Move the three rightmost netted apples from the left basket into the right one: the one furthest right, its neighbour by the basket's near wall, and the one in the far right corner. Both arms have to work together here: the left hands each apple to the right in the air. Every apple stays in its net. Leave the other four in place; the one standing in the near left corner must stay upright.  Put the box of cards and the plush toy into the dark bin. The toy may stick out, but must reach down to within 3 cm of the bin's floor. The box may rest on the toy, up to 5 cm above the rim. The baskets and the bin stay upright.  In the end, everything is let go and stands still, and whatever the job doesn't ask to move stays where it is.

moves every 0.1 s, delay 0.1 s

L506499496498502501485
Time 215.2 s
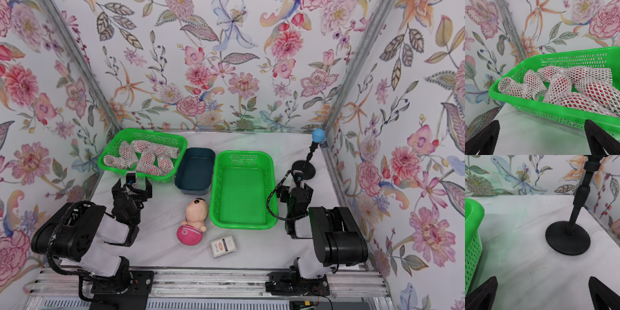C550 R569698377518534592598495483094 L401687373471510595593527525094

L512499492496505501485
L521497486493508502492
L526498481491510503500
L529504478487512505500
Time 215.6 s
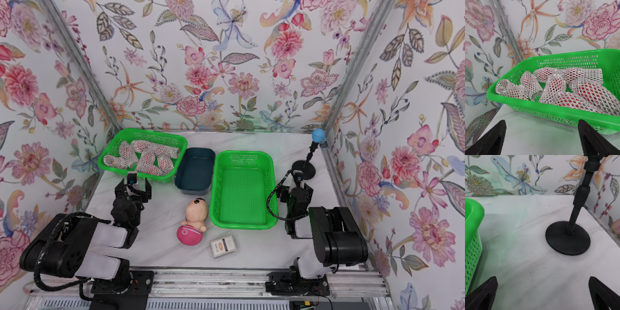C550 R569698377518534592598495483094 L406683370478510597595527519080

L529513476482512506500
L531519474479513508500
L533521472477514509500
L538518469476515510500
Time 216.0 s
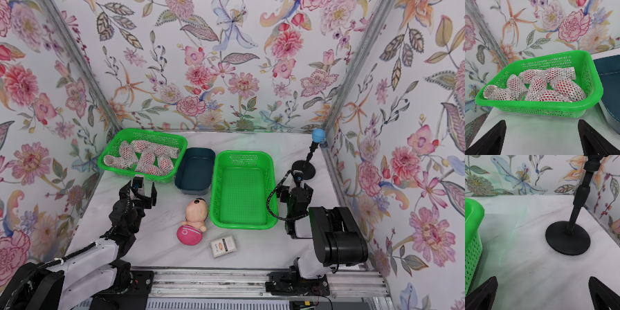C550 R569698377518534592598495483094 L416681364491518598595530503080

L540513466475516511500
L544512461474517512500
L543512457472517512500
L546512452471519513500
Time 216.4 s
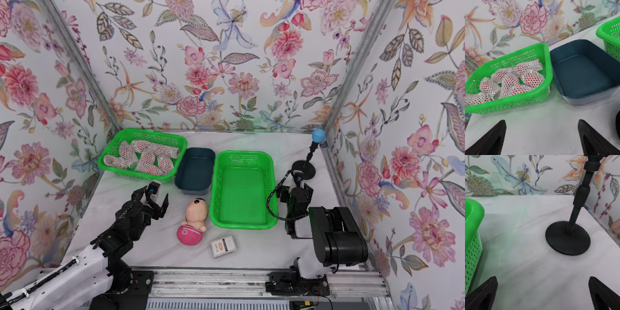C550 R569698377518534592598495483094 L434679354513535593590536474080

L546509450472519513500
L548512448471520514500
L549513447471521514500
L550517447472521513500
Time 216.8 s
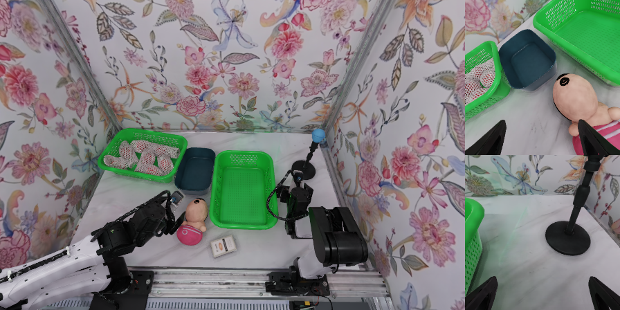C550 R569698377518534592598495483094 L454679339531560574573534441080

L554520446472523511500
L554527446473523510500
L556529448474523508500
L547526456478519505500
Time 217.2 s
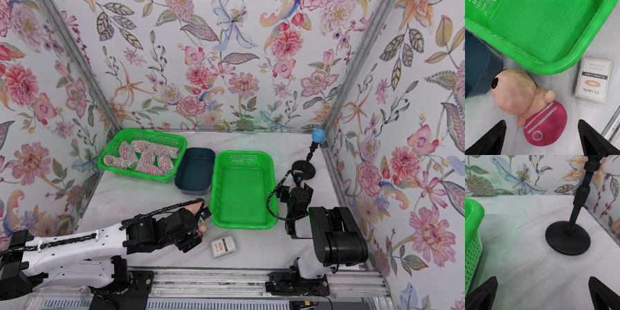C550 R569698377518534592598495483094 L475689321535584541546522414080

L539521464482516503500
L524508478488510500500
L516500488494506498500
L509495495497503497500
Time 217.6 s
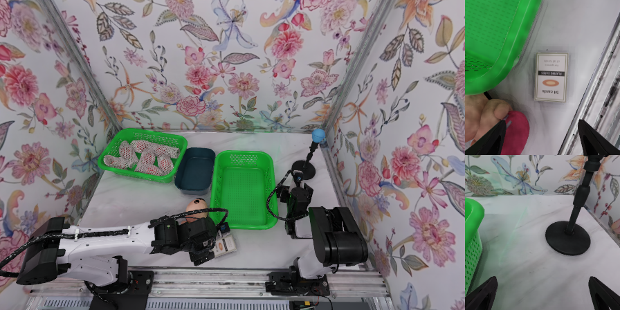C550 R569698377518534592598495483094 L483696313535591523535510407080

L507494497499502498500
L506494498
L505494499
L504496499
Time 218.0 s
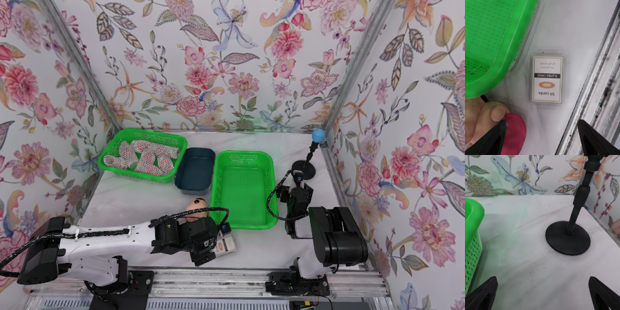C550 R569698377518534592598495483094 L484695312536590522535509407080

hold
hold
hold
hold
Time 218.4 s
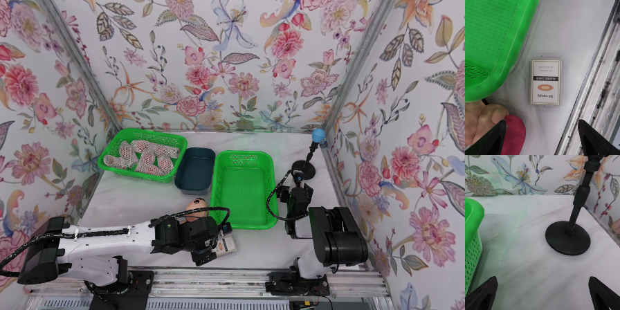C550 R569698377518534592598495483094 L485694312537590522534509406080

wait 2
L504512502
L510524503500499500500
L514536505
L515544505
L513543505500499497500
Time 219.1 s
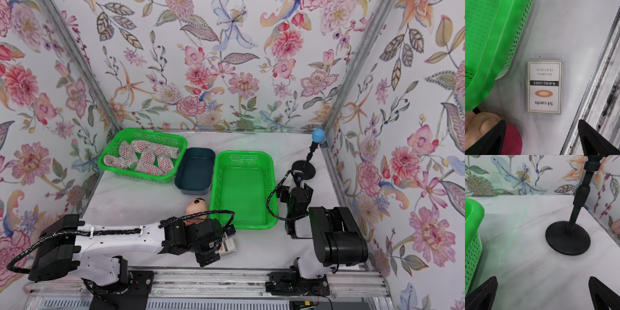C550 R569698377518534592598495483094 L488704313534592521534509406080

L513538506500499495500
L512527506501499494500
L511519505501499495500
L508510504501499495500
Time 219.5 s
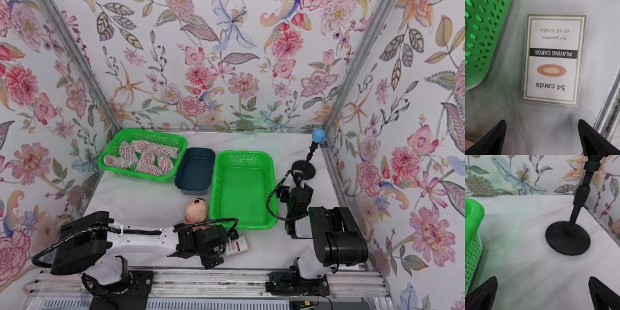C550 R569698377518534592598495483094 L491714314535591521533509406080

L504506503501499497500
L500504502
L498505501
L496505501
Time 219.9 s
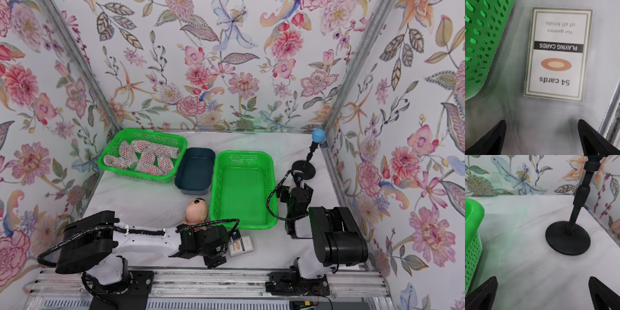C550 R569698377518534592598495483094 L493714314538590522534509406080

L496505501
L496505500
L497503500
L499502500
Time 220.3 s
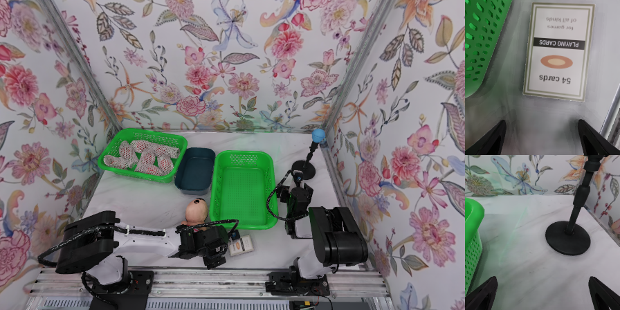C550 R569698377518534592598495483094 L492716314537590522534509406080

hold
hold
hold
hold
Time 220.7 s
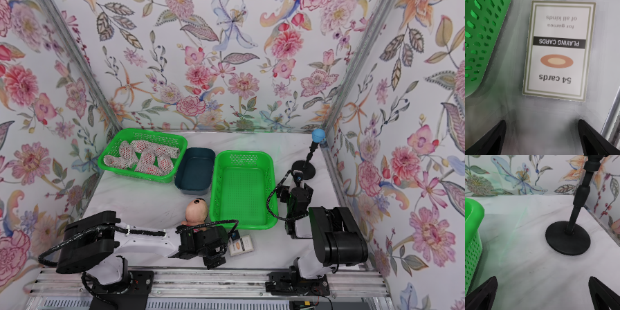C550 R569698377518534592598495483094 L492716314537590522534509406080

L502499500500500496500
L505498499501501492500
L509496499502502487500
L515491499503502482500
L517489499504503479500
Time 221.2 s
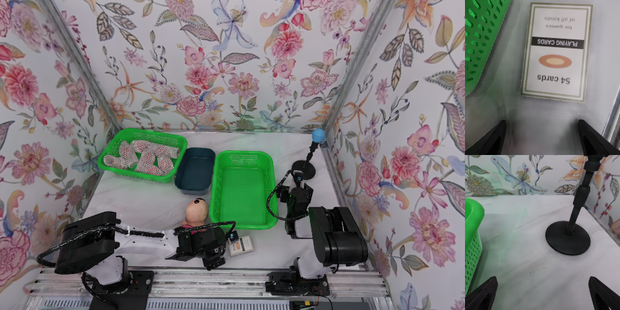C550 R569698377518534592598495483094 L493717314545586523534507406080

L519488499505504478500
L521487500505504477500
L522485500506505476500
L525485502506505476500
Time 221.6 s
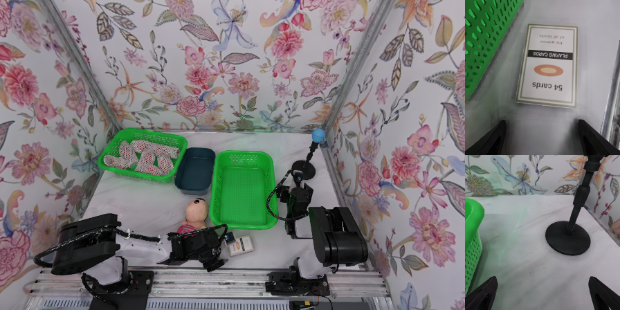C550 R569698377518534592598495483094 L495717313559577524533503406080

L528484503506505476500
L530485506506504479500
L530487508505504481500
L530489510505503483500
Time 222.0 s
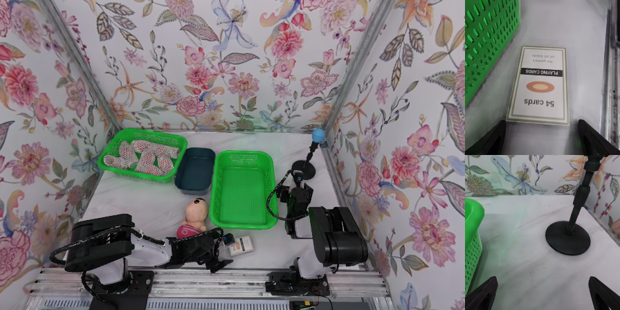C550 R569698377518534592598495483094 L501717313573565524530500405080

L528491511504503485500
L524493509504503488500
L520494507503503491500
L513495504502502494500
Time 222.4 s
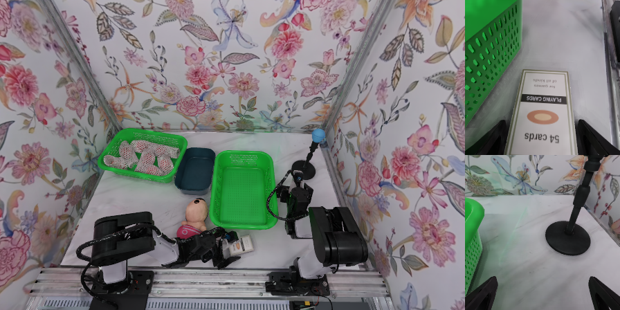C550 R569698377518534592598495483094 L508717316581554525529500404080

L509495502501502496500
L506495501501502497500
L505495501
L505495501
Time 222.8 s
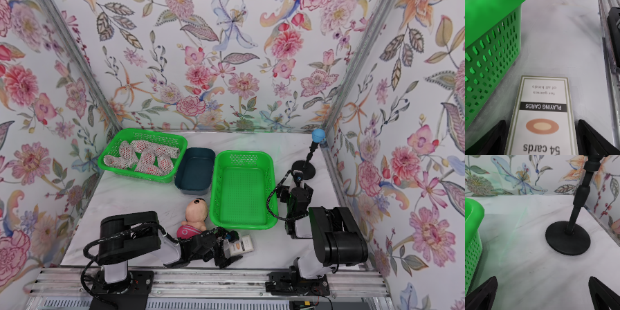C550 R569698377518534592598495483094 L509717316582552524528499404080

L505496502
L505496502
L504496502
L503496501
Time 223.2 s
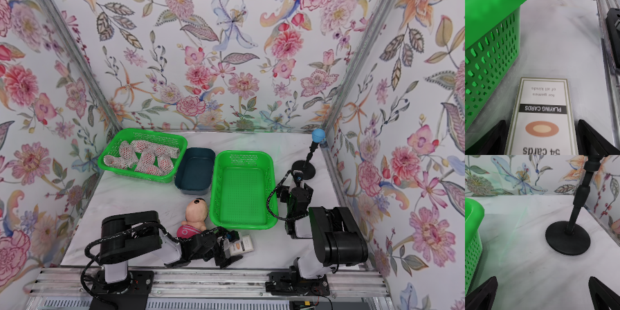C550 R569698377518534592598495483094 L510717317583551523527499404080

L502496501
L502497501
L501497501
L501498501
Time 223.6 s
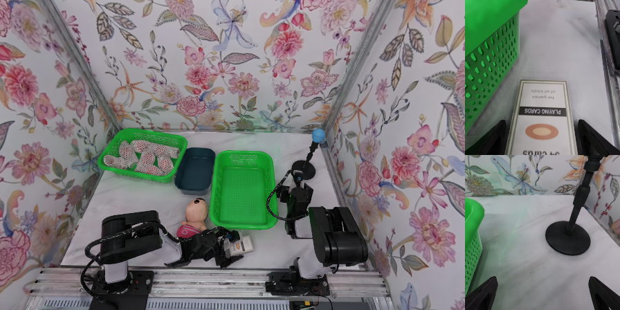C550 R569698377518534592598495483094 L510716317583550523527500404080

hold
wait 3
L500499500500500500464
L500499500500500500464
L500499500500499500481
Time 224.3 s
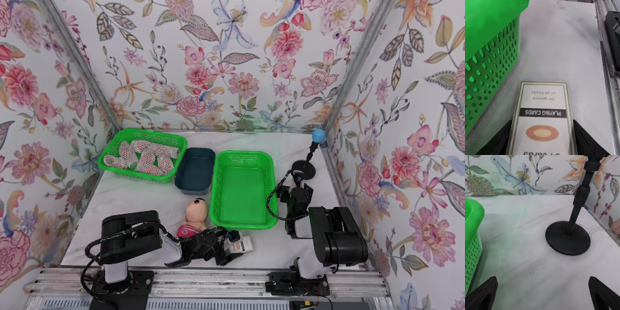C550 R569698377518534592598495483094 L510716317583550523527500404059

L500500500500500500487
L500500500500500500487
L500500499500500500488
L497496495
L494492491
L490482485
L486472481
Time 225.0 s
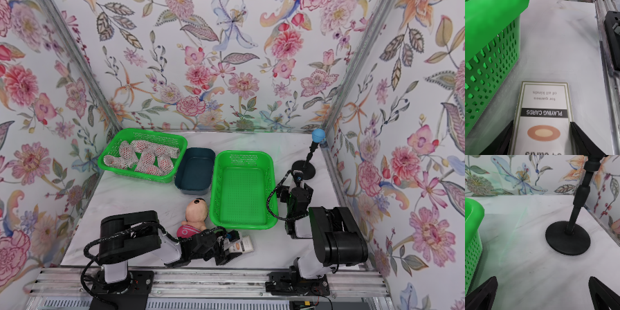C550 R569698377518534592598495483094 L509715315583551523526500404057

L486456483
L485448488
L483442495498495502490
L482442498497493505490
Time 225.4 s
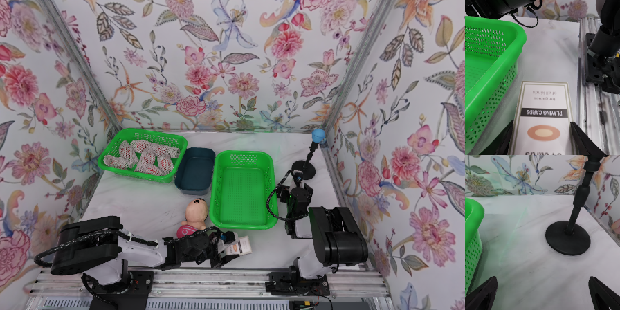C550 R569698377518534592598495483094 L506696311586545523526500403057

L479446514496488507490
L473453528495483509490
L464480550493477511490
L457502569492471511490
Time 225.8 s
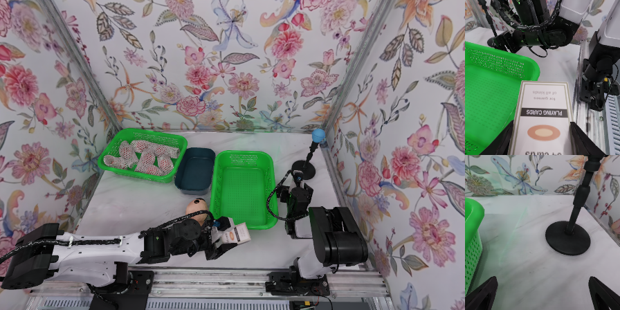C550 R569698377518534592598495483094 L503676316584544530535499406057

L455515576492470510490
L458514576493470508490
L464507576494472505490
L467501577496472503490
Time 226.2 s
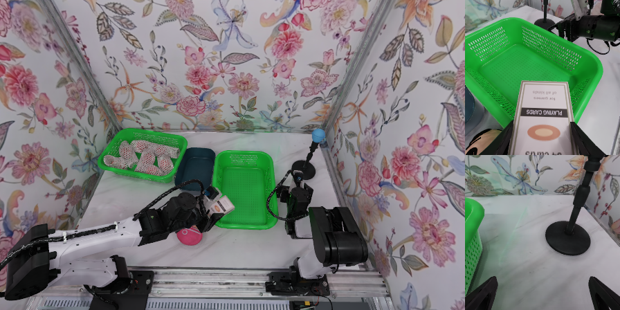C550 R569698377518534592598495483094 L489679341565556551563498422057

L467500577496472502490
L467500577497471502490
L466500577497471502490
L465501577497470502490
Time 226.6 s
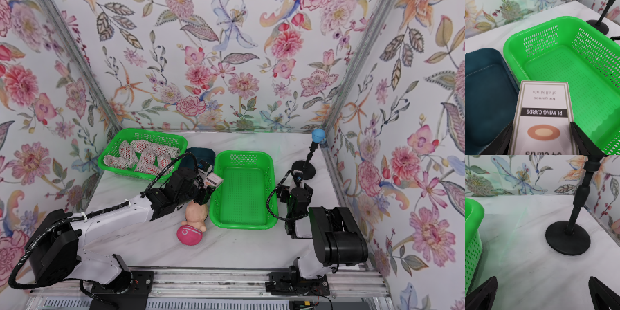C550 R569698377518534592598495483094 L479680367545561565583498445056

L465501574497471502490
L465501571497471502490
L467506563497473502490
L469511556497474503490
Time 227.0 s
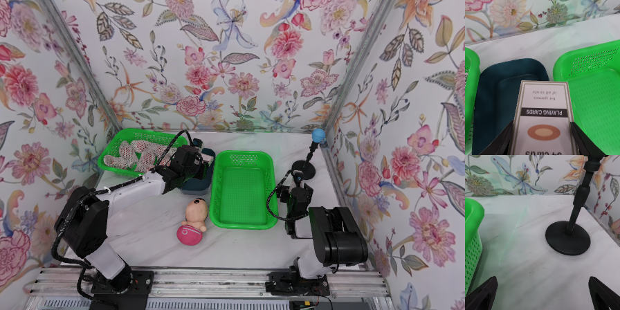C550 R569698377518534592598495483094 L468681395521563574596498474056

L477529538497482502490
L485543525498489502490
L492553513499494501490
L496555509501496500490
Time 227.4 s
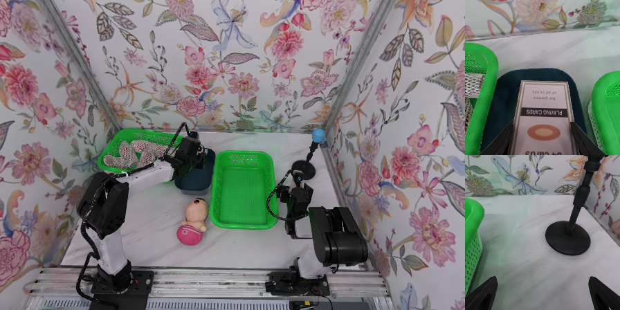C550 R569698377518534592598495483094 L464692405510567574599500486056

L498550506502496500490
L499543506503496499490
L500530506505496498490
L500522505505497498490
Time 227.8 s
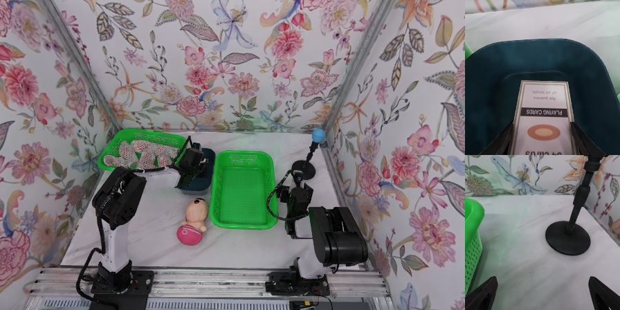C550 R569698377518534592598495483094 L463709405509569572599501487056

L499512504505497498490
L499505504504497499490
L499502503503497499490
L498503502502497500490
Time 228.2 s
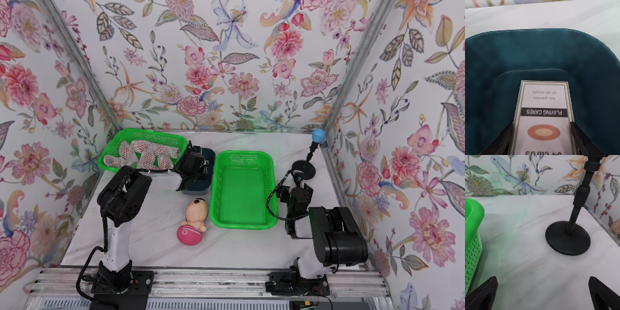C550 R569698377518534592598495483094 L464711405510566574599500487056

L498504500501497500490
L497505500
L497505499
L497505499
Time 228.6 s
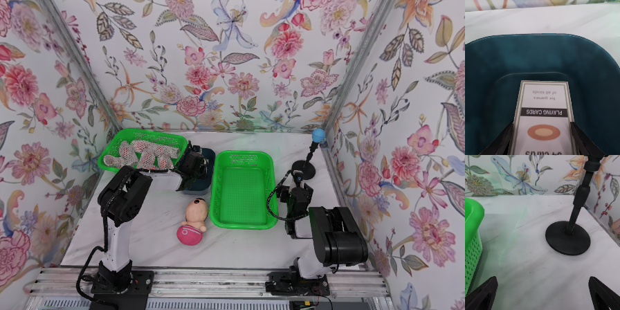C550 R569698377518534592598495483094 L463711406509565575599499489056

L498503499
hold
hold
hold
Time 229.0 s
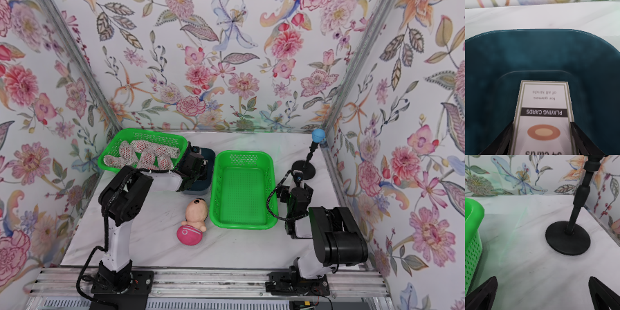C550 R569698377518534592598495483094 L463712406508566575599500490056

L501500499500500500519
L500500499500500500519
L500500500500500500513
L499502499
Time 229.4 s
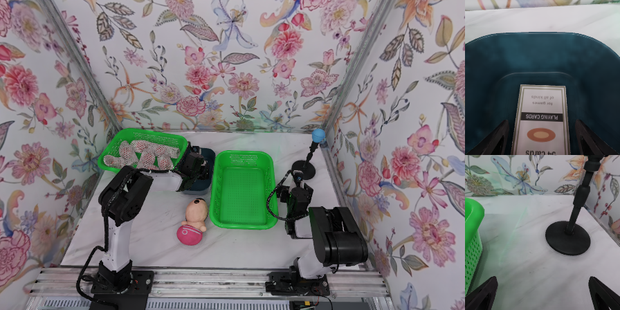C550 R569698377518534592598495483094 L463711406508565576600499490074

L500502498
L500502498
L500491498
L499481498
L499461498497499500500
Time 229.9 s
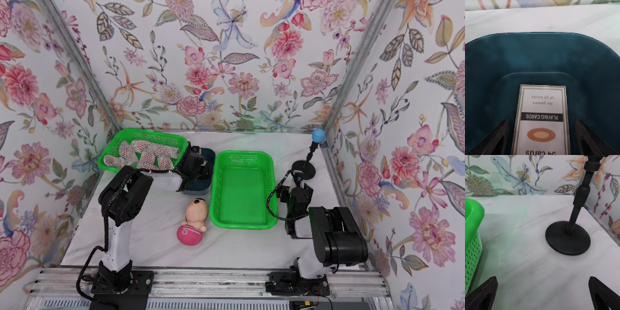C550 R569698377518534592598495483094 L463712406507565575600500490074

L500438500497498499500
L501416502495495497500
L500410500491492497500
L481428496483488498507
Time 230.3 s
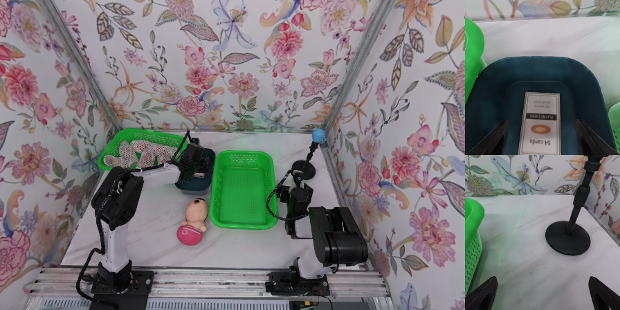C550 R569698377518534592598495483094 L464696408506568573600498493074

L461453490475485500507
L433490488468482501500
L415520490464481500500
L410544489461482500500
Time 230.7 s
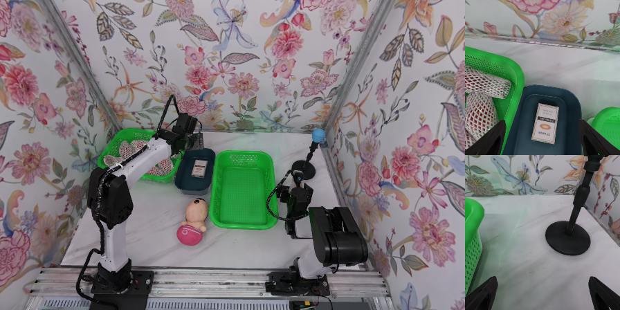C550 R569698377518534592598495483094 L449674414497577563599494513080

L414549488461484498500
L438535486468489497500
L458521485476492496500
L482510482483497496500
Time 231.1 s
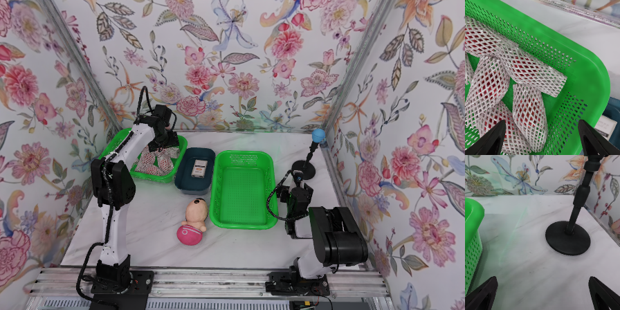C550 R569698377518534592598495483094 L422687416487592536594501533080

L499504483489501497500
L505503485492502497500
L505502489494502498500
L505501491495502498500
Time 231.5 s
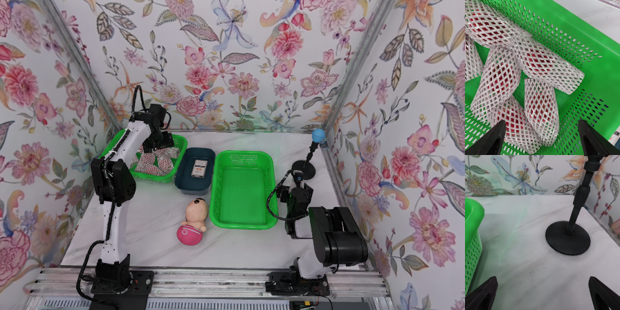C550 R569698377518534592598495483094 L420688414488595529594501534080

L504500493496502498500
L504501495497501498500
L503502496
L502502498
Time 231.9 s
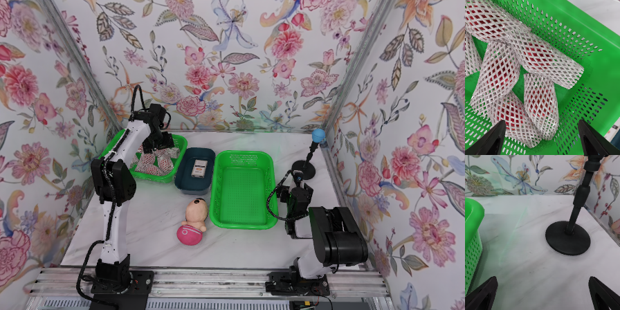C550 R569698377518534592598495483094 L421688412490596527594501533080

hold
hold
hold
hold
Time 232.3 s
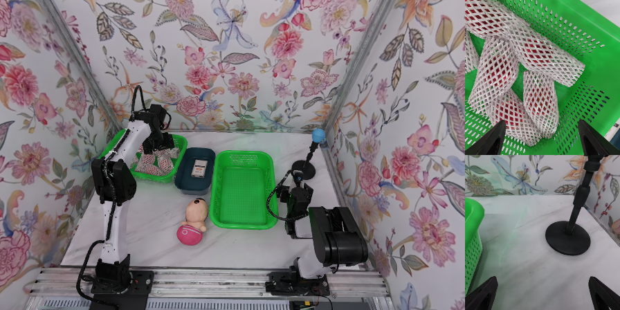C550 R569698377518534592598495483094 L422688412490596526594501533080

hold
L499511502498498502500
L499522504494496503500
L497538504491495503500
L493548502488494504500
L489548497488495504500
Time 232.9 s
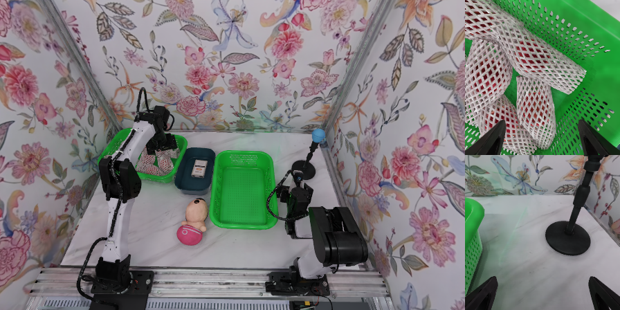C550 R569698377518534592598495483094 L423698414489598519594504534080

L487541499491496504500
L488527499495497503500
L490518501497498503500
L493512500498498502500
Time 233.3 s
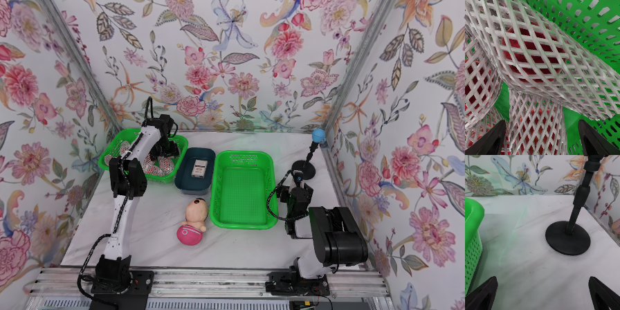C550 R569698377518534592598495483094 L421708414487598512593508535080

L494508499
L495504498
L495502498
L495502498
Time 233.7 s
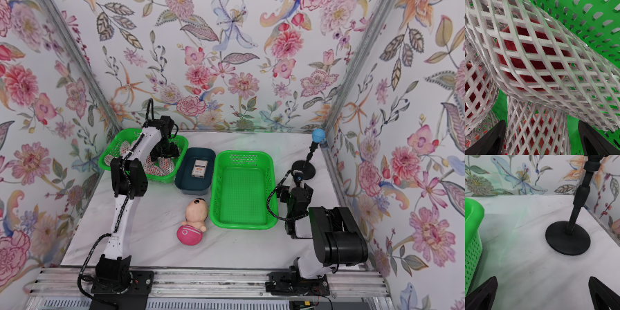C550 R569698377518534592598495483094 L421710414487598511593509535080

L495502498
L495502498
L495502498
L496502499
L496500500
L497500500
L498500500
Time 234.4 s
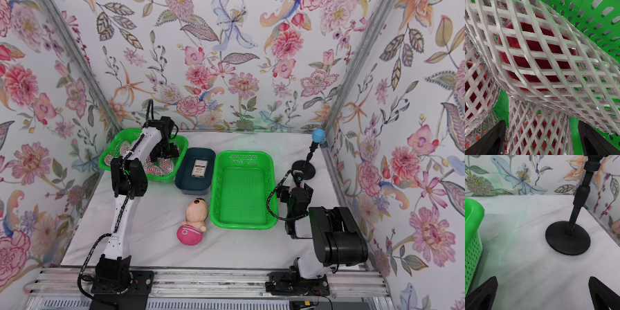C550 R569698377518534592598495483094 L420710414486598510593510536080

hold
hold
hold
hold
L500499500500500500462
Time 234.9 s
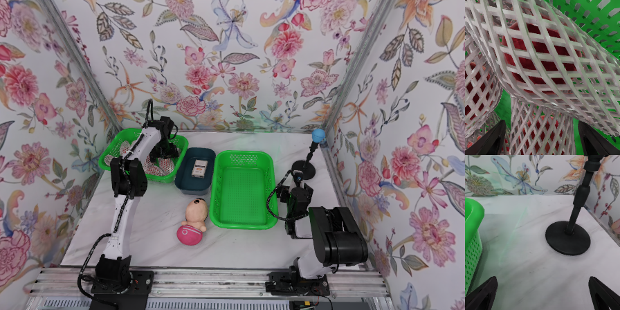C550 R569698377518534592598495483094 L420711414485598510593510537080

L500499501500500500462
L500499501500500500481
L500499501501500500489
L500499501501500500489
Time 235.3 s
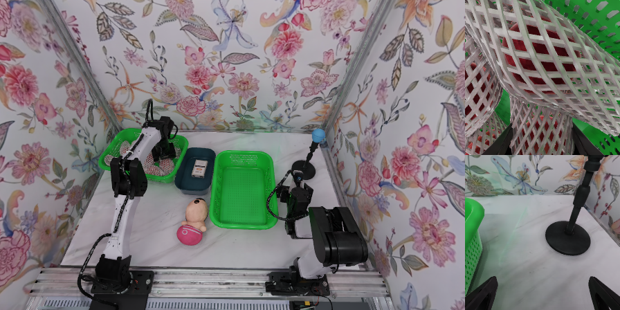C550 R569698377518534592598495483094 L420710414485598510593510537054

L500500501500500500490
R501492500 L500488500502500500490
R501485500499499501500 L500477500504500500490
R502468500499498503500 L501459501508501494490
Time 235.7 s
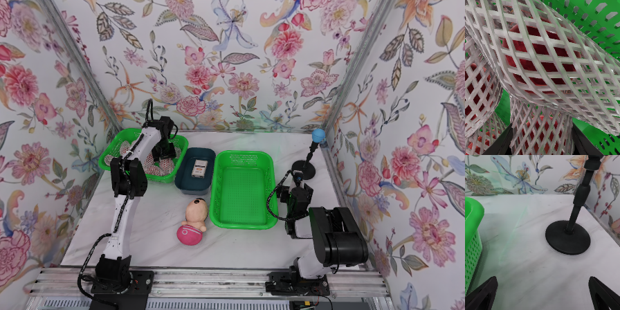C550 R569698376518535592598495483094 L420710414485598510593510537054

R503456502498498504500 L501440500512502488490
R497454501494496506494 L504420501518505475490
R488462498489494509494 L507409503522508465490
R473480496480488517500 L525415500523510457490
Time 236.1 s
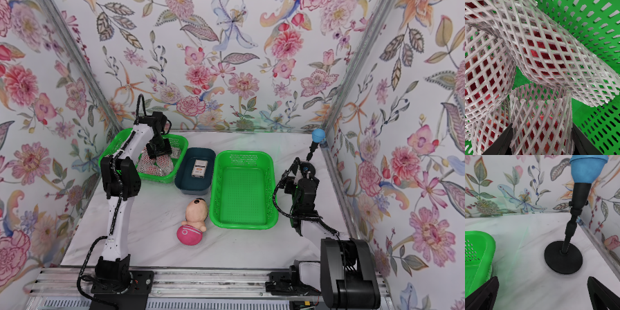C550 R569677379514529595599500485089 L418695413501598519592492538054

R462492494474484523500 L545427498522512453490
R448501494470480529500 L575447490519514453490
R438505492468478533500 L596457486518515453490
R430507491467476535500 L605459484518513453490
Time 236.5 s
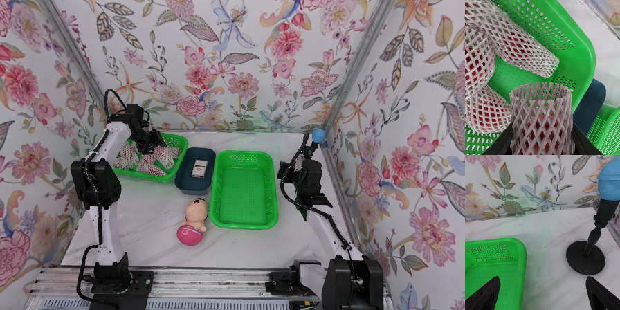C550 R558668382491546588598521499089 L429684408540587531582452531054

R427505490467476536500 L606452487520512452490
R427499489469476536500 L597447491521509454490
R427493489470476536500 L587444494521508456490
R427488489471476536500 L578444495520507459490
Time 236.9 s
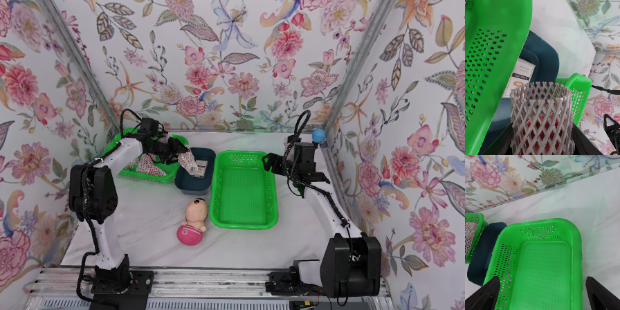C550 R538668383455559567584553511089 L457682401571562533558422523054

R428485489471477537500 L572444494520507462490
R428482488472477537500 L567443491519508464490
R429479488472477537500 L564442489519508465490
R440479489476479532500 L553443489519507469490
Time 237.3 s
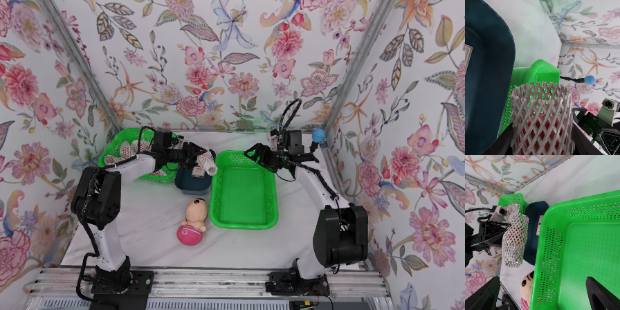C550 R516665384424551539559580509089 L478679398586536536532407516054

R451479490480482527500 L543450490517506473490
R471482491487488518500 L526462493513505481490
R484484493493493512500 L514474495510505488490
R492487494497496507500 L507480494508504493490
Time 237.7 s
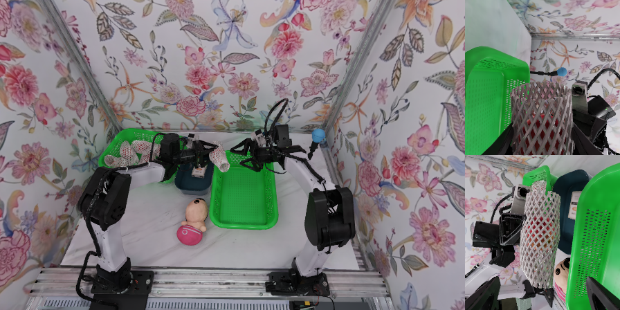C550 R506662383411540522541591501089 L488670397592515537514401507054

R494490496499497505500 L506485493507504495490
R495492497499497504500 L505489492506505497490
R496493497500497503500 L504490492506504497490
R496494497500497502500 L504492493505504498490
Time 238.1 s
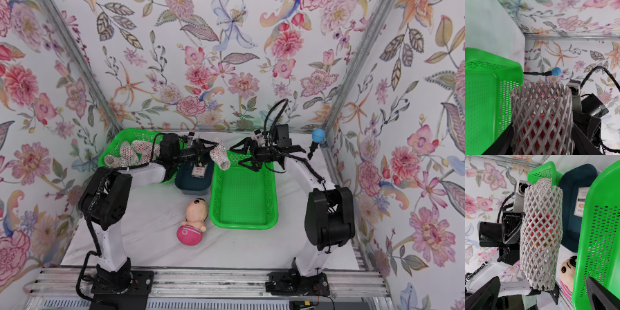C550 R505661382410538521539592501089 L488668397592512537511401504054

R497496498 L503494495504503499490
R498498499 L502495497503502499490
R499502499 L502496498
R500503500 L501498499
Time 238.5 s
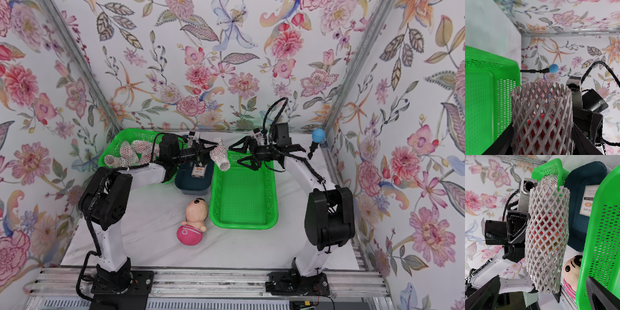C550 R504658382408535519537593502089 L488666396593509535509400500054

R500504500
R501503500
hold
hold
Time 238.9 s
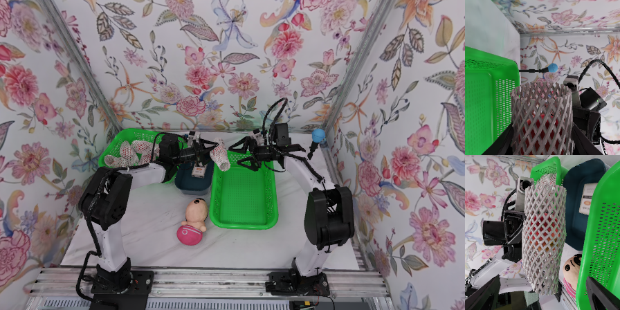C550 R504659382409536518537593501089 L489666396593509534509400500054

hold
hold
R489504502
R478509504
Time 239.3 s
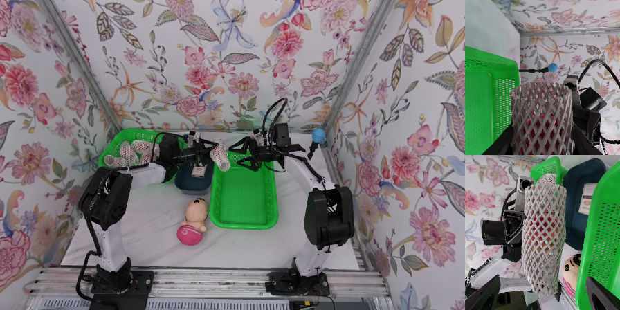C550 R504659381409536518537593502089 L489666396594509534509400500054

R464515508
R457520511
R465519513499505500500
R474515514500506500500
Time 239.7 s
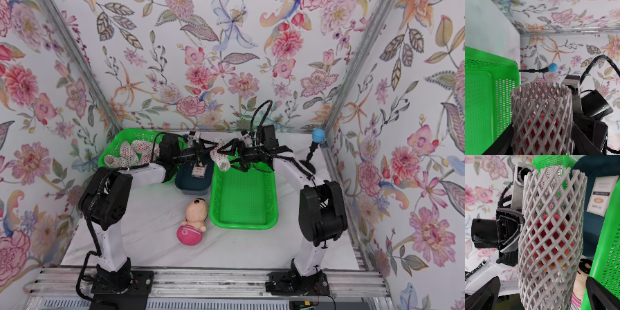C550 R492663382408536514537593504089 L489666396594509534509400500054

R489508513500506500500
R497505510500506500500
R502504508500505500500
R502503506500504500500
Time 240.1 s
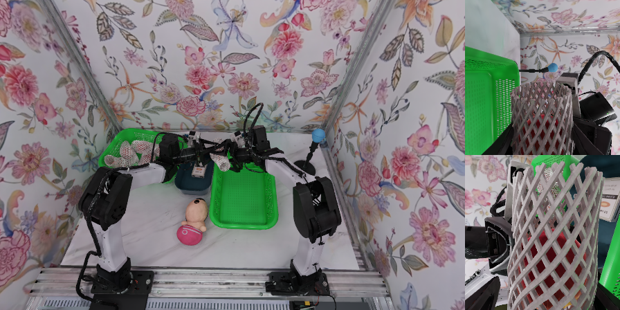C550 R487665384408535517536593503089 L489666396594509534510400500053

R502504504499503500500
R502505504499503499500
R502506503499503499500
R502505502
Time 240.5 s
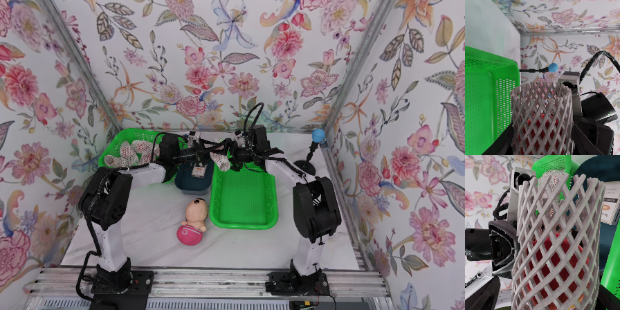C550 R487665385408535518536593503089 L489666396593509534510400500053

R502504501
hold
hold
hold
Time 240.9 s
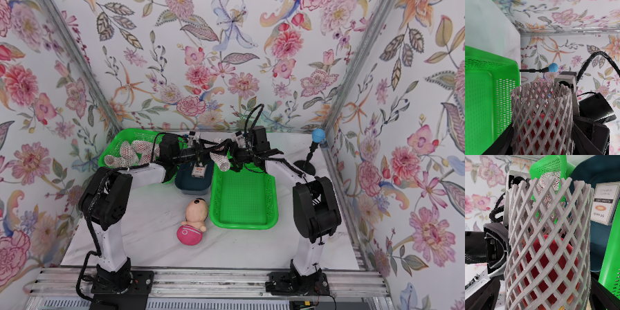C550 R487666385409536519537593502089 L489666396593509534510400500053

hold
R500500499500500500460
R500500499500500500460
R500500499500500500466
R500498499500499501475
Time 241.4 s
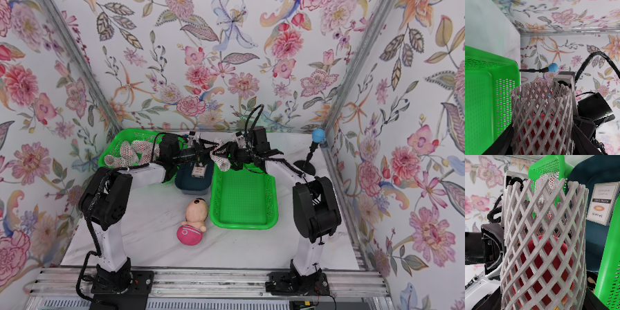C550 R487667385409536520537593501060 L489666396594509534510400500053

R499497499500499501476
R499497499500499501476
R499498499 L500500500500500500524
R499498499 L500500500500500500524
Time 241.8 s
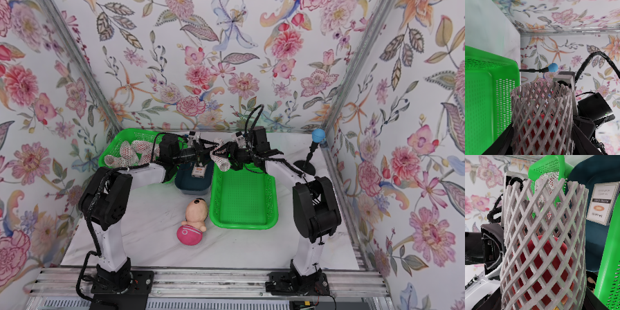C550 R487667385409536520537593501060 L489666396593509534510400500057

R505498501 L487499496500500500515
R511499504 L475498493
R519502506502498499490 L461497491499499502508
R526504510503497498490 L450492492499498504508
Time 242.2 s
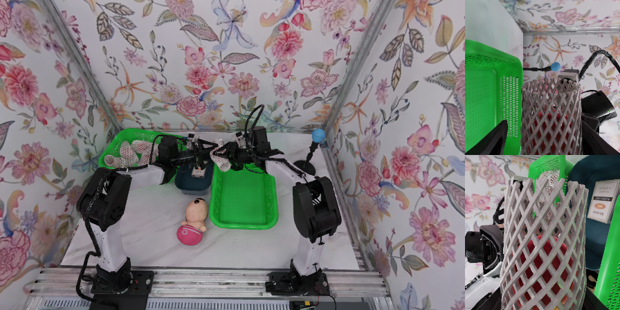C550 R488667385408536518537593501060 L486669394593511534511401502078

R525506509509491493490 L451495496496495510505
R519506506513485490490 L459501497492493516500
R514507500517479487490 L463511499487490523500
R514510495518477485490 L460517505484486527500
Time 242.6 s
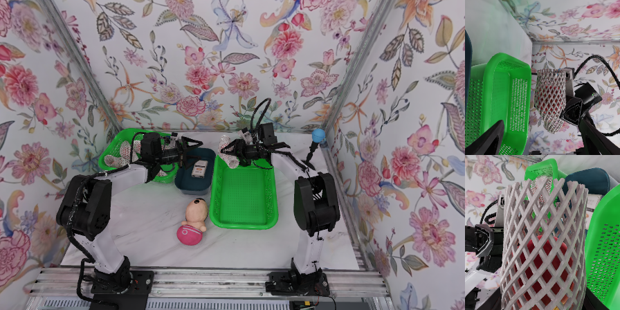C550 R495667390410541515543589514060 L470667394588524541523403509084

R517515492518475483490 L450522509482482532500
R520518491518474482490 L441527509479479536500
R523520491519472479490 L436530507477478539500
R525522490520471477490 L434532504475477540500
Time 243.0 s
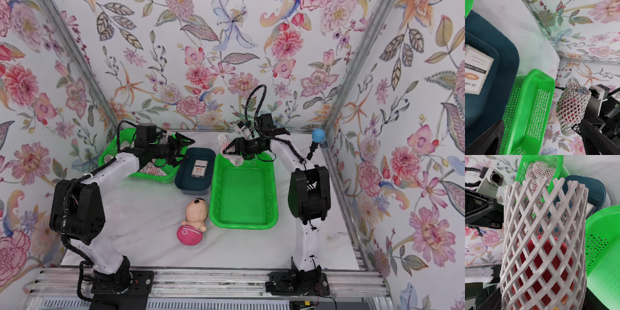C550 R498669392414551505549578540060 L458669398570551550544414525084

R528523489523468475490 L432538503473476541500
R531524488524466473490 L429547502471475542500
R534525489525464471490 L427548500470474542500
R535525490525463470490 L425543498471474542500
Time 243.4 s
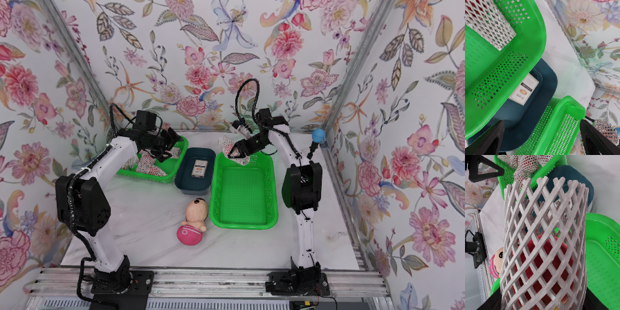C550 R505674394429571499546547575060 L440675404529583548565446553084

R535525491525463470490 L425536497472474542500
R534524492525462469490 L425532494473473541500
R530521494522467473490 L435527490476476534500
R524516494518471477490 L445522485479480528500
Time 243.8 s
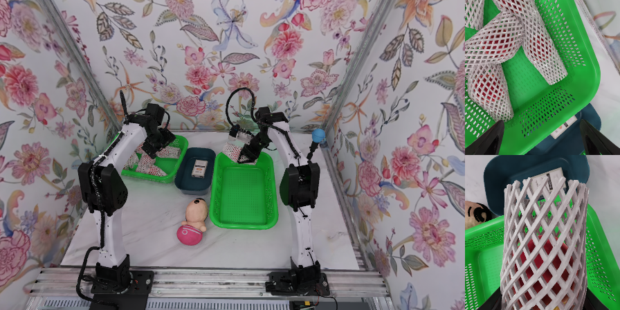C550 R514680395451587502526513596060 L423682409488594533565482574084

R517509493511480484490 L461515482485486519500
R512499493507488490490 L473508483489490513500
R508492494504493495490 L482506486492493508500
R505491492502496497490 L486505491494494506500
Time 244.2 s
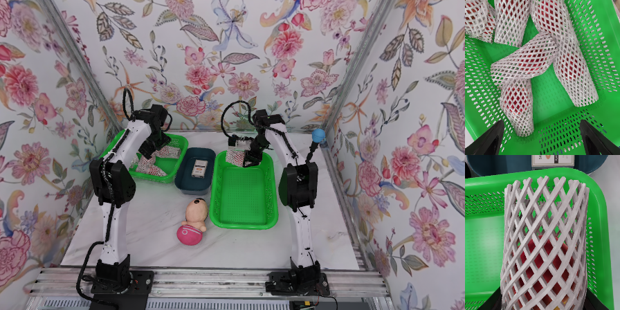C550 R517685395461592503512502599060 L416684406473594523560498580084

R504490491501497497490 L488508493495495504500
R504490490500498498490 L490510494495496504500
R503491490 L491509494496497503500
R502494491 L494506496497498502500
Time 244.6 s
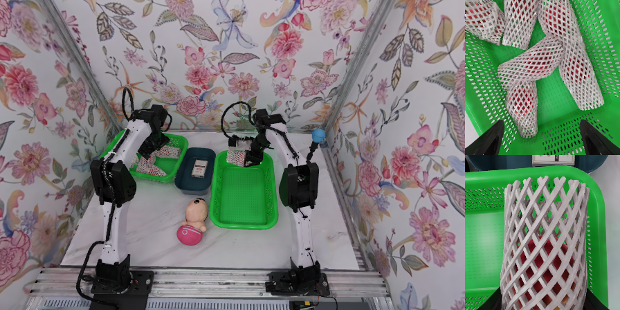C550 R518683395462592504510500599060 L414685406470593520557501582084

R501499494 L496502498
R500502496 L499502498
R500503498
R500502500
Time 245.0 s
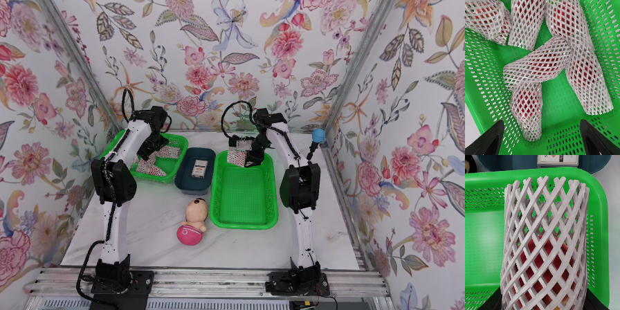C550 R518682393463593503510501600060 L413685405468593518556503583084

R500502501
R500501501
R500501502
R500501502
R499501502
R500501502
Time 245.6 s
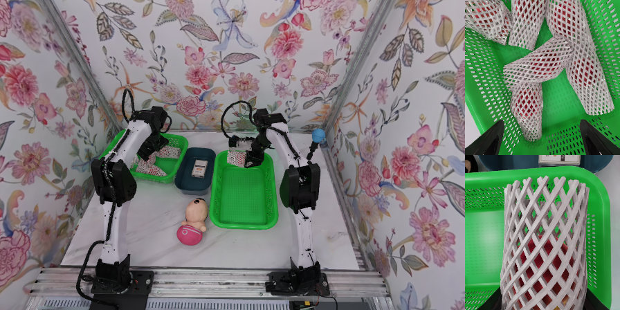C550 R518682393463593502510502600060 L413686405468593518556503583084

R500501502
R500501502
R499511502 L500507498496502500500
R499522502 L498515496492505501500
R499539501 L496528493485508503500
R499547502 L495539490479511504500
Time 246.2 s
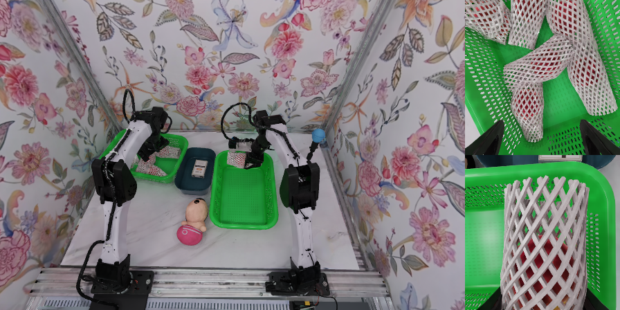C550 R518686392463593500510503599060 L413688404468593516558506581084

R498546506504500501490 L491543488477510504500
R497541510507500502490 L487542486478509503500
R497535512508500502490 L484536487482506502500
R497532511507500502490 L483532489485504501500
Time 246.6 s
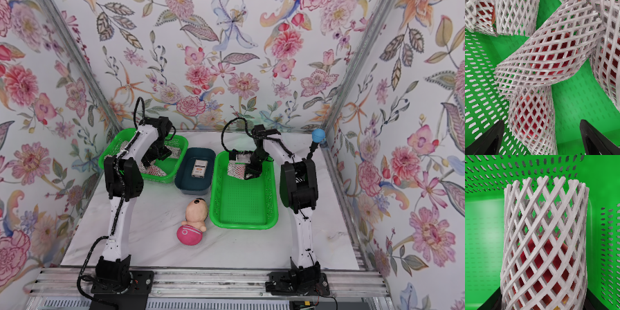C550 R519705391464593498510506599060 L410704401465594497564526572084

R497523511506500502490 L487524493489503500500
R497519508504500501490 L490518494492502500500
R498514505 L495509496495502500500
R499513501 L498503497497501500500
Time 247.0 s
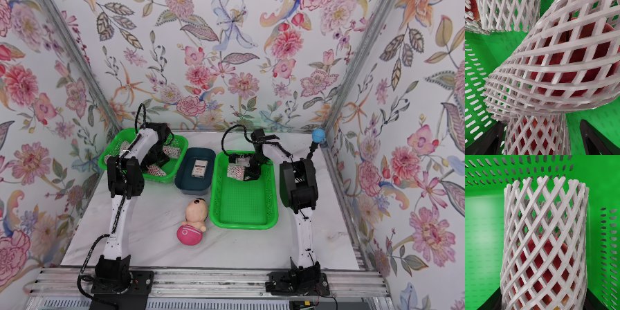C550 R518708394463593503510500600060 L407710400465593490565532569084

R500513498 L499502497
R500513497 L499502497
R500511497 L499502497
R500506498 L499502497
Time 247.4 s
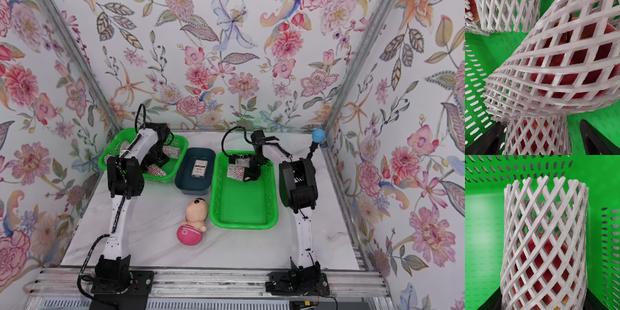C550 R518711393463593503510501600060 L407710400465593490565532569084

L499502497
L499501498
hold
hold
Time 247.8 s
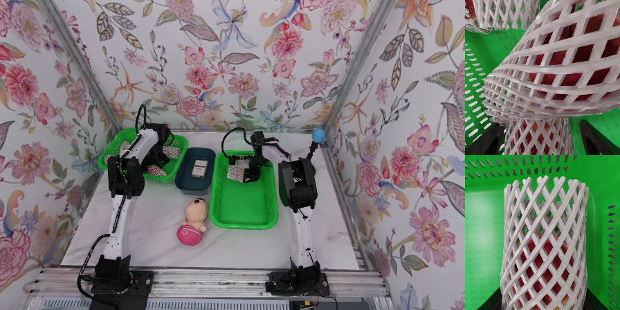C550 R518712393463593502510501600060 L407711400465593488565534568084

hold
hold
hold
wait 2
R500499500500500500514 L500500501500500500460
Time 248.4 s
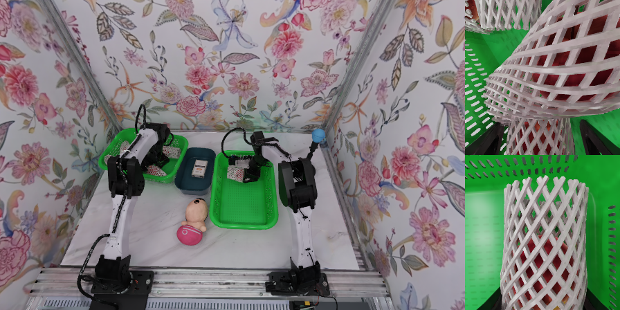C550 R518712393463593502509501600060 L407711399465593488565534568084

R500499500500500500511 L500500501500500500460
R500498500500500500509 L500501500500500500478
L500501499500500500487
L500501499500500500488
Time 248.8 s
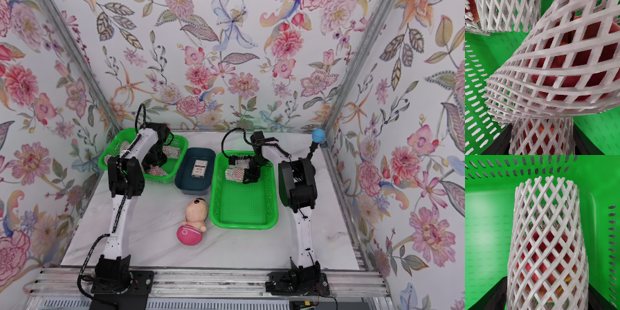C550 R518712393463593502509501600070 L407710400465593488565534568055

L500502499500500500488
R500491500 L502490500502500500490
R500482500 L504480500504500500490
R500469501 L506460503510501497490
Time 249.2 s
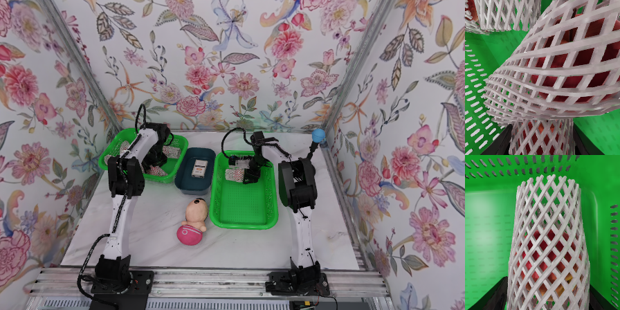C550 R518712393463593501509503600070 L407711400465593488565534568055

R499457503501501501500 L507441505515503495490
R499450502494511508500 L507420512524506487490
R499448499485521514500 L508407519532509480490
R498451495478529520500 L522415518533512471490
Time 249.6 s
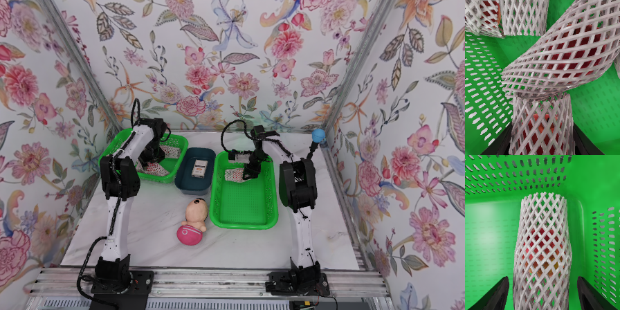C550 R517703394461592500513505599070 L407698399470595498569523569055

R499456493473534522500 L538430516532514466490
R495460488470535524518 L565454512528517461490
R489457487469536525518 L584468509526519458490
R482449485471535525509 L597471509527520455490
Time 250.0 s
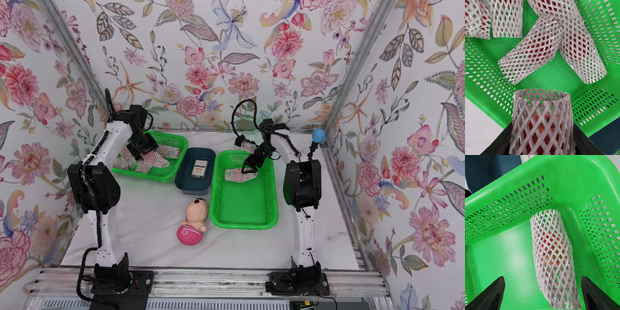C550 R517691392442581494542536583088 L417682398505597524575481563055

R480442483472535525500 L603465510529520454490
R480441484475534525500 L603456511531519452490
R481444489477533524500 L602450512532518451490
R483451493479531523500 L596447511531517452490
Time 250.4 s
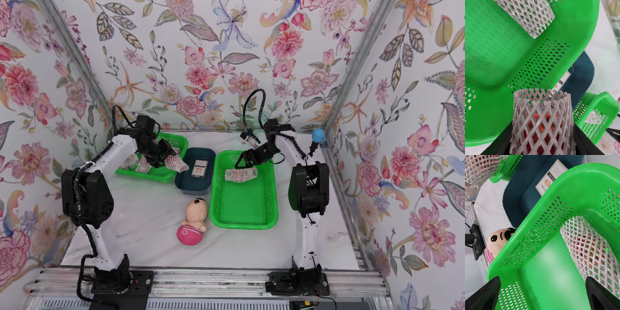C550 R511678384425566496555565552088 L444683395546582534568443545055

R484456497481529522500 L591445510530516454490
R485459499483527520500 L583442509529515456490
R485458502486525519500 L577438507529515458490
R485458502488523519500 L571436505529514461490
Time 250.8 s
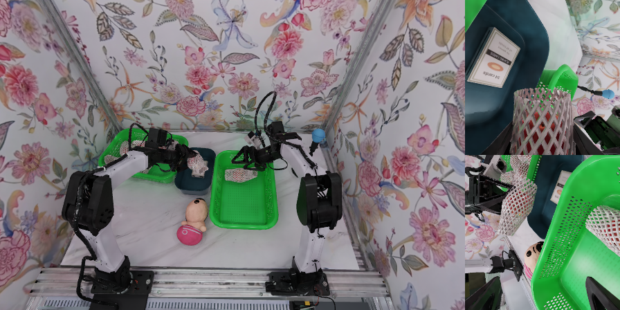C550 R508670380416554507554582519088 L468682395576553538545416529055

R485458501488522518500 L566439502528514463490
R488462503491519516500 L555449500523513468490
R490465505494516514500 L544458498519511473490
R493473507498510510500 L527461498516508481490
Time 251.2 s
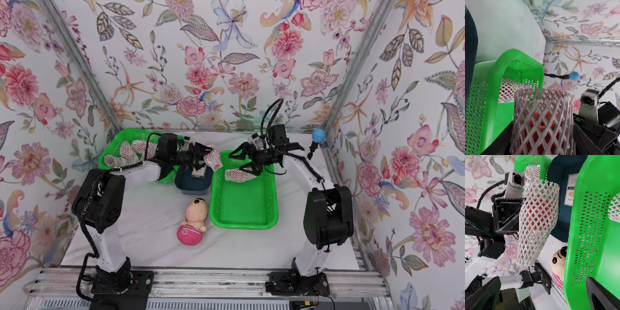C550 R505664378412546516546589498088 L483676396589527538524404514055

R496479508501506507500 L516462496514506487490
R498484508504503505500 L509466495512505491490
R499486506505502503500 L508473494510505493490
R499487504506501503500 L507476493509505494490
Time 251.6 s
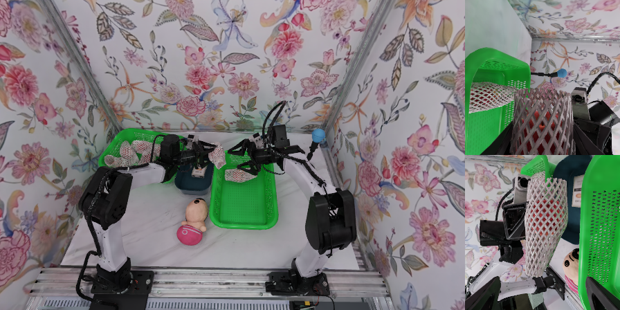C550 R503661379411542520541591490088 L487672397591516538514401508055

R499488503506500502500 L507478493508505495490
R499489502506500502500 L506481494507505496490
R500491501504500501500 L505485495506503497490
R500494501 L503488497505502498490
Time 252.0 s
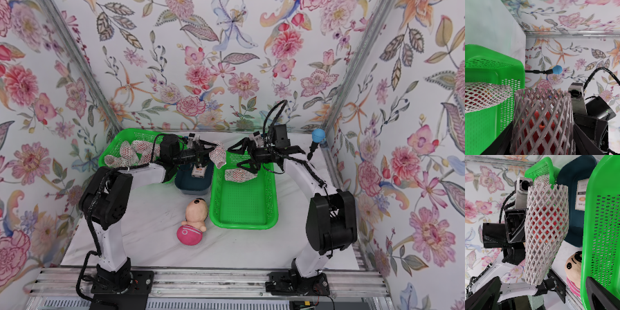C550 R503658380411539522539592494088 L488669396593512535511401503055

L501491499503501499490
L499494500
L499496501
L499496501
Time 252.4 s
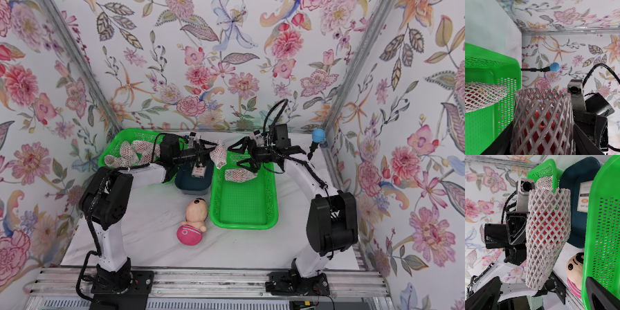C550 R503658380411539522539592495088 L489668396594510534510401501055

L499496501
L499496501
L499496501
L499496501
L499496501
L500497501
L500498501
hold
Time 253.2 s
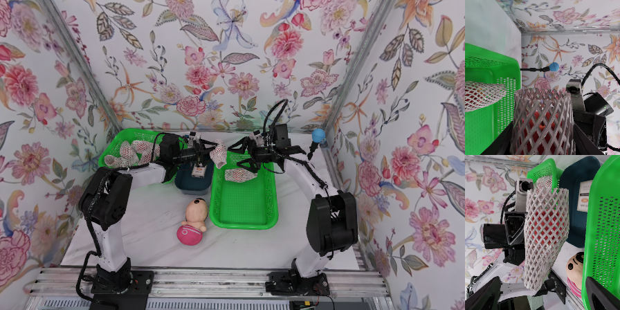C550 R503658380411539522539592494088 L489667395594510534510401501055

hold
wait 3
R489507503
R478512505
R464519509
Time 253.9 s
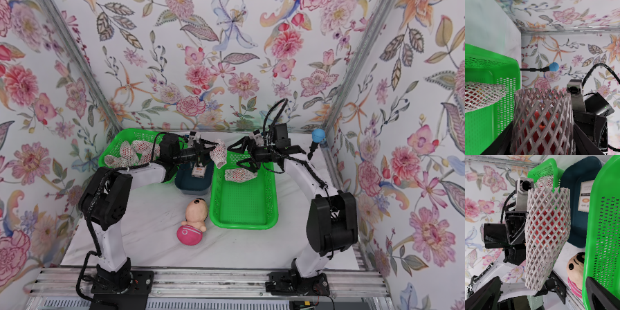C550 R502658380410539522539592495088 L489667396594510534510401501055

R457526514
R465525515500503500500
R474519516500505500500
R488510514501506500500
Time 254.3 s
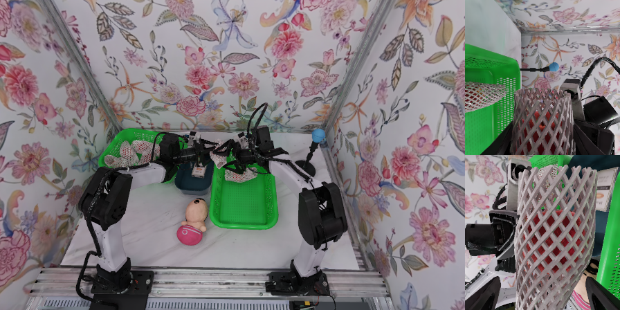C550 R489663380409539517539592496088 L489667396594510534510401501055

R495507511501505499500
R499506508500504499500
R500507506500504499500
R499507506499503499500
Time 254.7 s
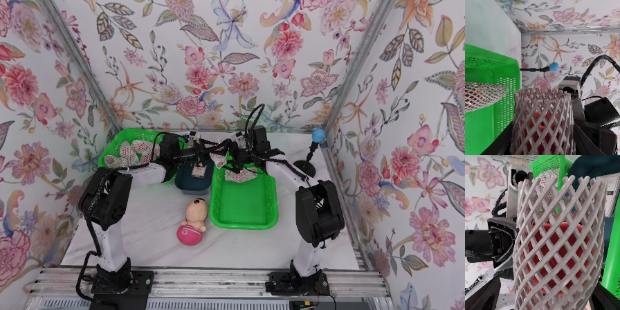C550 R487664382410538520538592496088 L489667396594510534510401501055

R499507505499503499500
R500508504
R500506502
R500503501
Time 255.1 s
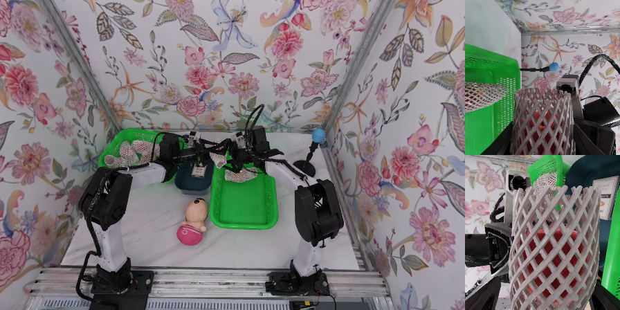C550 R487665384410539522538592495088 L489667396594510534510401501055

R500503499
R500503499
R500503498
R501503499
R501502499
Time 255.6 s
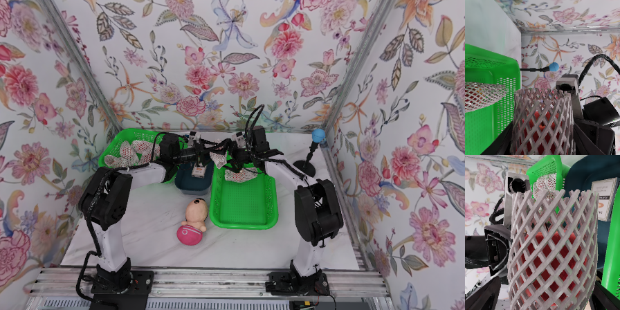C550 R487665384411539522539592495088 L489667396594510534510401501055

hold
hold
R500501499500500500460
R500501499500500500460
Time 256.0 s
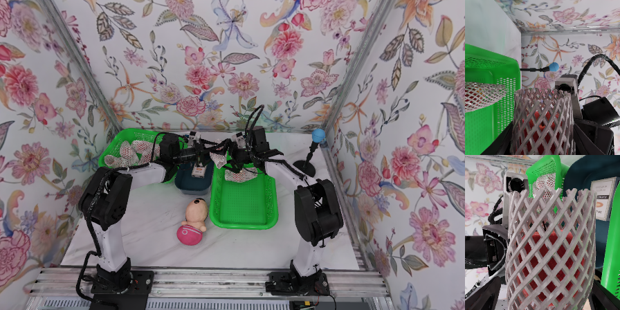C550 R487665384411539522539592495068 L489667396594510534510401501055

R500500499500500500467
R500498499501499500479
R500498499501499500481
R500499499501499500481
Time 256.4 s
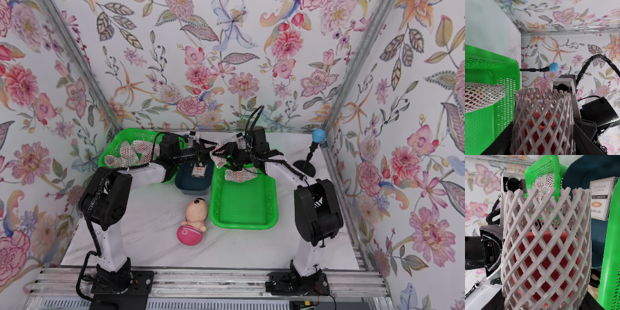C550 R487666384411539522539592494055 L489667396594510534510401501055

R500499499501499500481
L500500500500499500522
L500500500500499500522
R504499501 L488500496500500500515
R509499503 L475499493
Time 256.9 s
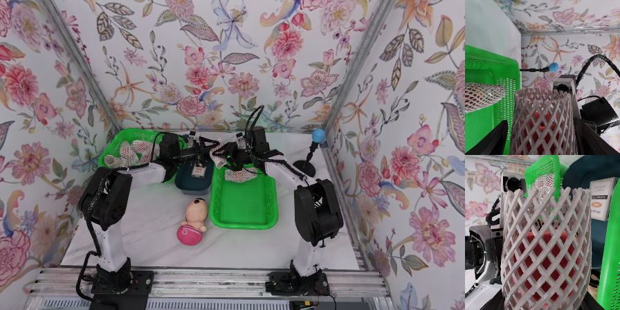C550 R487666384411539522539592495055 L489666396594510534510401500075

R515501504 L461501490502502502500
R521502506 L450505491504504505500
R523503505503497498490 L457510493509510512500
R520505501506492495490 L467517493513515518500
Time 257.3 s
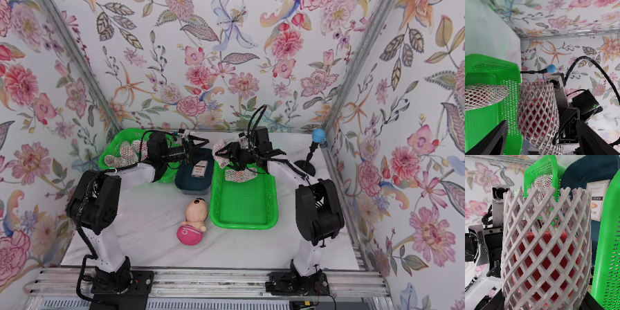C550 R492667385411540522540592496055 L474663396593510536513401494075

R516505497509487492490 L478520493514518520500
R513503496512484491490 L481521493514519520500
R513503493514483490490 L480527493512519520500
R514505490513482489490 L480536494509518520500
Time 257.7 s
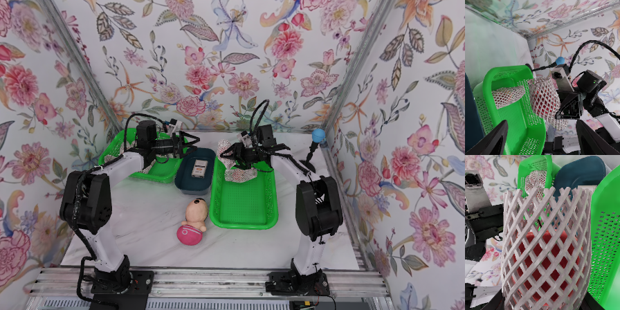C550 R496669384412546515548587512055 L467659398594521528530410468075

R515507489513481489490 L478543494507518521500
R516508489514481488490 L477546492507518521500
R517509488514480487490 L473543492509519523500
R518510487515479486490 L470541492512520525500
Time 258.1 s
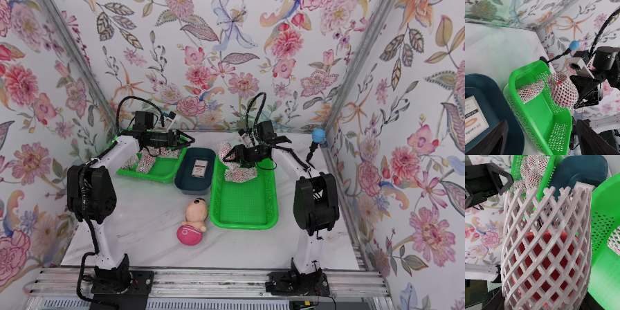C550 R499671382416554505552578533054 L460663402591537520542426448075

R520511488516478484490 L464542495516522529500
R523513487517478483490 L459544495518525533500
R524515486518476482490 L454546496520527537500
R526515485519475481490 L450547496522528540500
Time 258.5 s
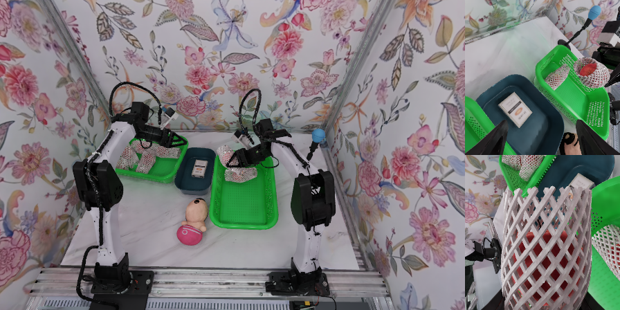C550 R503673379424565498552562559054 L448666408579558519547461421075

R526515486520474480490 L448547496523529541500
R526515486520474479490 L447546498523529542500
R526514486520473479490 L446544503525529542500
R526511487521473479490 L446542507526529542500
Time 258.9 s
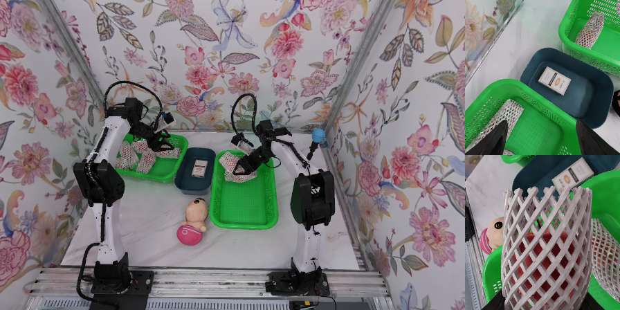C550 R510679376438579496543538582054 L434673410556579524532506405075

R525509485521472479490 L445536510529529542500
R525507483522472480490 L445522515533530541500
R523503484519476482490 L453511517531526535500
R520499488516480485490 L461506518527522530500
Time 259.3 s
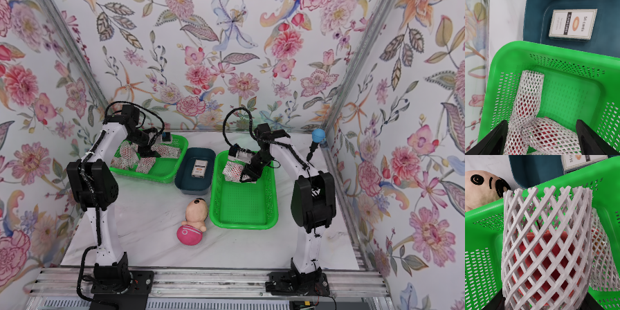C550 R516684372455589498523514596054 L419682412531588537496540408075

R513496495511488490490 L475506513517515519500
R509496496507494494490 L487508507509509511500
R506495496503498497490 L494508502503505505500
R505494495 L497509497499502502500
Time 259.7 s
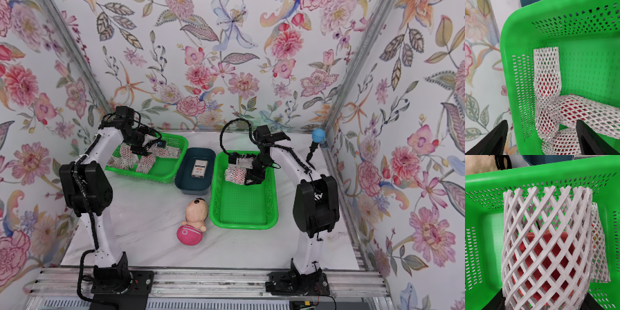C550 R518684372461592501514505599054 L413681417523585548479552418075

R504492496 L498508495
R503492496 L499509493496500500500
R503493495 L499508493496500499500
R503496495 L499507493496500499500
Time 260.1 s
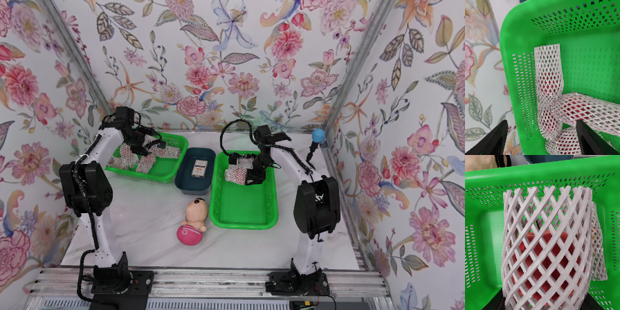C550 R518683372462592503513502599054 L413682417522585548476553418075

R502499496 L500505495
R501502497 L501504496
R501502498 L502503497
L502502498
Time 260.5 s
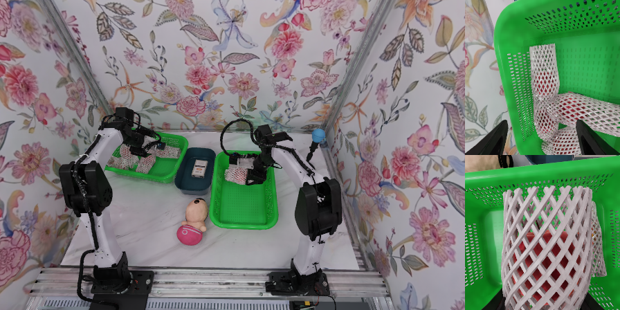C550 R519682371462593503513502599054 L412683416522586547477551417075

L502502499
L502501500
hold
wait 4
R500511501 L503510507499499499506
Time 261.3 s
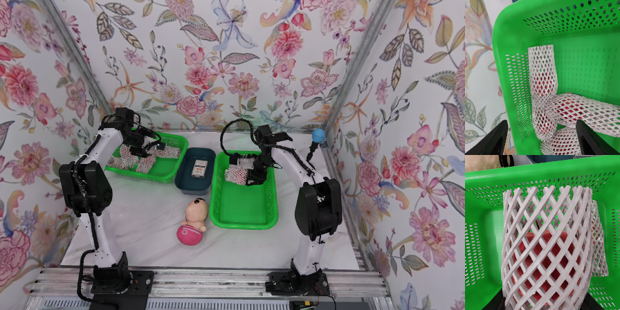C550 R519682371463593502514503599054 L412683415523586546477551417076

R499522501 L505520512498498498506
R499536502 L509536522496497497500
R498544506 L510550531494495496500
R497547509504500501490 L513553533495496497500
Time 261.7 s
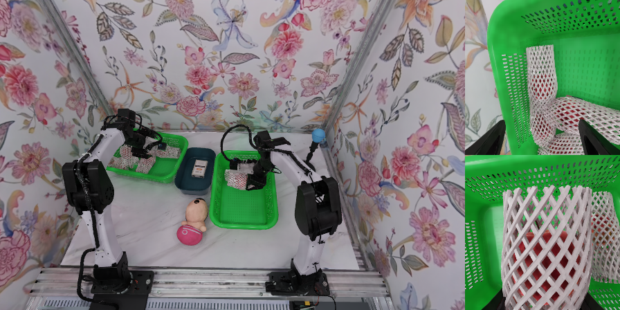C550 R520690368464593499514506599054 L413688418523587544479549415081

R496549512505500501490 L514550530497496497500
R495545514505500501490 L513540526499497498500
R495542514504500501490 L511532526
R495531514504499501490 L508525522503498500500
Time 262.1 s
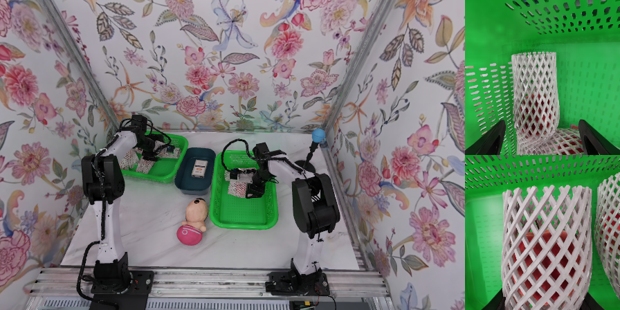C550 R520706368464593500514506599054 L417705426525589539483544412081

R496523512504499501490 L506521517
R496513509503499501490 L504515512
R497509507 L502512509
R498507505 L501511507
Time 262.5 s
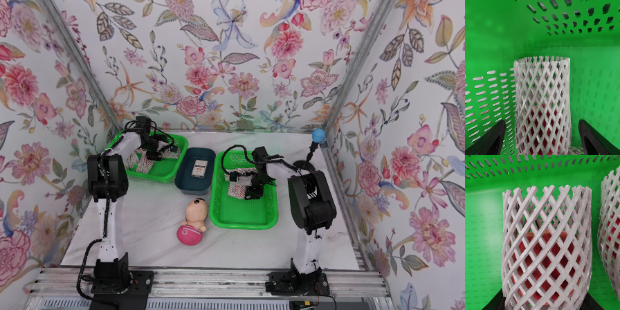C550 R519710370463593502514504599054 L418707428525587542483546413081

R498507503 L500511506
R499507502 L500511506
R499507502 L501511506
R499506501 L500510504
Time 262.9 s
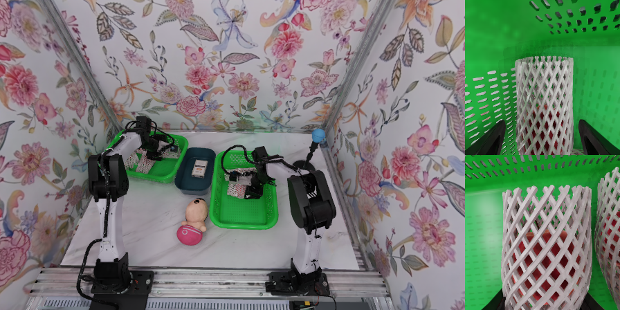C550 R519711371463593502514503599054 L419708429525587542484546413081

R499503501 L500505503
L499500502
L498498502
L499499501
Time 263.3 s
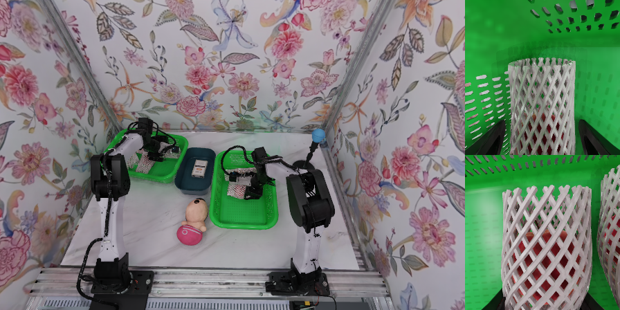C550 R519712371463593502514503599054 L419710430524588542484546413081

hold
hold
hold
R500499500500500500517 L500499500500501500461
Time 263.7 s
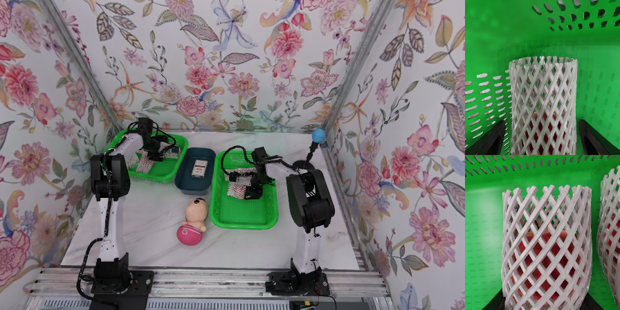C550 R519712371463593502514503599054 L419710430524588542484546413081

R500500500500500500517 L500499500500500500461
R499499500500500500513 L500500499499500500480
L500501498499500500489
L500501498499500500489
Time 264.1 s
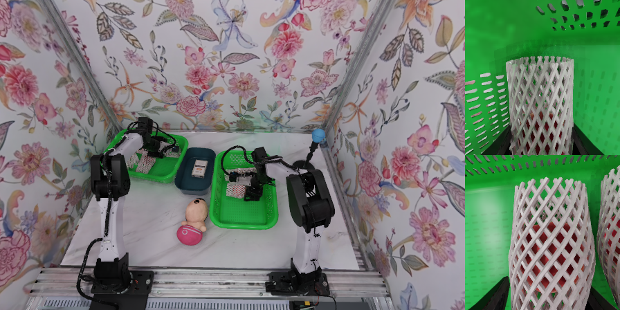C550 R519712371463593502514503599070 L419709430524587542484547413055

L500502498499500500489
R500493500 L502492497
R500486500 L503482496
R500475500 L505463495499499496490
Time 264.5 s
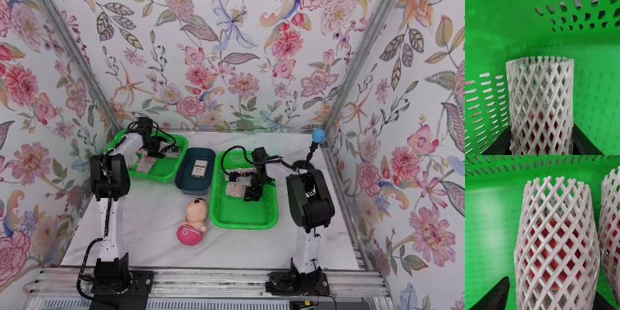C550 R519712371463593501514504599070 L419709430524588541484545412055

R500466501 L507447495500497491490
R500459500497505505500 L507430495500491478490
R500455498493510509500 L507418493499487466490
R499455496488517515500 L511410489499484456490
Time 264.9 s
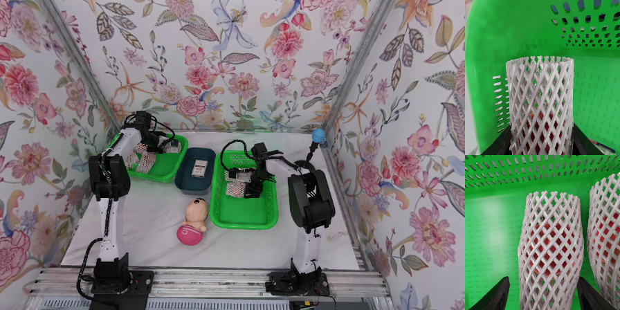C550 R518704372461592500515506599070 L421698430532585541495545411055

R500456496483522518500 L513405485500481451490
R499458496480525521518 L529416475488480451490
R495457498479526522518 L544429469477481453490
R490457499478526523509 L557446463467482454490
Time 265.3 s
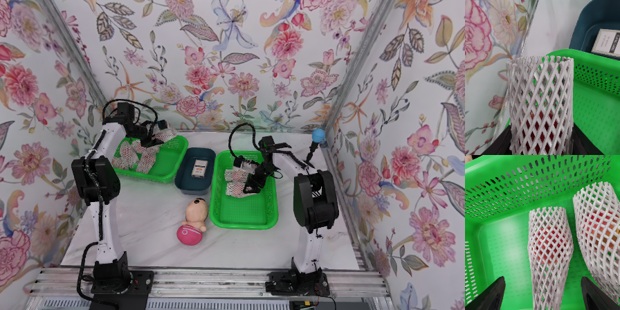C550 R518695372446584496533525591087 L423677426555570545534531411055

R488456502478526524500 L565460453460483454490
R485454506478526524500 L567466450458483455490
R484453509478527525500 L565465452459483457490
R483453512478526524500 L558463464465483460490
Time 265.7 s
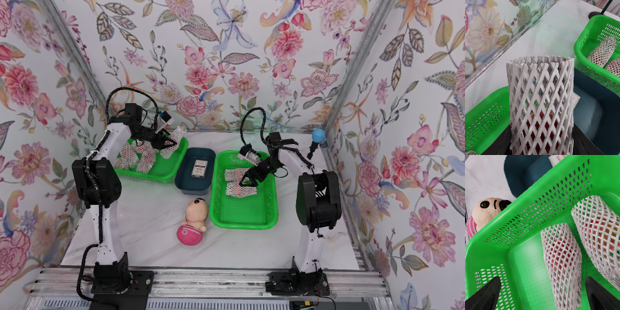C550 R515686373429570495545551573087 L443674412574561528552474419055

R483454513479526524500 L554463473469484463490
R485455515482524522500 L549465480474485466490
R487456515485523521500 L547466485477486468490
R490459512486521520500 L545467488480488470490
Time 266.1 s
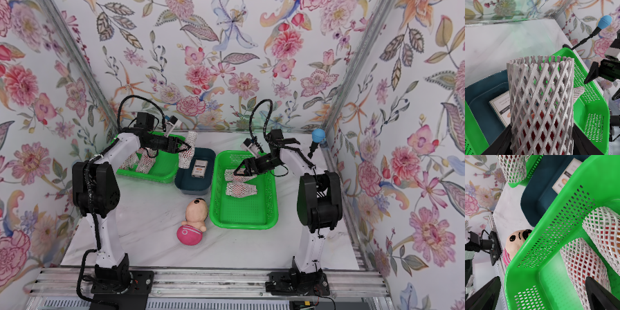C550 R510679376418557499549571551087 L457674404584548524552437443054

R491462511487519519500 L544465491482488471490
R492464512489517518500 L543465492483489471490
R492465513490516517500 L543465493484489471490
R492465512491516516500 L543464493484488471490
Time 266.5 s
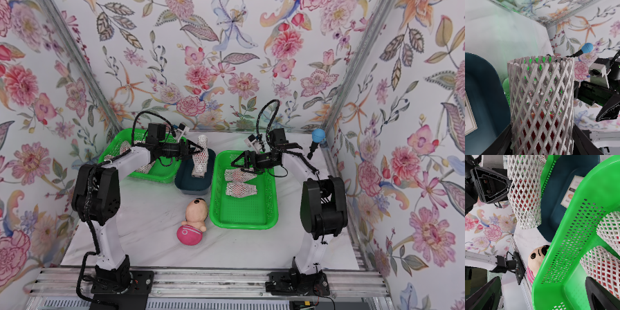C550 R507672379410544509544585528087 L473675398591533525539411476054

R492464512492515515500 L543464494484487471490
R493466511495513513500 L536463497487487474490
R493468509497510512500 L528463500491488476490
R496474506500506509500 L513466504497490483490
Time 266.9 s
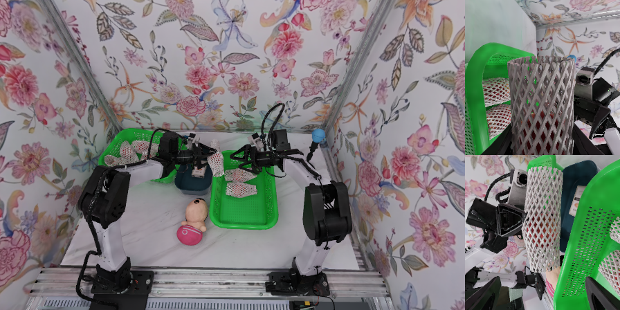C550 R505667382408535518538592512087 L488673394594519528520402500054

R498478503502504506500 L503473505501493489490
R499480501504502504500 L498480505503495493490
R500483499504501503500 L496485503504497496490
R500484499505500503500 L496487502505498497490
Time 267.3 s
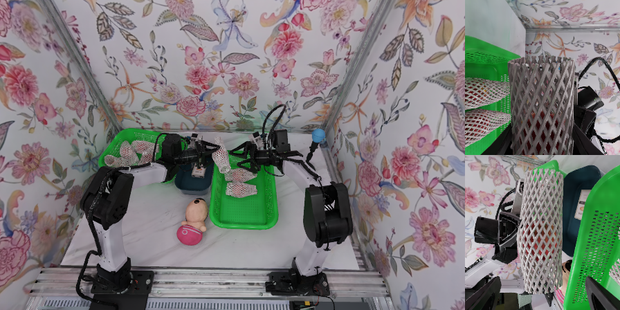C550 R504666383408533520535593508087 L490669395594513532512401505054

R500484498505500502500 L496489501505498498490
R500486498505500502500 L497490501505498498490
R500491499504500501500 L497491500504499499490
R500497500 L497491500504499499490
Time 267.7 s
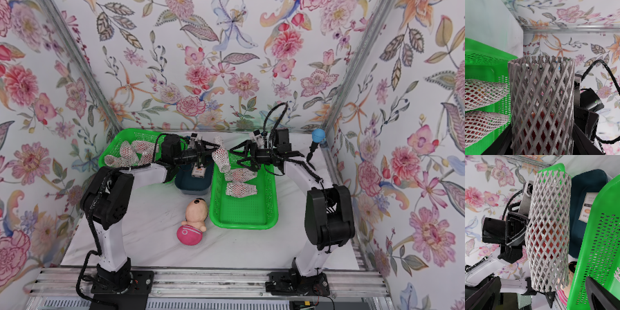C550 R504661383407530522533594512087 L490669395594511533510401503054

L498492500
R500503500 L498493500
R500503500 L499494499
R500503500 L500496499
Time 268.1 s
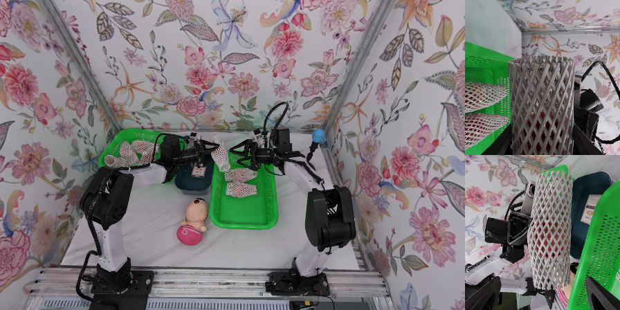C550 R504661383407530522533593513087 L489667395594509533510400501054

R500502501 L500498499
hold
hold
hold
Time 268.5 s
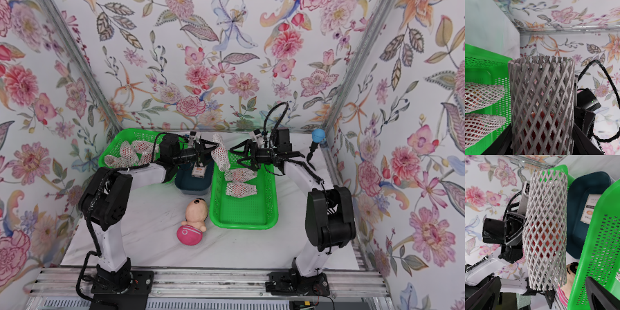C550 R504661383407530522533593513087 L489666395594509534510400500054

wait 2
R489506502
R478511503
R464516506
R458522511
R465519514499504500500
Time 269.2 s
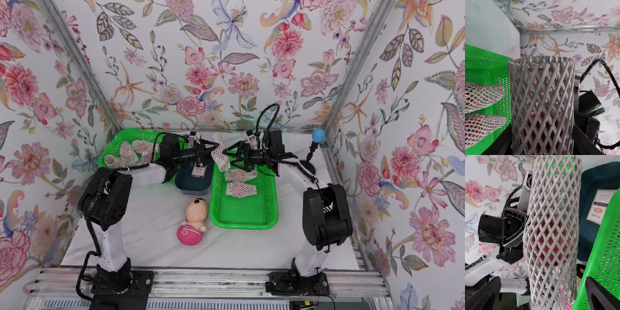C550 R494664382406530518532594514087 L489666395594509534510400500054

R475514516500505500500
R489505515501506500500
R497501513501505500500
R500500511501504500500
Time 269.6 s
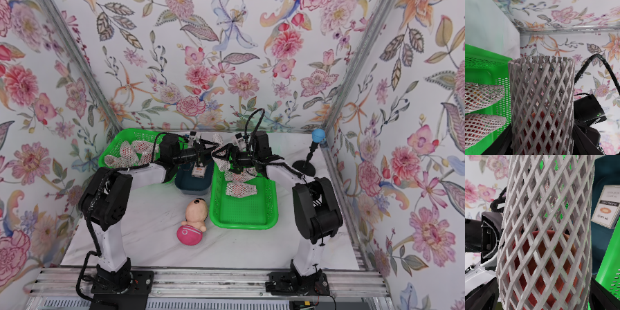C550 R487668383406530519532594512087 L489666395594509534510400500054

R500500509501503500500
R500500509501503500500
R500501508501503500500
R500501507
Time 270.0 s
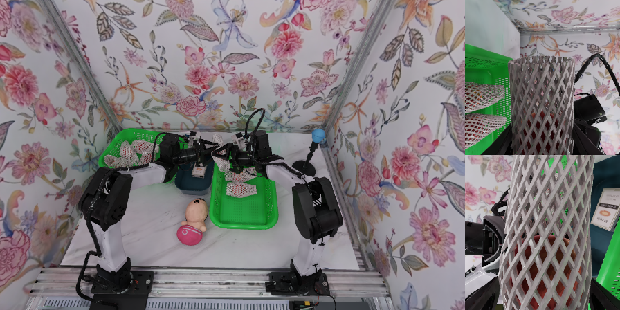C550 R487668384407530520533594512087 L489666395594509534510400500054

R500499505
R500498503
R500498502
R500498501
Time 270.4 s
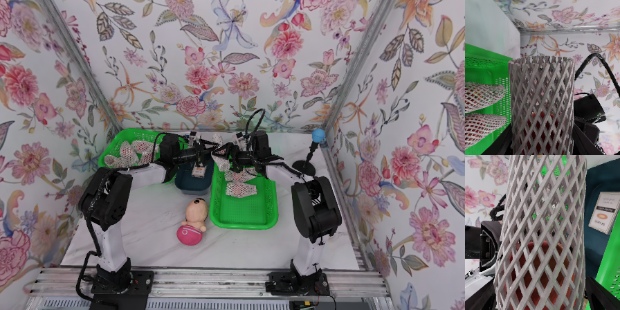C550 R487668385407530521533594512087 L489666395594509534510400500054

hold
hold
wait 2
R500500500500500500460
R500500500500500500460
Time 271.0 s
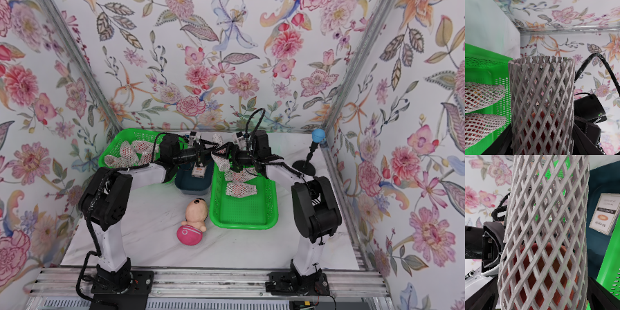C550 R487668386407530522533594512068 L489666395594509534510400500054

R501500500500500500467
R500499499500499500478
R500498499500499500478
R500499499500499500479
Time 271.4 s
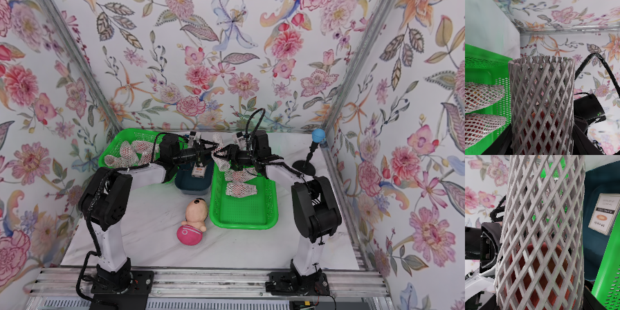C550 R487668386407530522533594512057 L489666395594509534510400500054

L500501500499500500523
L500501500499500500523
R506500501 L489500497500500500516
R513503503 L478499494
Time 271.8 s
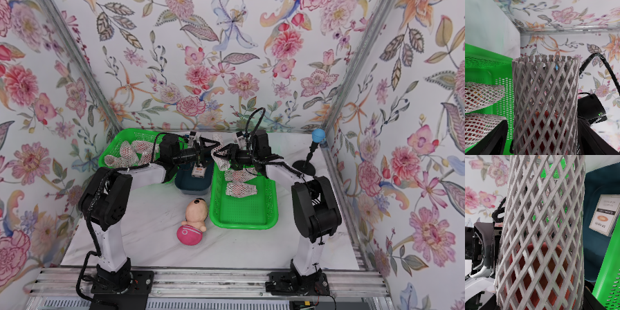C550 R487667386407530522533594513057 L489667395594510534510400501076

R521506500502496497490 L465498486500500502518
R529507499506494495490 L458495480502501503518
R527509490511487490490 L467498471503504510509
R522512479514481487490 L479502466504507516500
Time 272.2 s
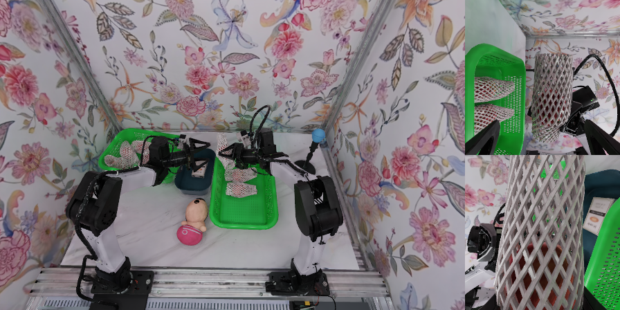C550 R495668387408533520536591518057 L476667391592513537514401502093

R517515470516477484490 L488511459503509522500
R518520464516475482490 L489521454502509526500
R521524459516473480490 L488532445500508532500
R524525457517471478490 L486538440500507537500
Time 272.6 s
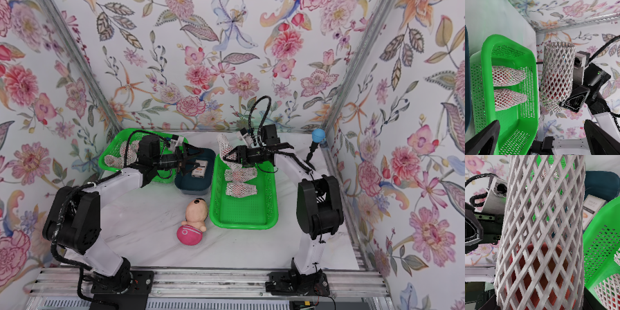C550 R499669381411544507543578545057 L471666380589531534535407493093

R528528453520468474490 L483542432500508542500
R532529449523465471490 L479544429500508546500
R535530446525462469490 L474546427500507548500
R536527443527460468490 L471547427500506550500
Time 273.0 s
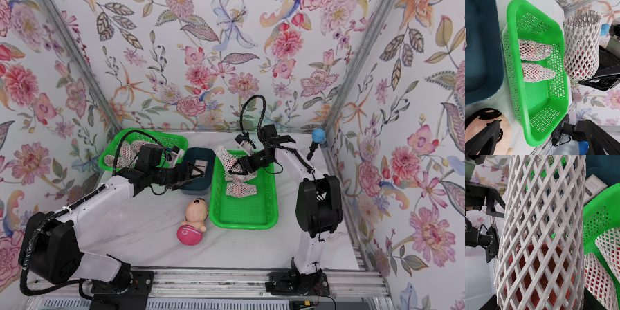C550 R505674373422562497542557571057 L469672361576558530563424485093

R536520442529459468490 L468545431501505549500
R537517440530458467490 L465542436502503548500
R535516450525464471490 L466535452502501541500
R532517460520471475490 L468527466501498533500
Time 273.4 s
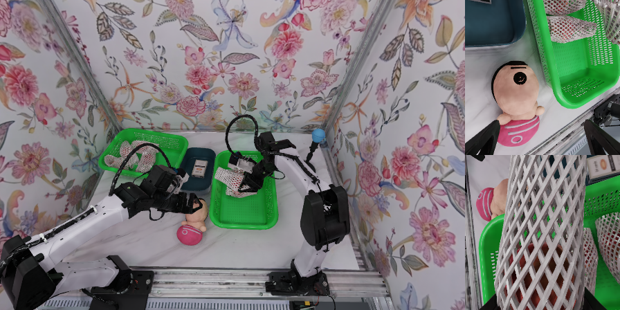C550 R512679359445584495521519596057 L465681338549583526587458473093

R525515475511482482490 L474518485500495522500
R518511483505490488490 L480512494500494514500
R512507489501495493490 L486507499499495508500
R509505488499497495490 L491506498499496505500
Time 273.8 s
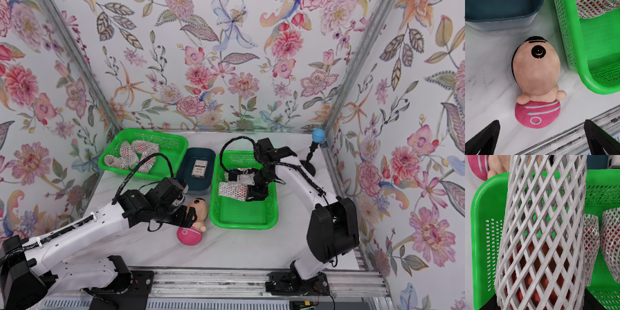C550 R518682354460592500504502600057 L459685333530591528593478472093

R507505487498498496490 L493505498498497504500
R506504487497499497490 L494504498498497503500
R505503488497500498490 L496503498498498502500
R504501491 L498503498
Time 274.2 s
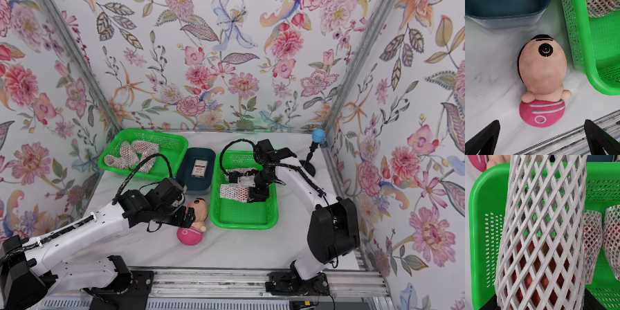C550 R519683353462593499503502600057 L458686332528592529594480474093

R502500494 L499502499
R501500497
hold
hold
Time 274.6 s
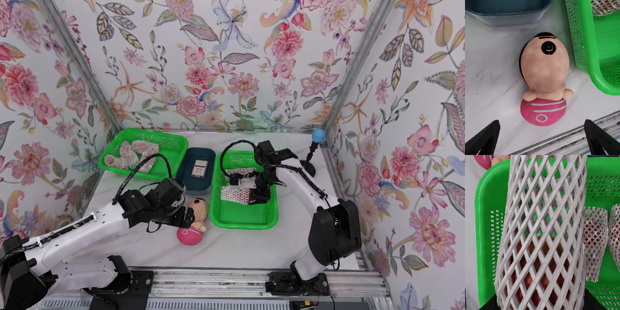C550 R519683351463593498503504600057 L458686332527592528595480475093

hold
hold
R499511500 L504510504
R499521500 L507518508
R499536501 L513529515501501500500
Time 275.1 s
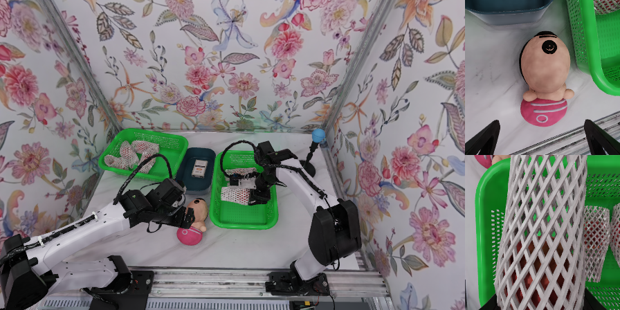C550 R520684350463593496503505600057 L458688332526593527595481475093

R497544505 L518534521502502498500
R496548509503500501490 L521532523503502497500
R495549512504500501490 L521528522504502495500
R494546513504500502490 L520522521505502494500
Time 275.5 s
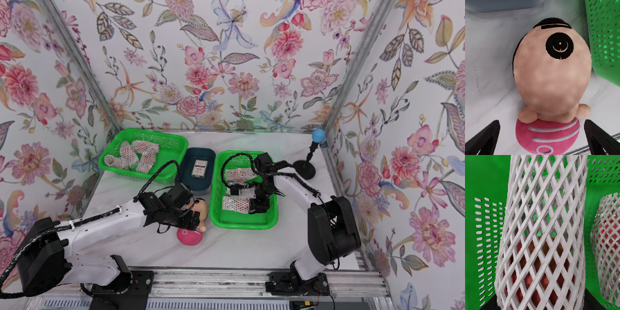C550 R521700348464593494503507600057 L461703335522595524596484475093

R494541513504500502490 L518520519505501494500
R494530513504500502490 L515514517504501495500
R495522512504500502490 L513510514504501495500
R496513510503500501490 L510503511504501496500
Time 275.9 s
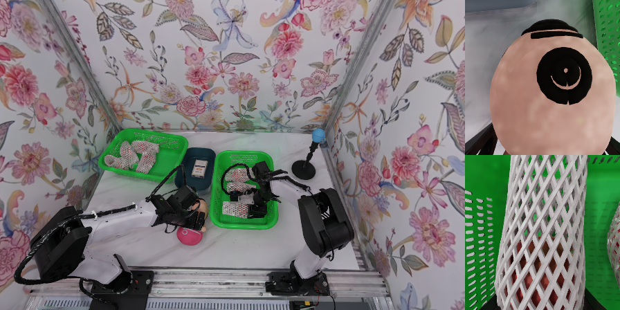C550 R520709349464593495503506600057 L464709338523594525595483475093

R497509507 L507500508503501496500
R497507505 L505498506502501497500
R498506503 L504498505
R499507502 L503499504
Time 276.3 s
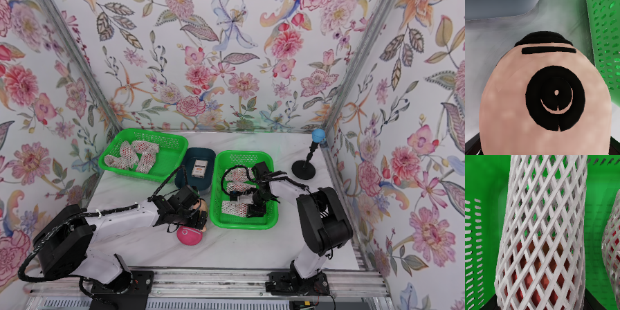C550 R519711350463593498502503600057 L465710340525593527595482474093

R500507502 L503499504
R500505501 L502499503
R500503501 L502499502
L502499501
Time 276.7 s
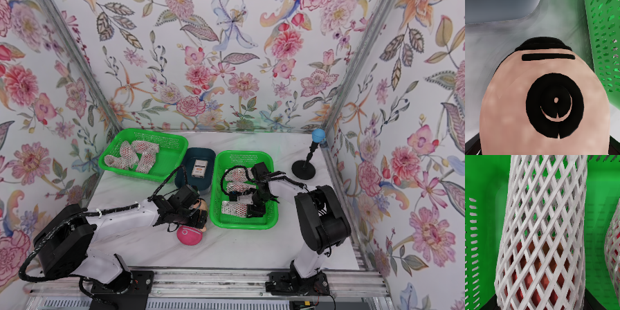C550 R519712351463593497502504600057 L466710341526592528595481474093

hold
hold
hold
hold
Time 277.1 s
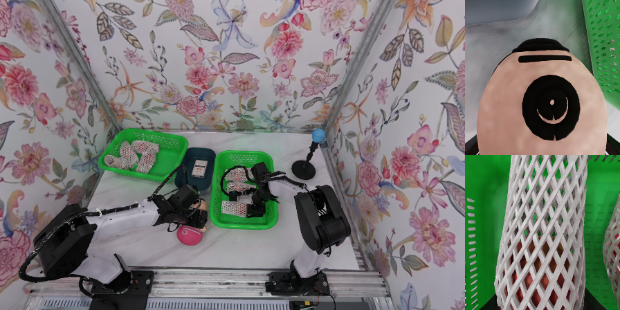C550 R519712351463593497502504600057 L466710341527592528594481473093

R500500499500500500514 L500499500500500500460
R500500499500500500514 L500499500500500500460
R500500500500500500511 L500499500500500500477
L500499500500500500483
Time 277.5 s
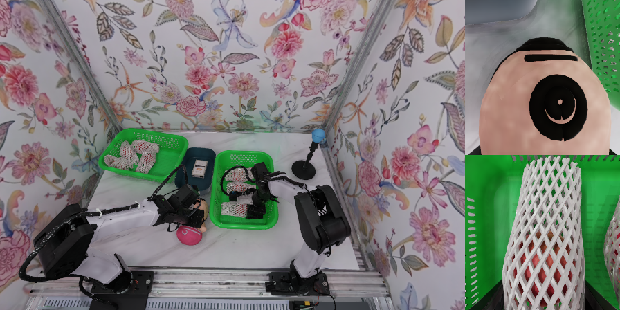C550 R519712351463593497502504600070 L466710341527592527594480473070

L500499500500500500483
L500499500500500500483
R500489500 L500489500
R500479500 L500479500
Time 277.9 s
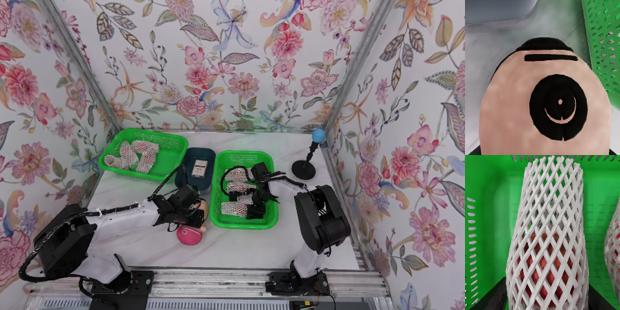C550 R519712351463593497502504600070 L466710340527592527594480473070

R500460500 L500461500502499501490
R499441502 L500444501504498501490
R504426494 L498435514507495503490
R511422482 L494435525508491506490
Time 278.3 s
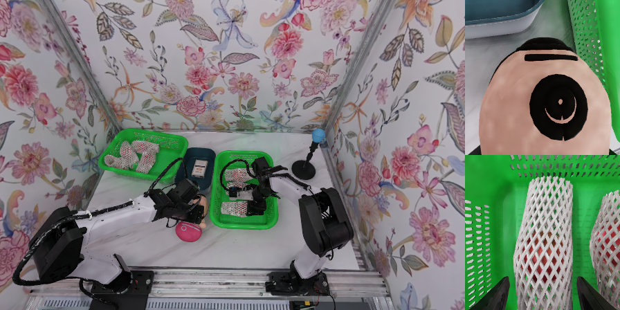C550 R519699353463593499502502600070 L467696343527592530595481473070

R524428461 L490456545507491507490
R533435447496500499500 L486477560505491509490
R534449446495500499500 L482495573504491510490
R529459453495500499500 L486498576504494509490
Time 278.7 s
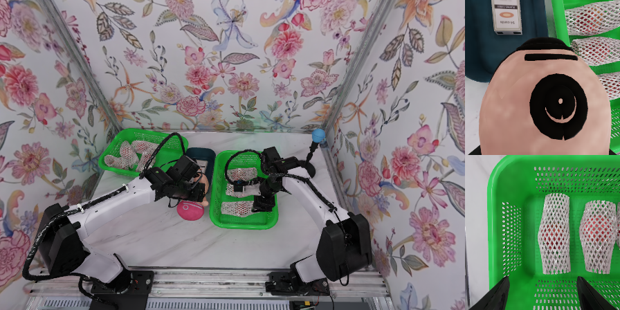C550 R526679342462593500503501600070 L466684361519591538598487483070

R517475469496499499500 L492492577506496507490
R509486482497499500500 L494486579508497506490
R505491491 L495487570508498505490
R503491496 L494490561506498506490
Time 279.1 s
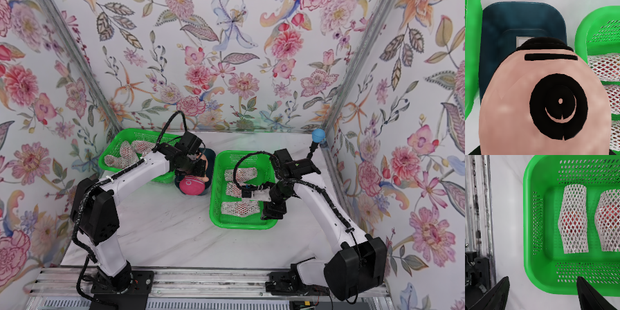C550 R530675334464593496503505600070 L465683388513589544599492487070

R502491498 L494501548504498506490
R501491499 L495509541504498505490
R500492499 L495527523502498504490
R500494499 L497539511502499503490
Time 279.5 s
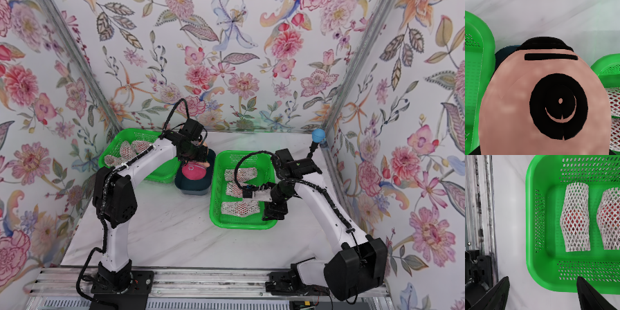C550 R530674334464593496503505600070 L464685400509588546599495489070

R499496499 L499543505503499502490
R499498500 L501544504504499501490
L503533507505499500490
L505524509506500499490
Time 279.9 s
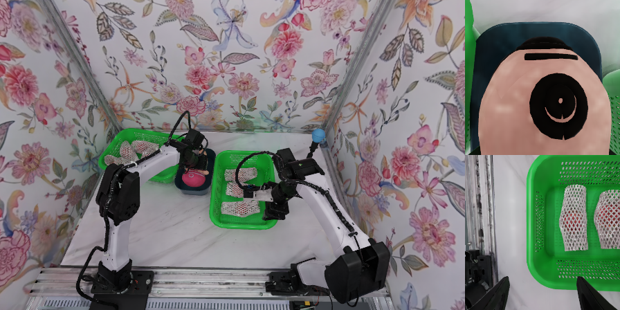C550 R530672334463593497503504600070 L462699399506590543599498489070

L505511510506499499490
L504504509506499499490
L504501507505499500490
L502502505503499501490
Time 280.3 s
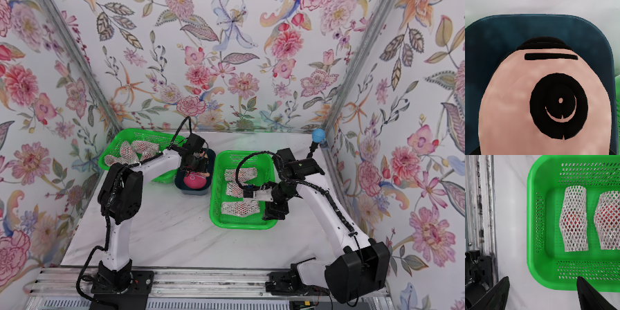C550 R530672334463593497502504600070 L463703400508589546599497489070

L501502503
L500502503
L500502503
L500502502
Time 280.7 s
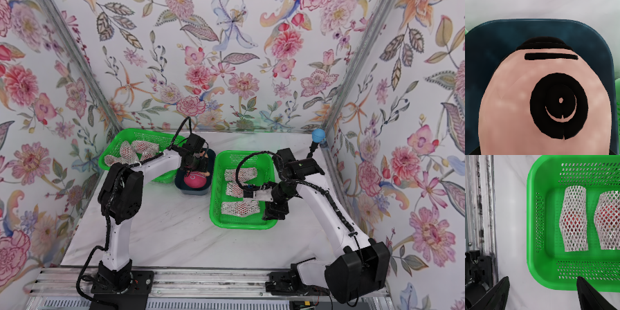C550 R530672334463593497502504600070 L463703402507588547599498490069

L501502500
hold
hold
hold
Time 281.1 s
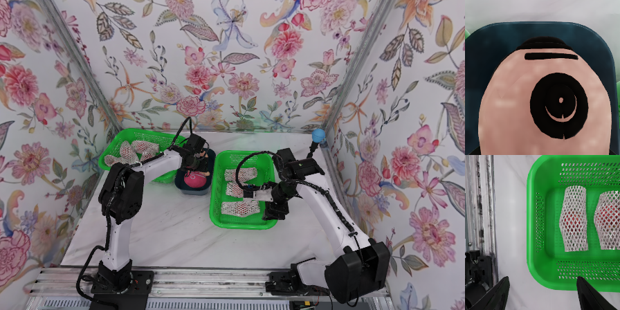C550 R530672334463593497502504600070 L463703402506588548600499490069

hold
hold
L500501499500500499526
L500501499500500499526
L500500499500500499518
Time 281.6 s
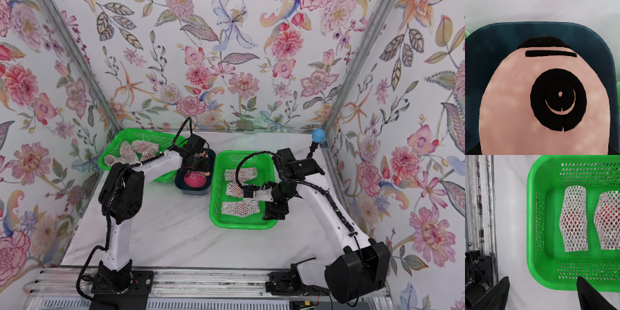C550 R530672334463593497502504600070 L463704402506587548600498490093

hold
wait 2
L500488494
L500476489
L499458482
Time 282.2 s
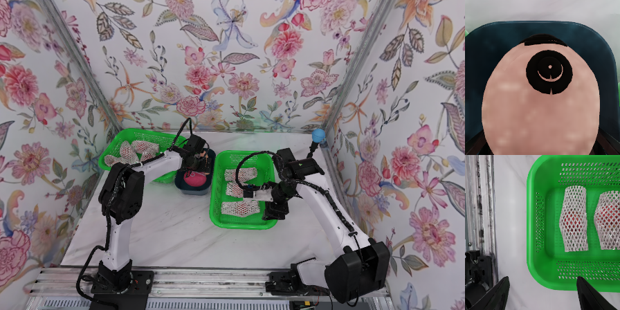C550 R530672334463593497502504600070 L462704401506588548600498491093

L499439477
L492418476
L484408476
L480419478
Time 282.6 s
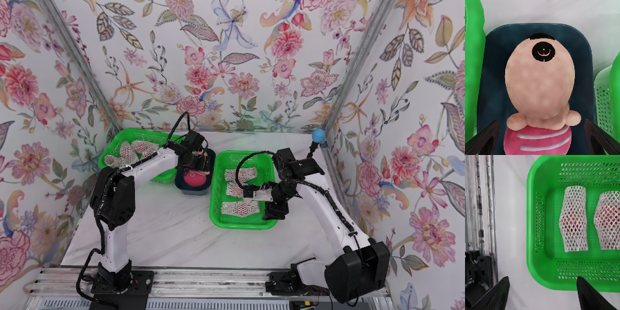C550 R530672334463593497502504600070 L462687395507587548599497490093

L480436478
L483464483497501502500
L486483488496501502500
L491491491497501502500
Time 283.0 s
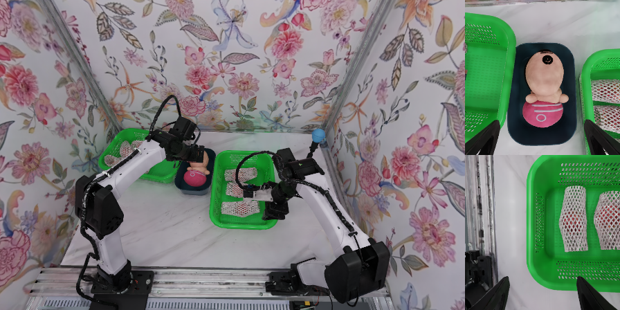C550 R530672334463593497502504600070 L458673391507587549600497491093

L494490494
L496488497
L497488498
L498488499
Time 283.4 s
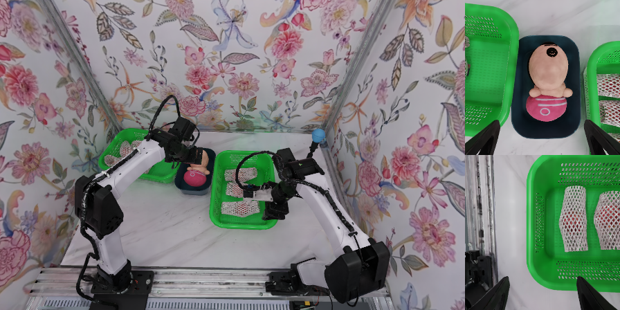C550 R530672334463593497502504600070 L457673390506588546600499490093

L498490500
L499491500
L500493500
L500497500
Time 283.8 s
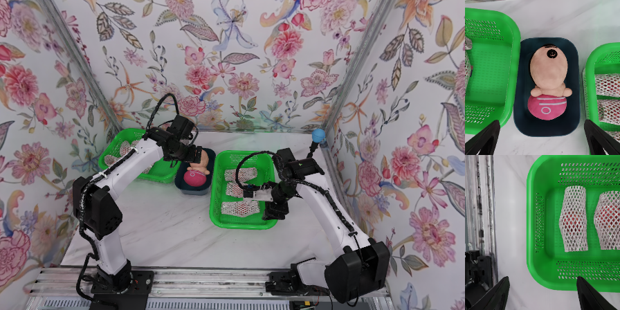C550 R530672334463593497502504600070 L457670390507588548599498490093

hold
hold
hold
hold
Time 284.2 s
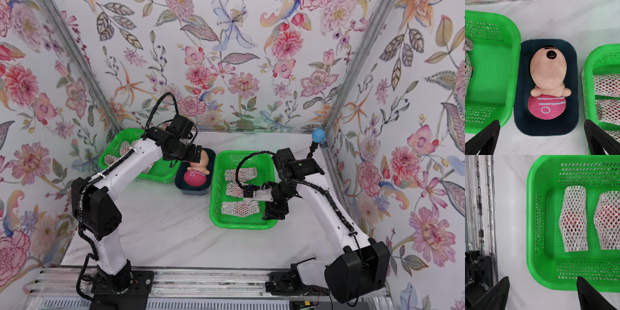C550 R530672334463593497502504600070 L457670390507588548599498490093

hold
hold
hold
hold
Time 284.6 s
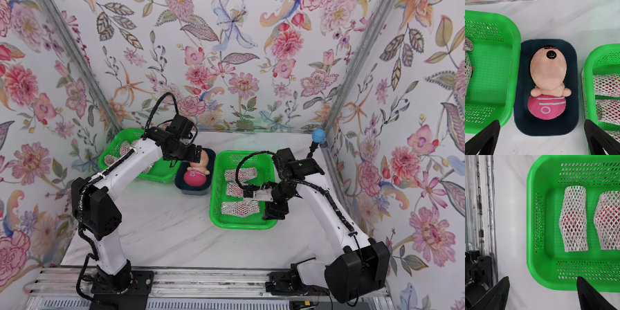C550 R530672334463593497502504600070 L457670390507588548599498490093

hold
hold
hold
hold
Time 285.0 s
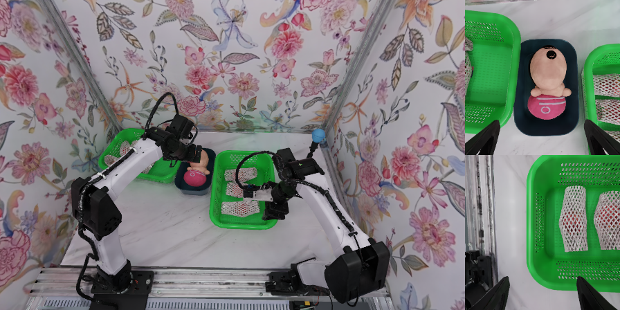C550 R530672334463593497502504600070 L457670390507588548599498490093

hold
hold
hold
hold
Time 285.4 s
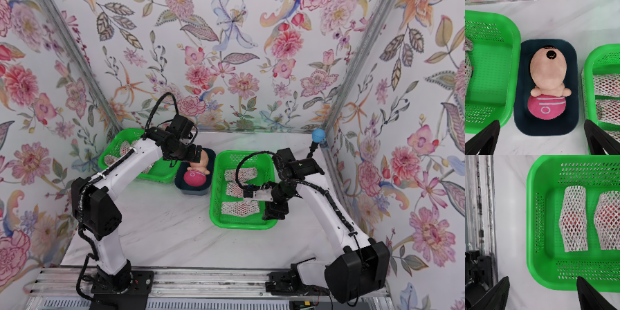C550 R530672334463593497502504600070 L457670390507588548599498490093

done
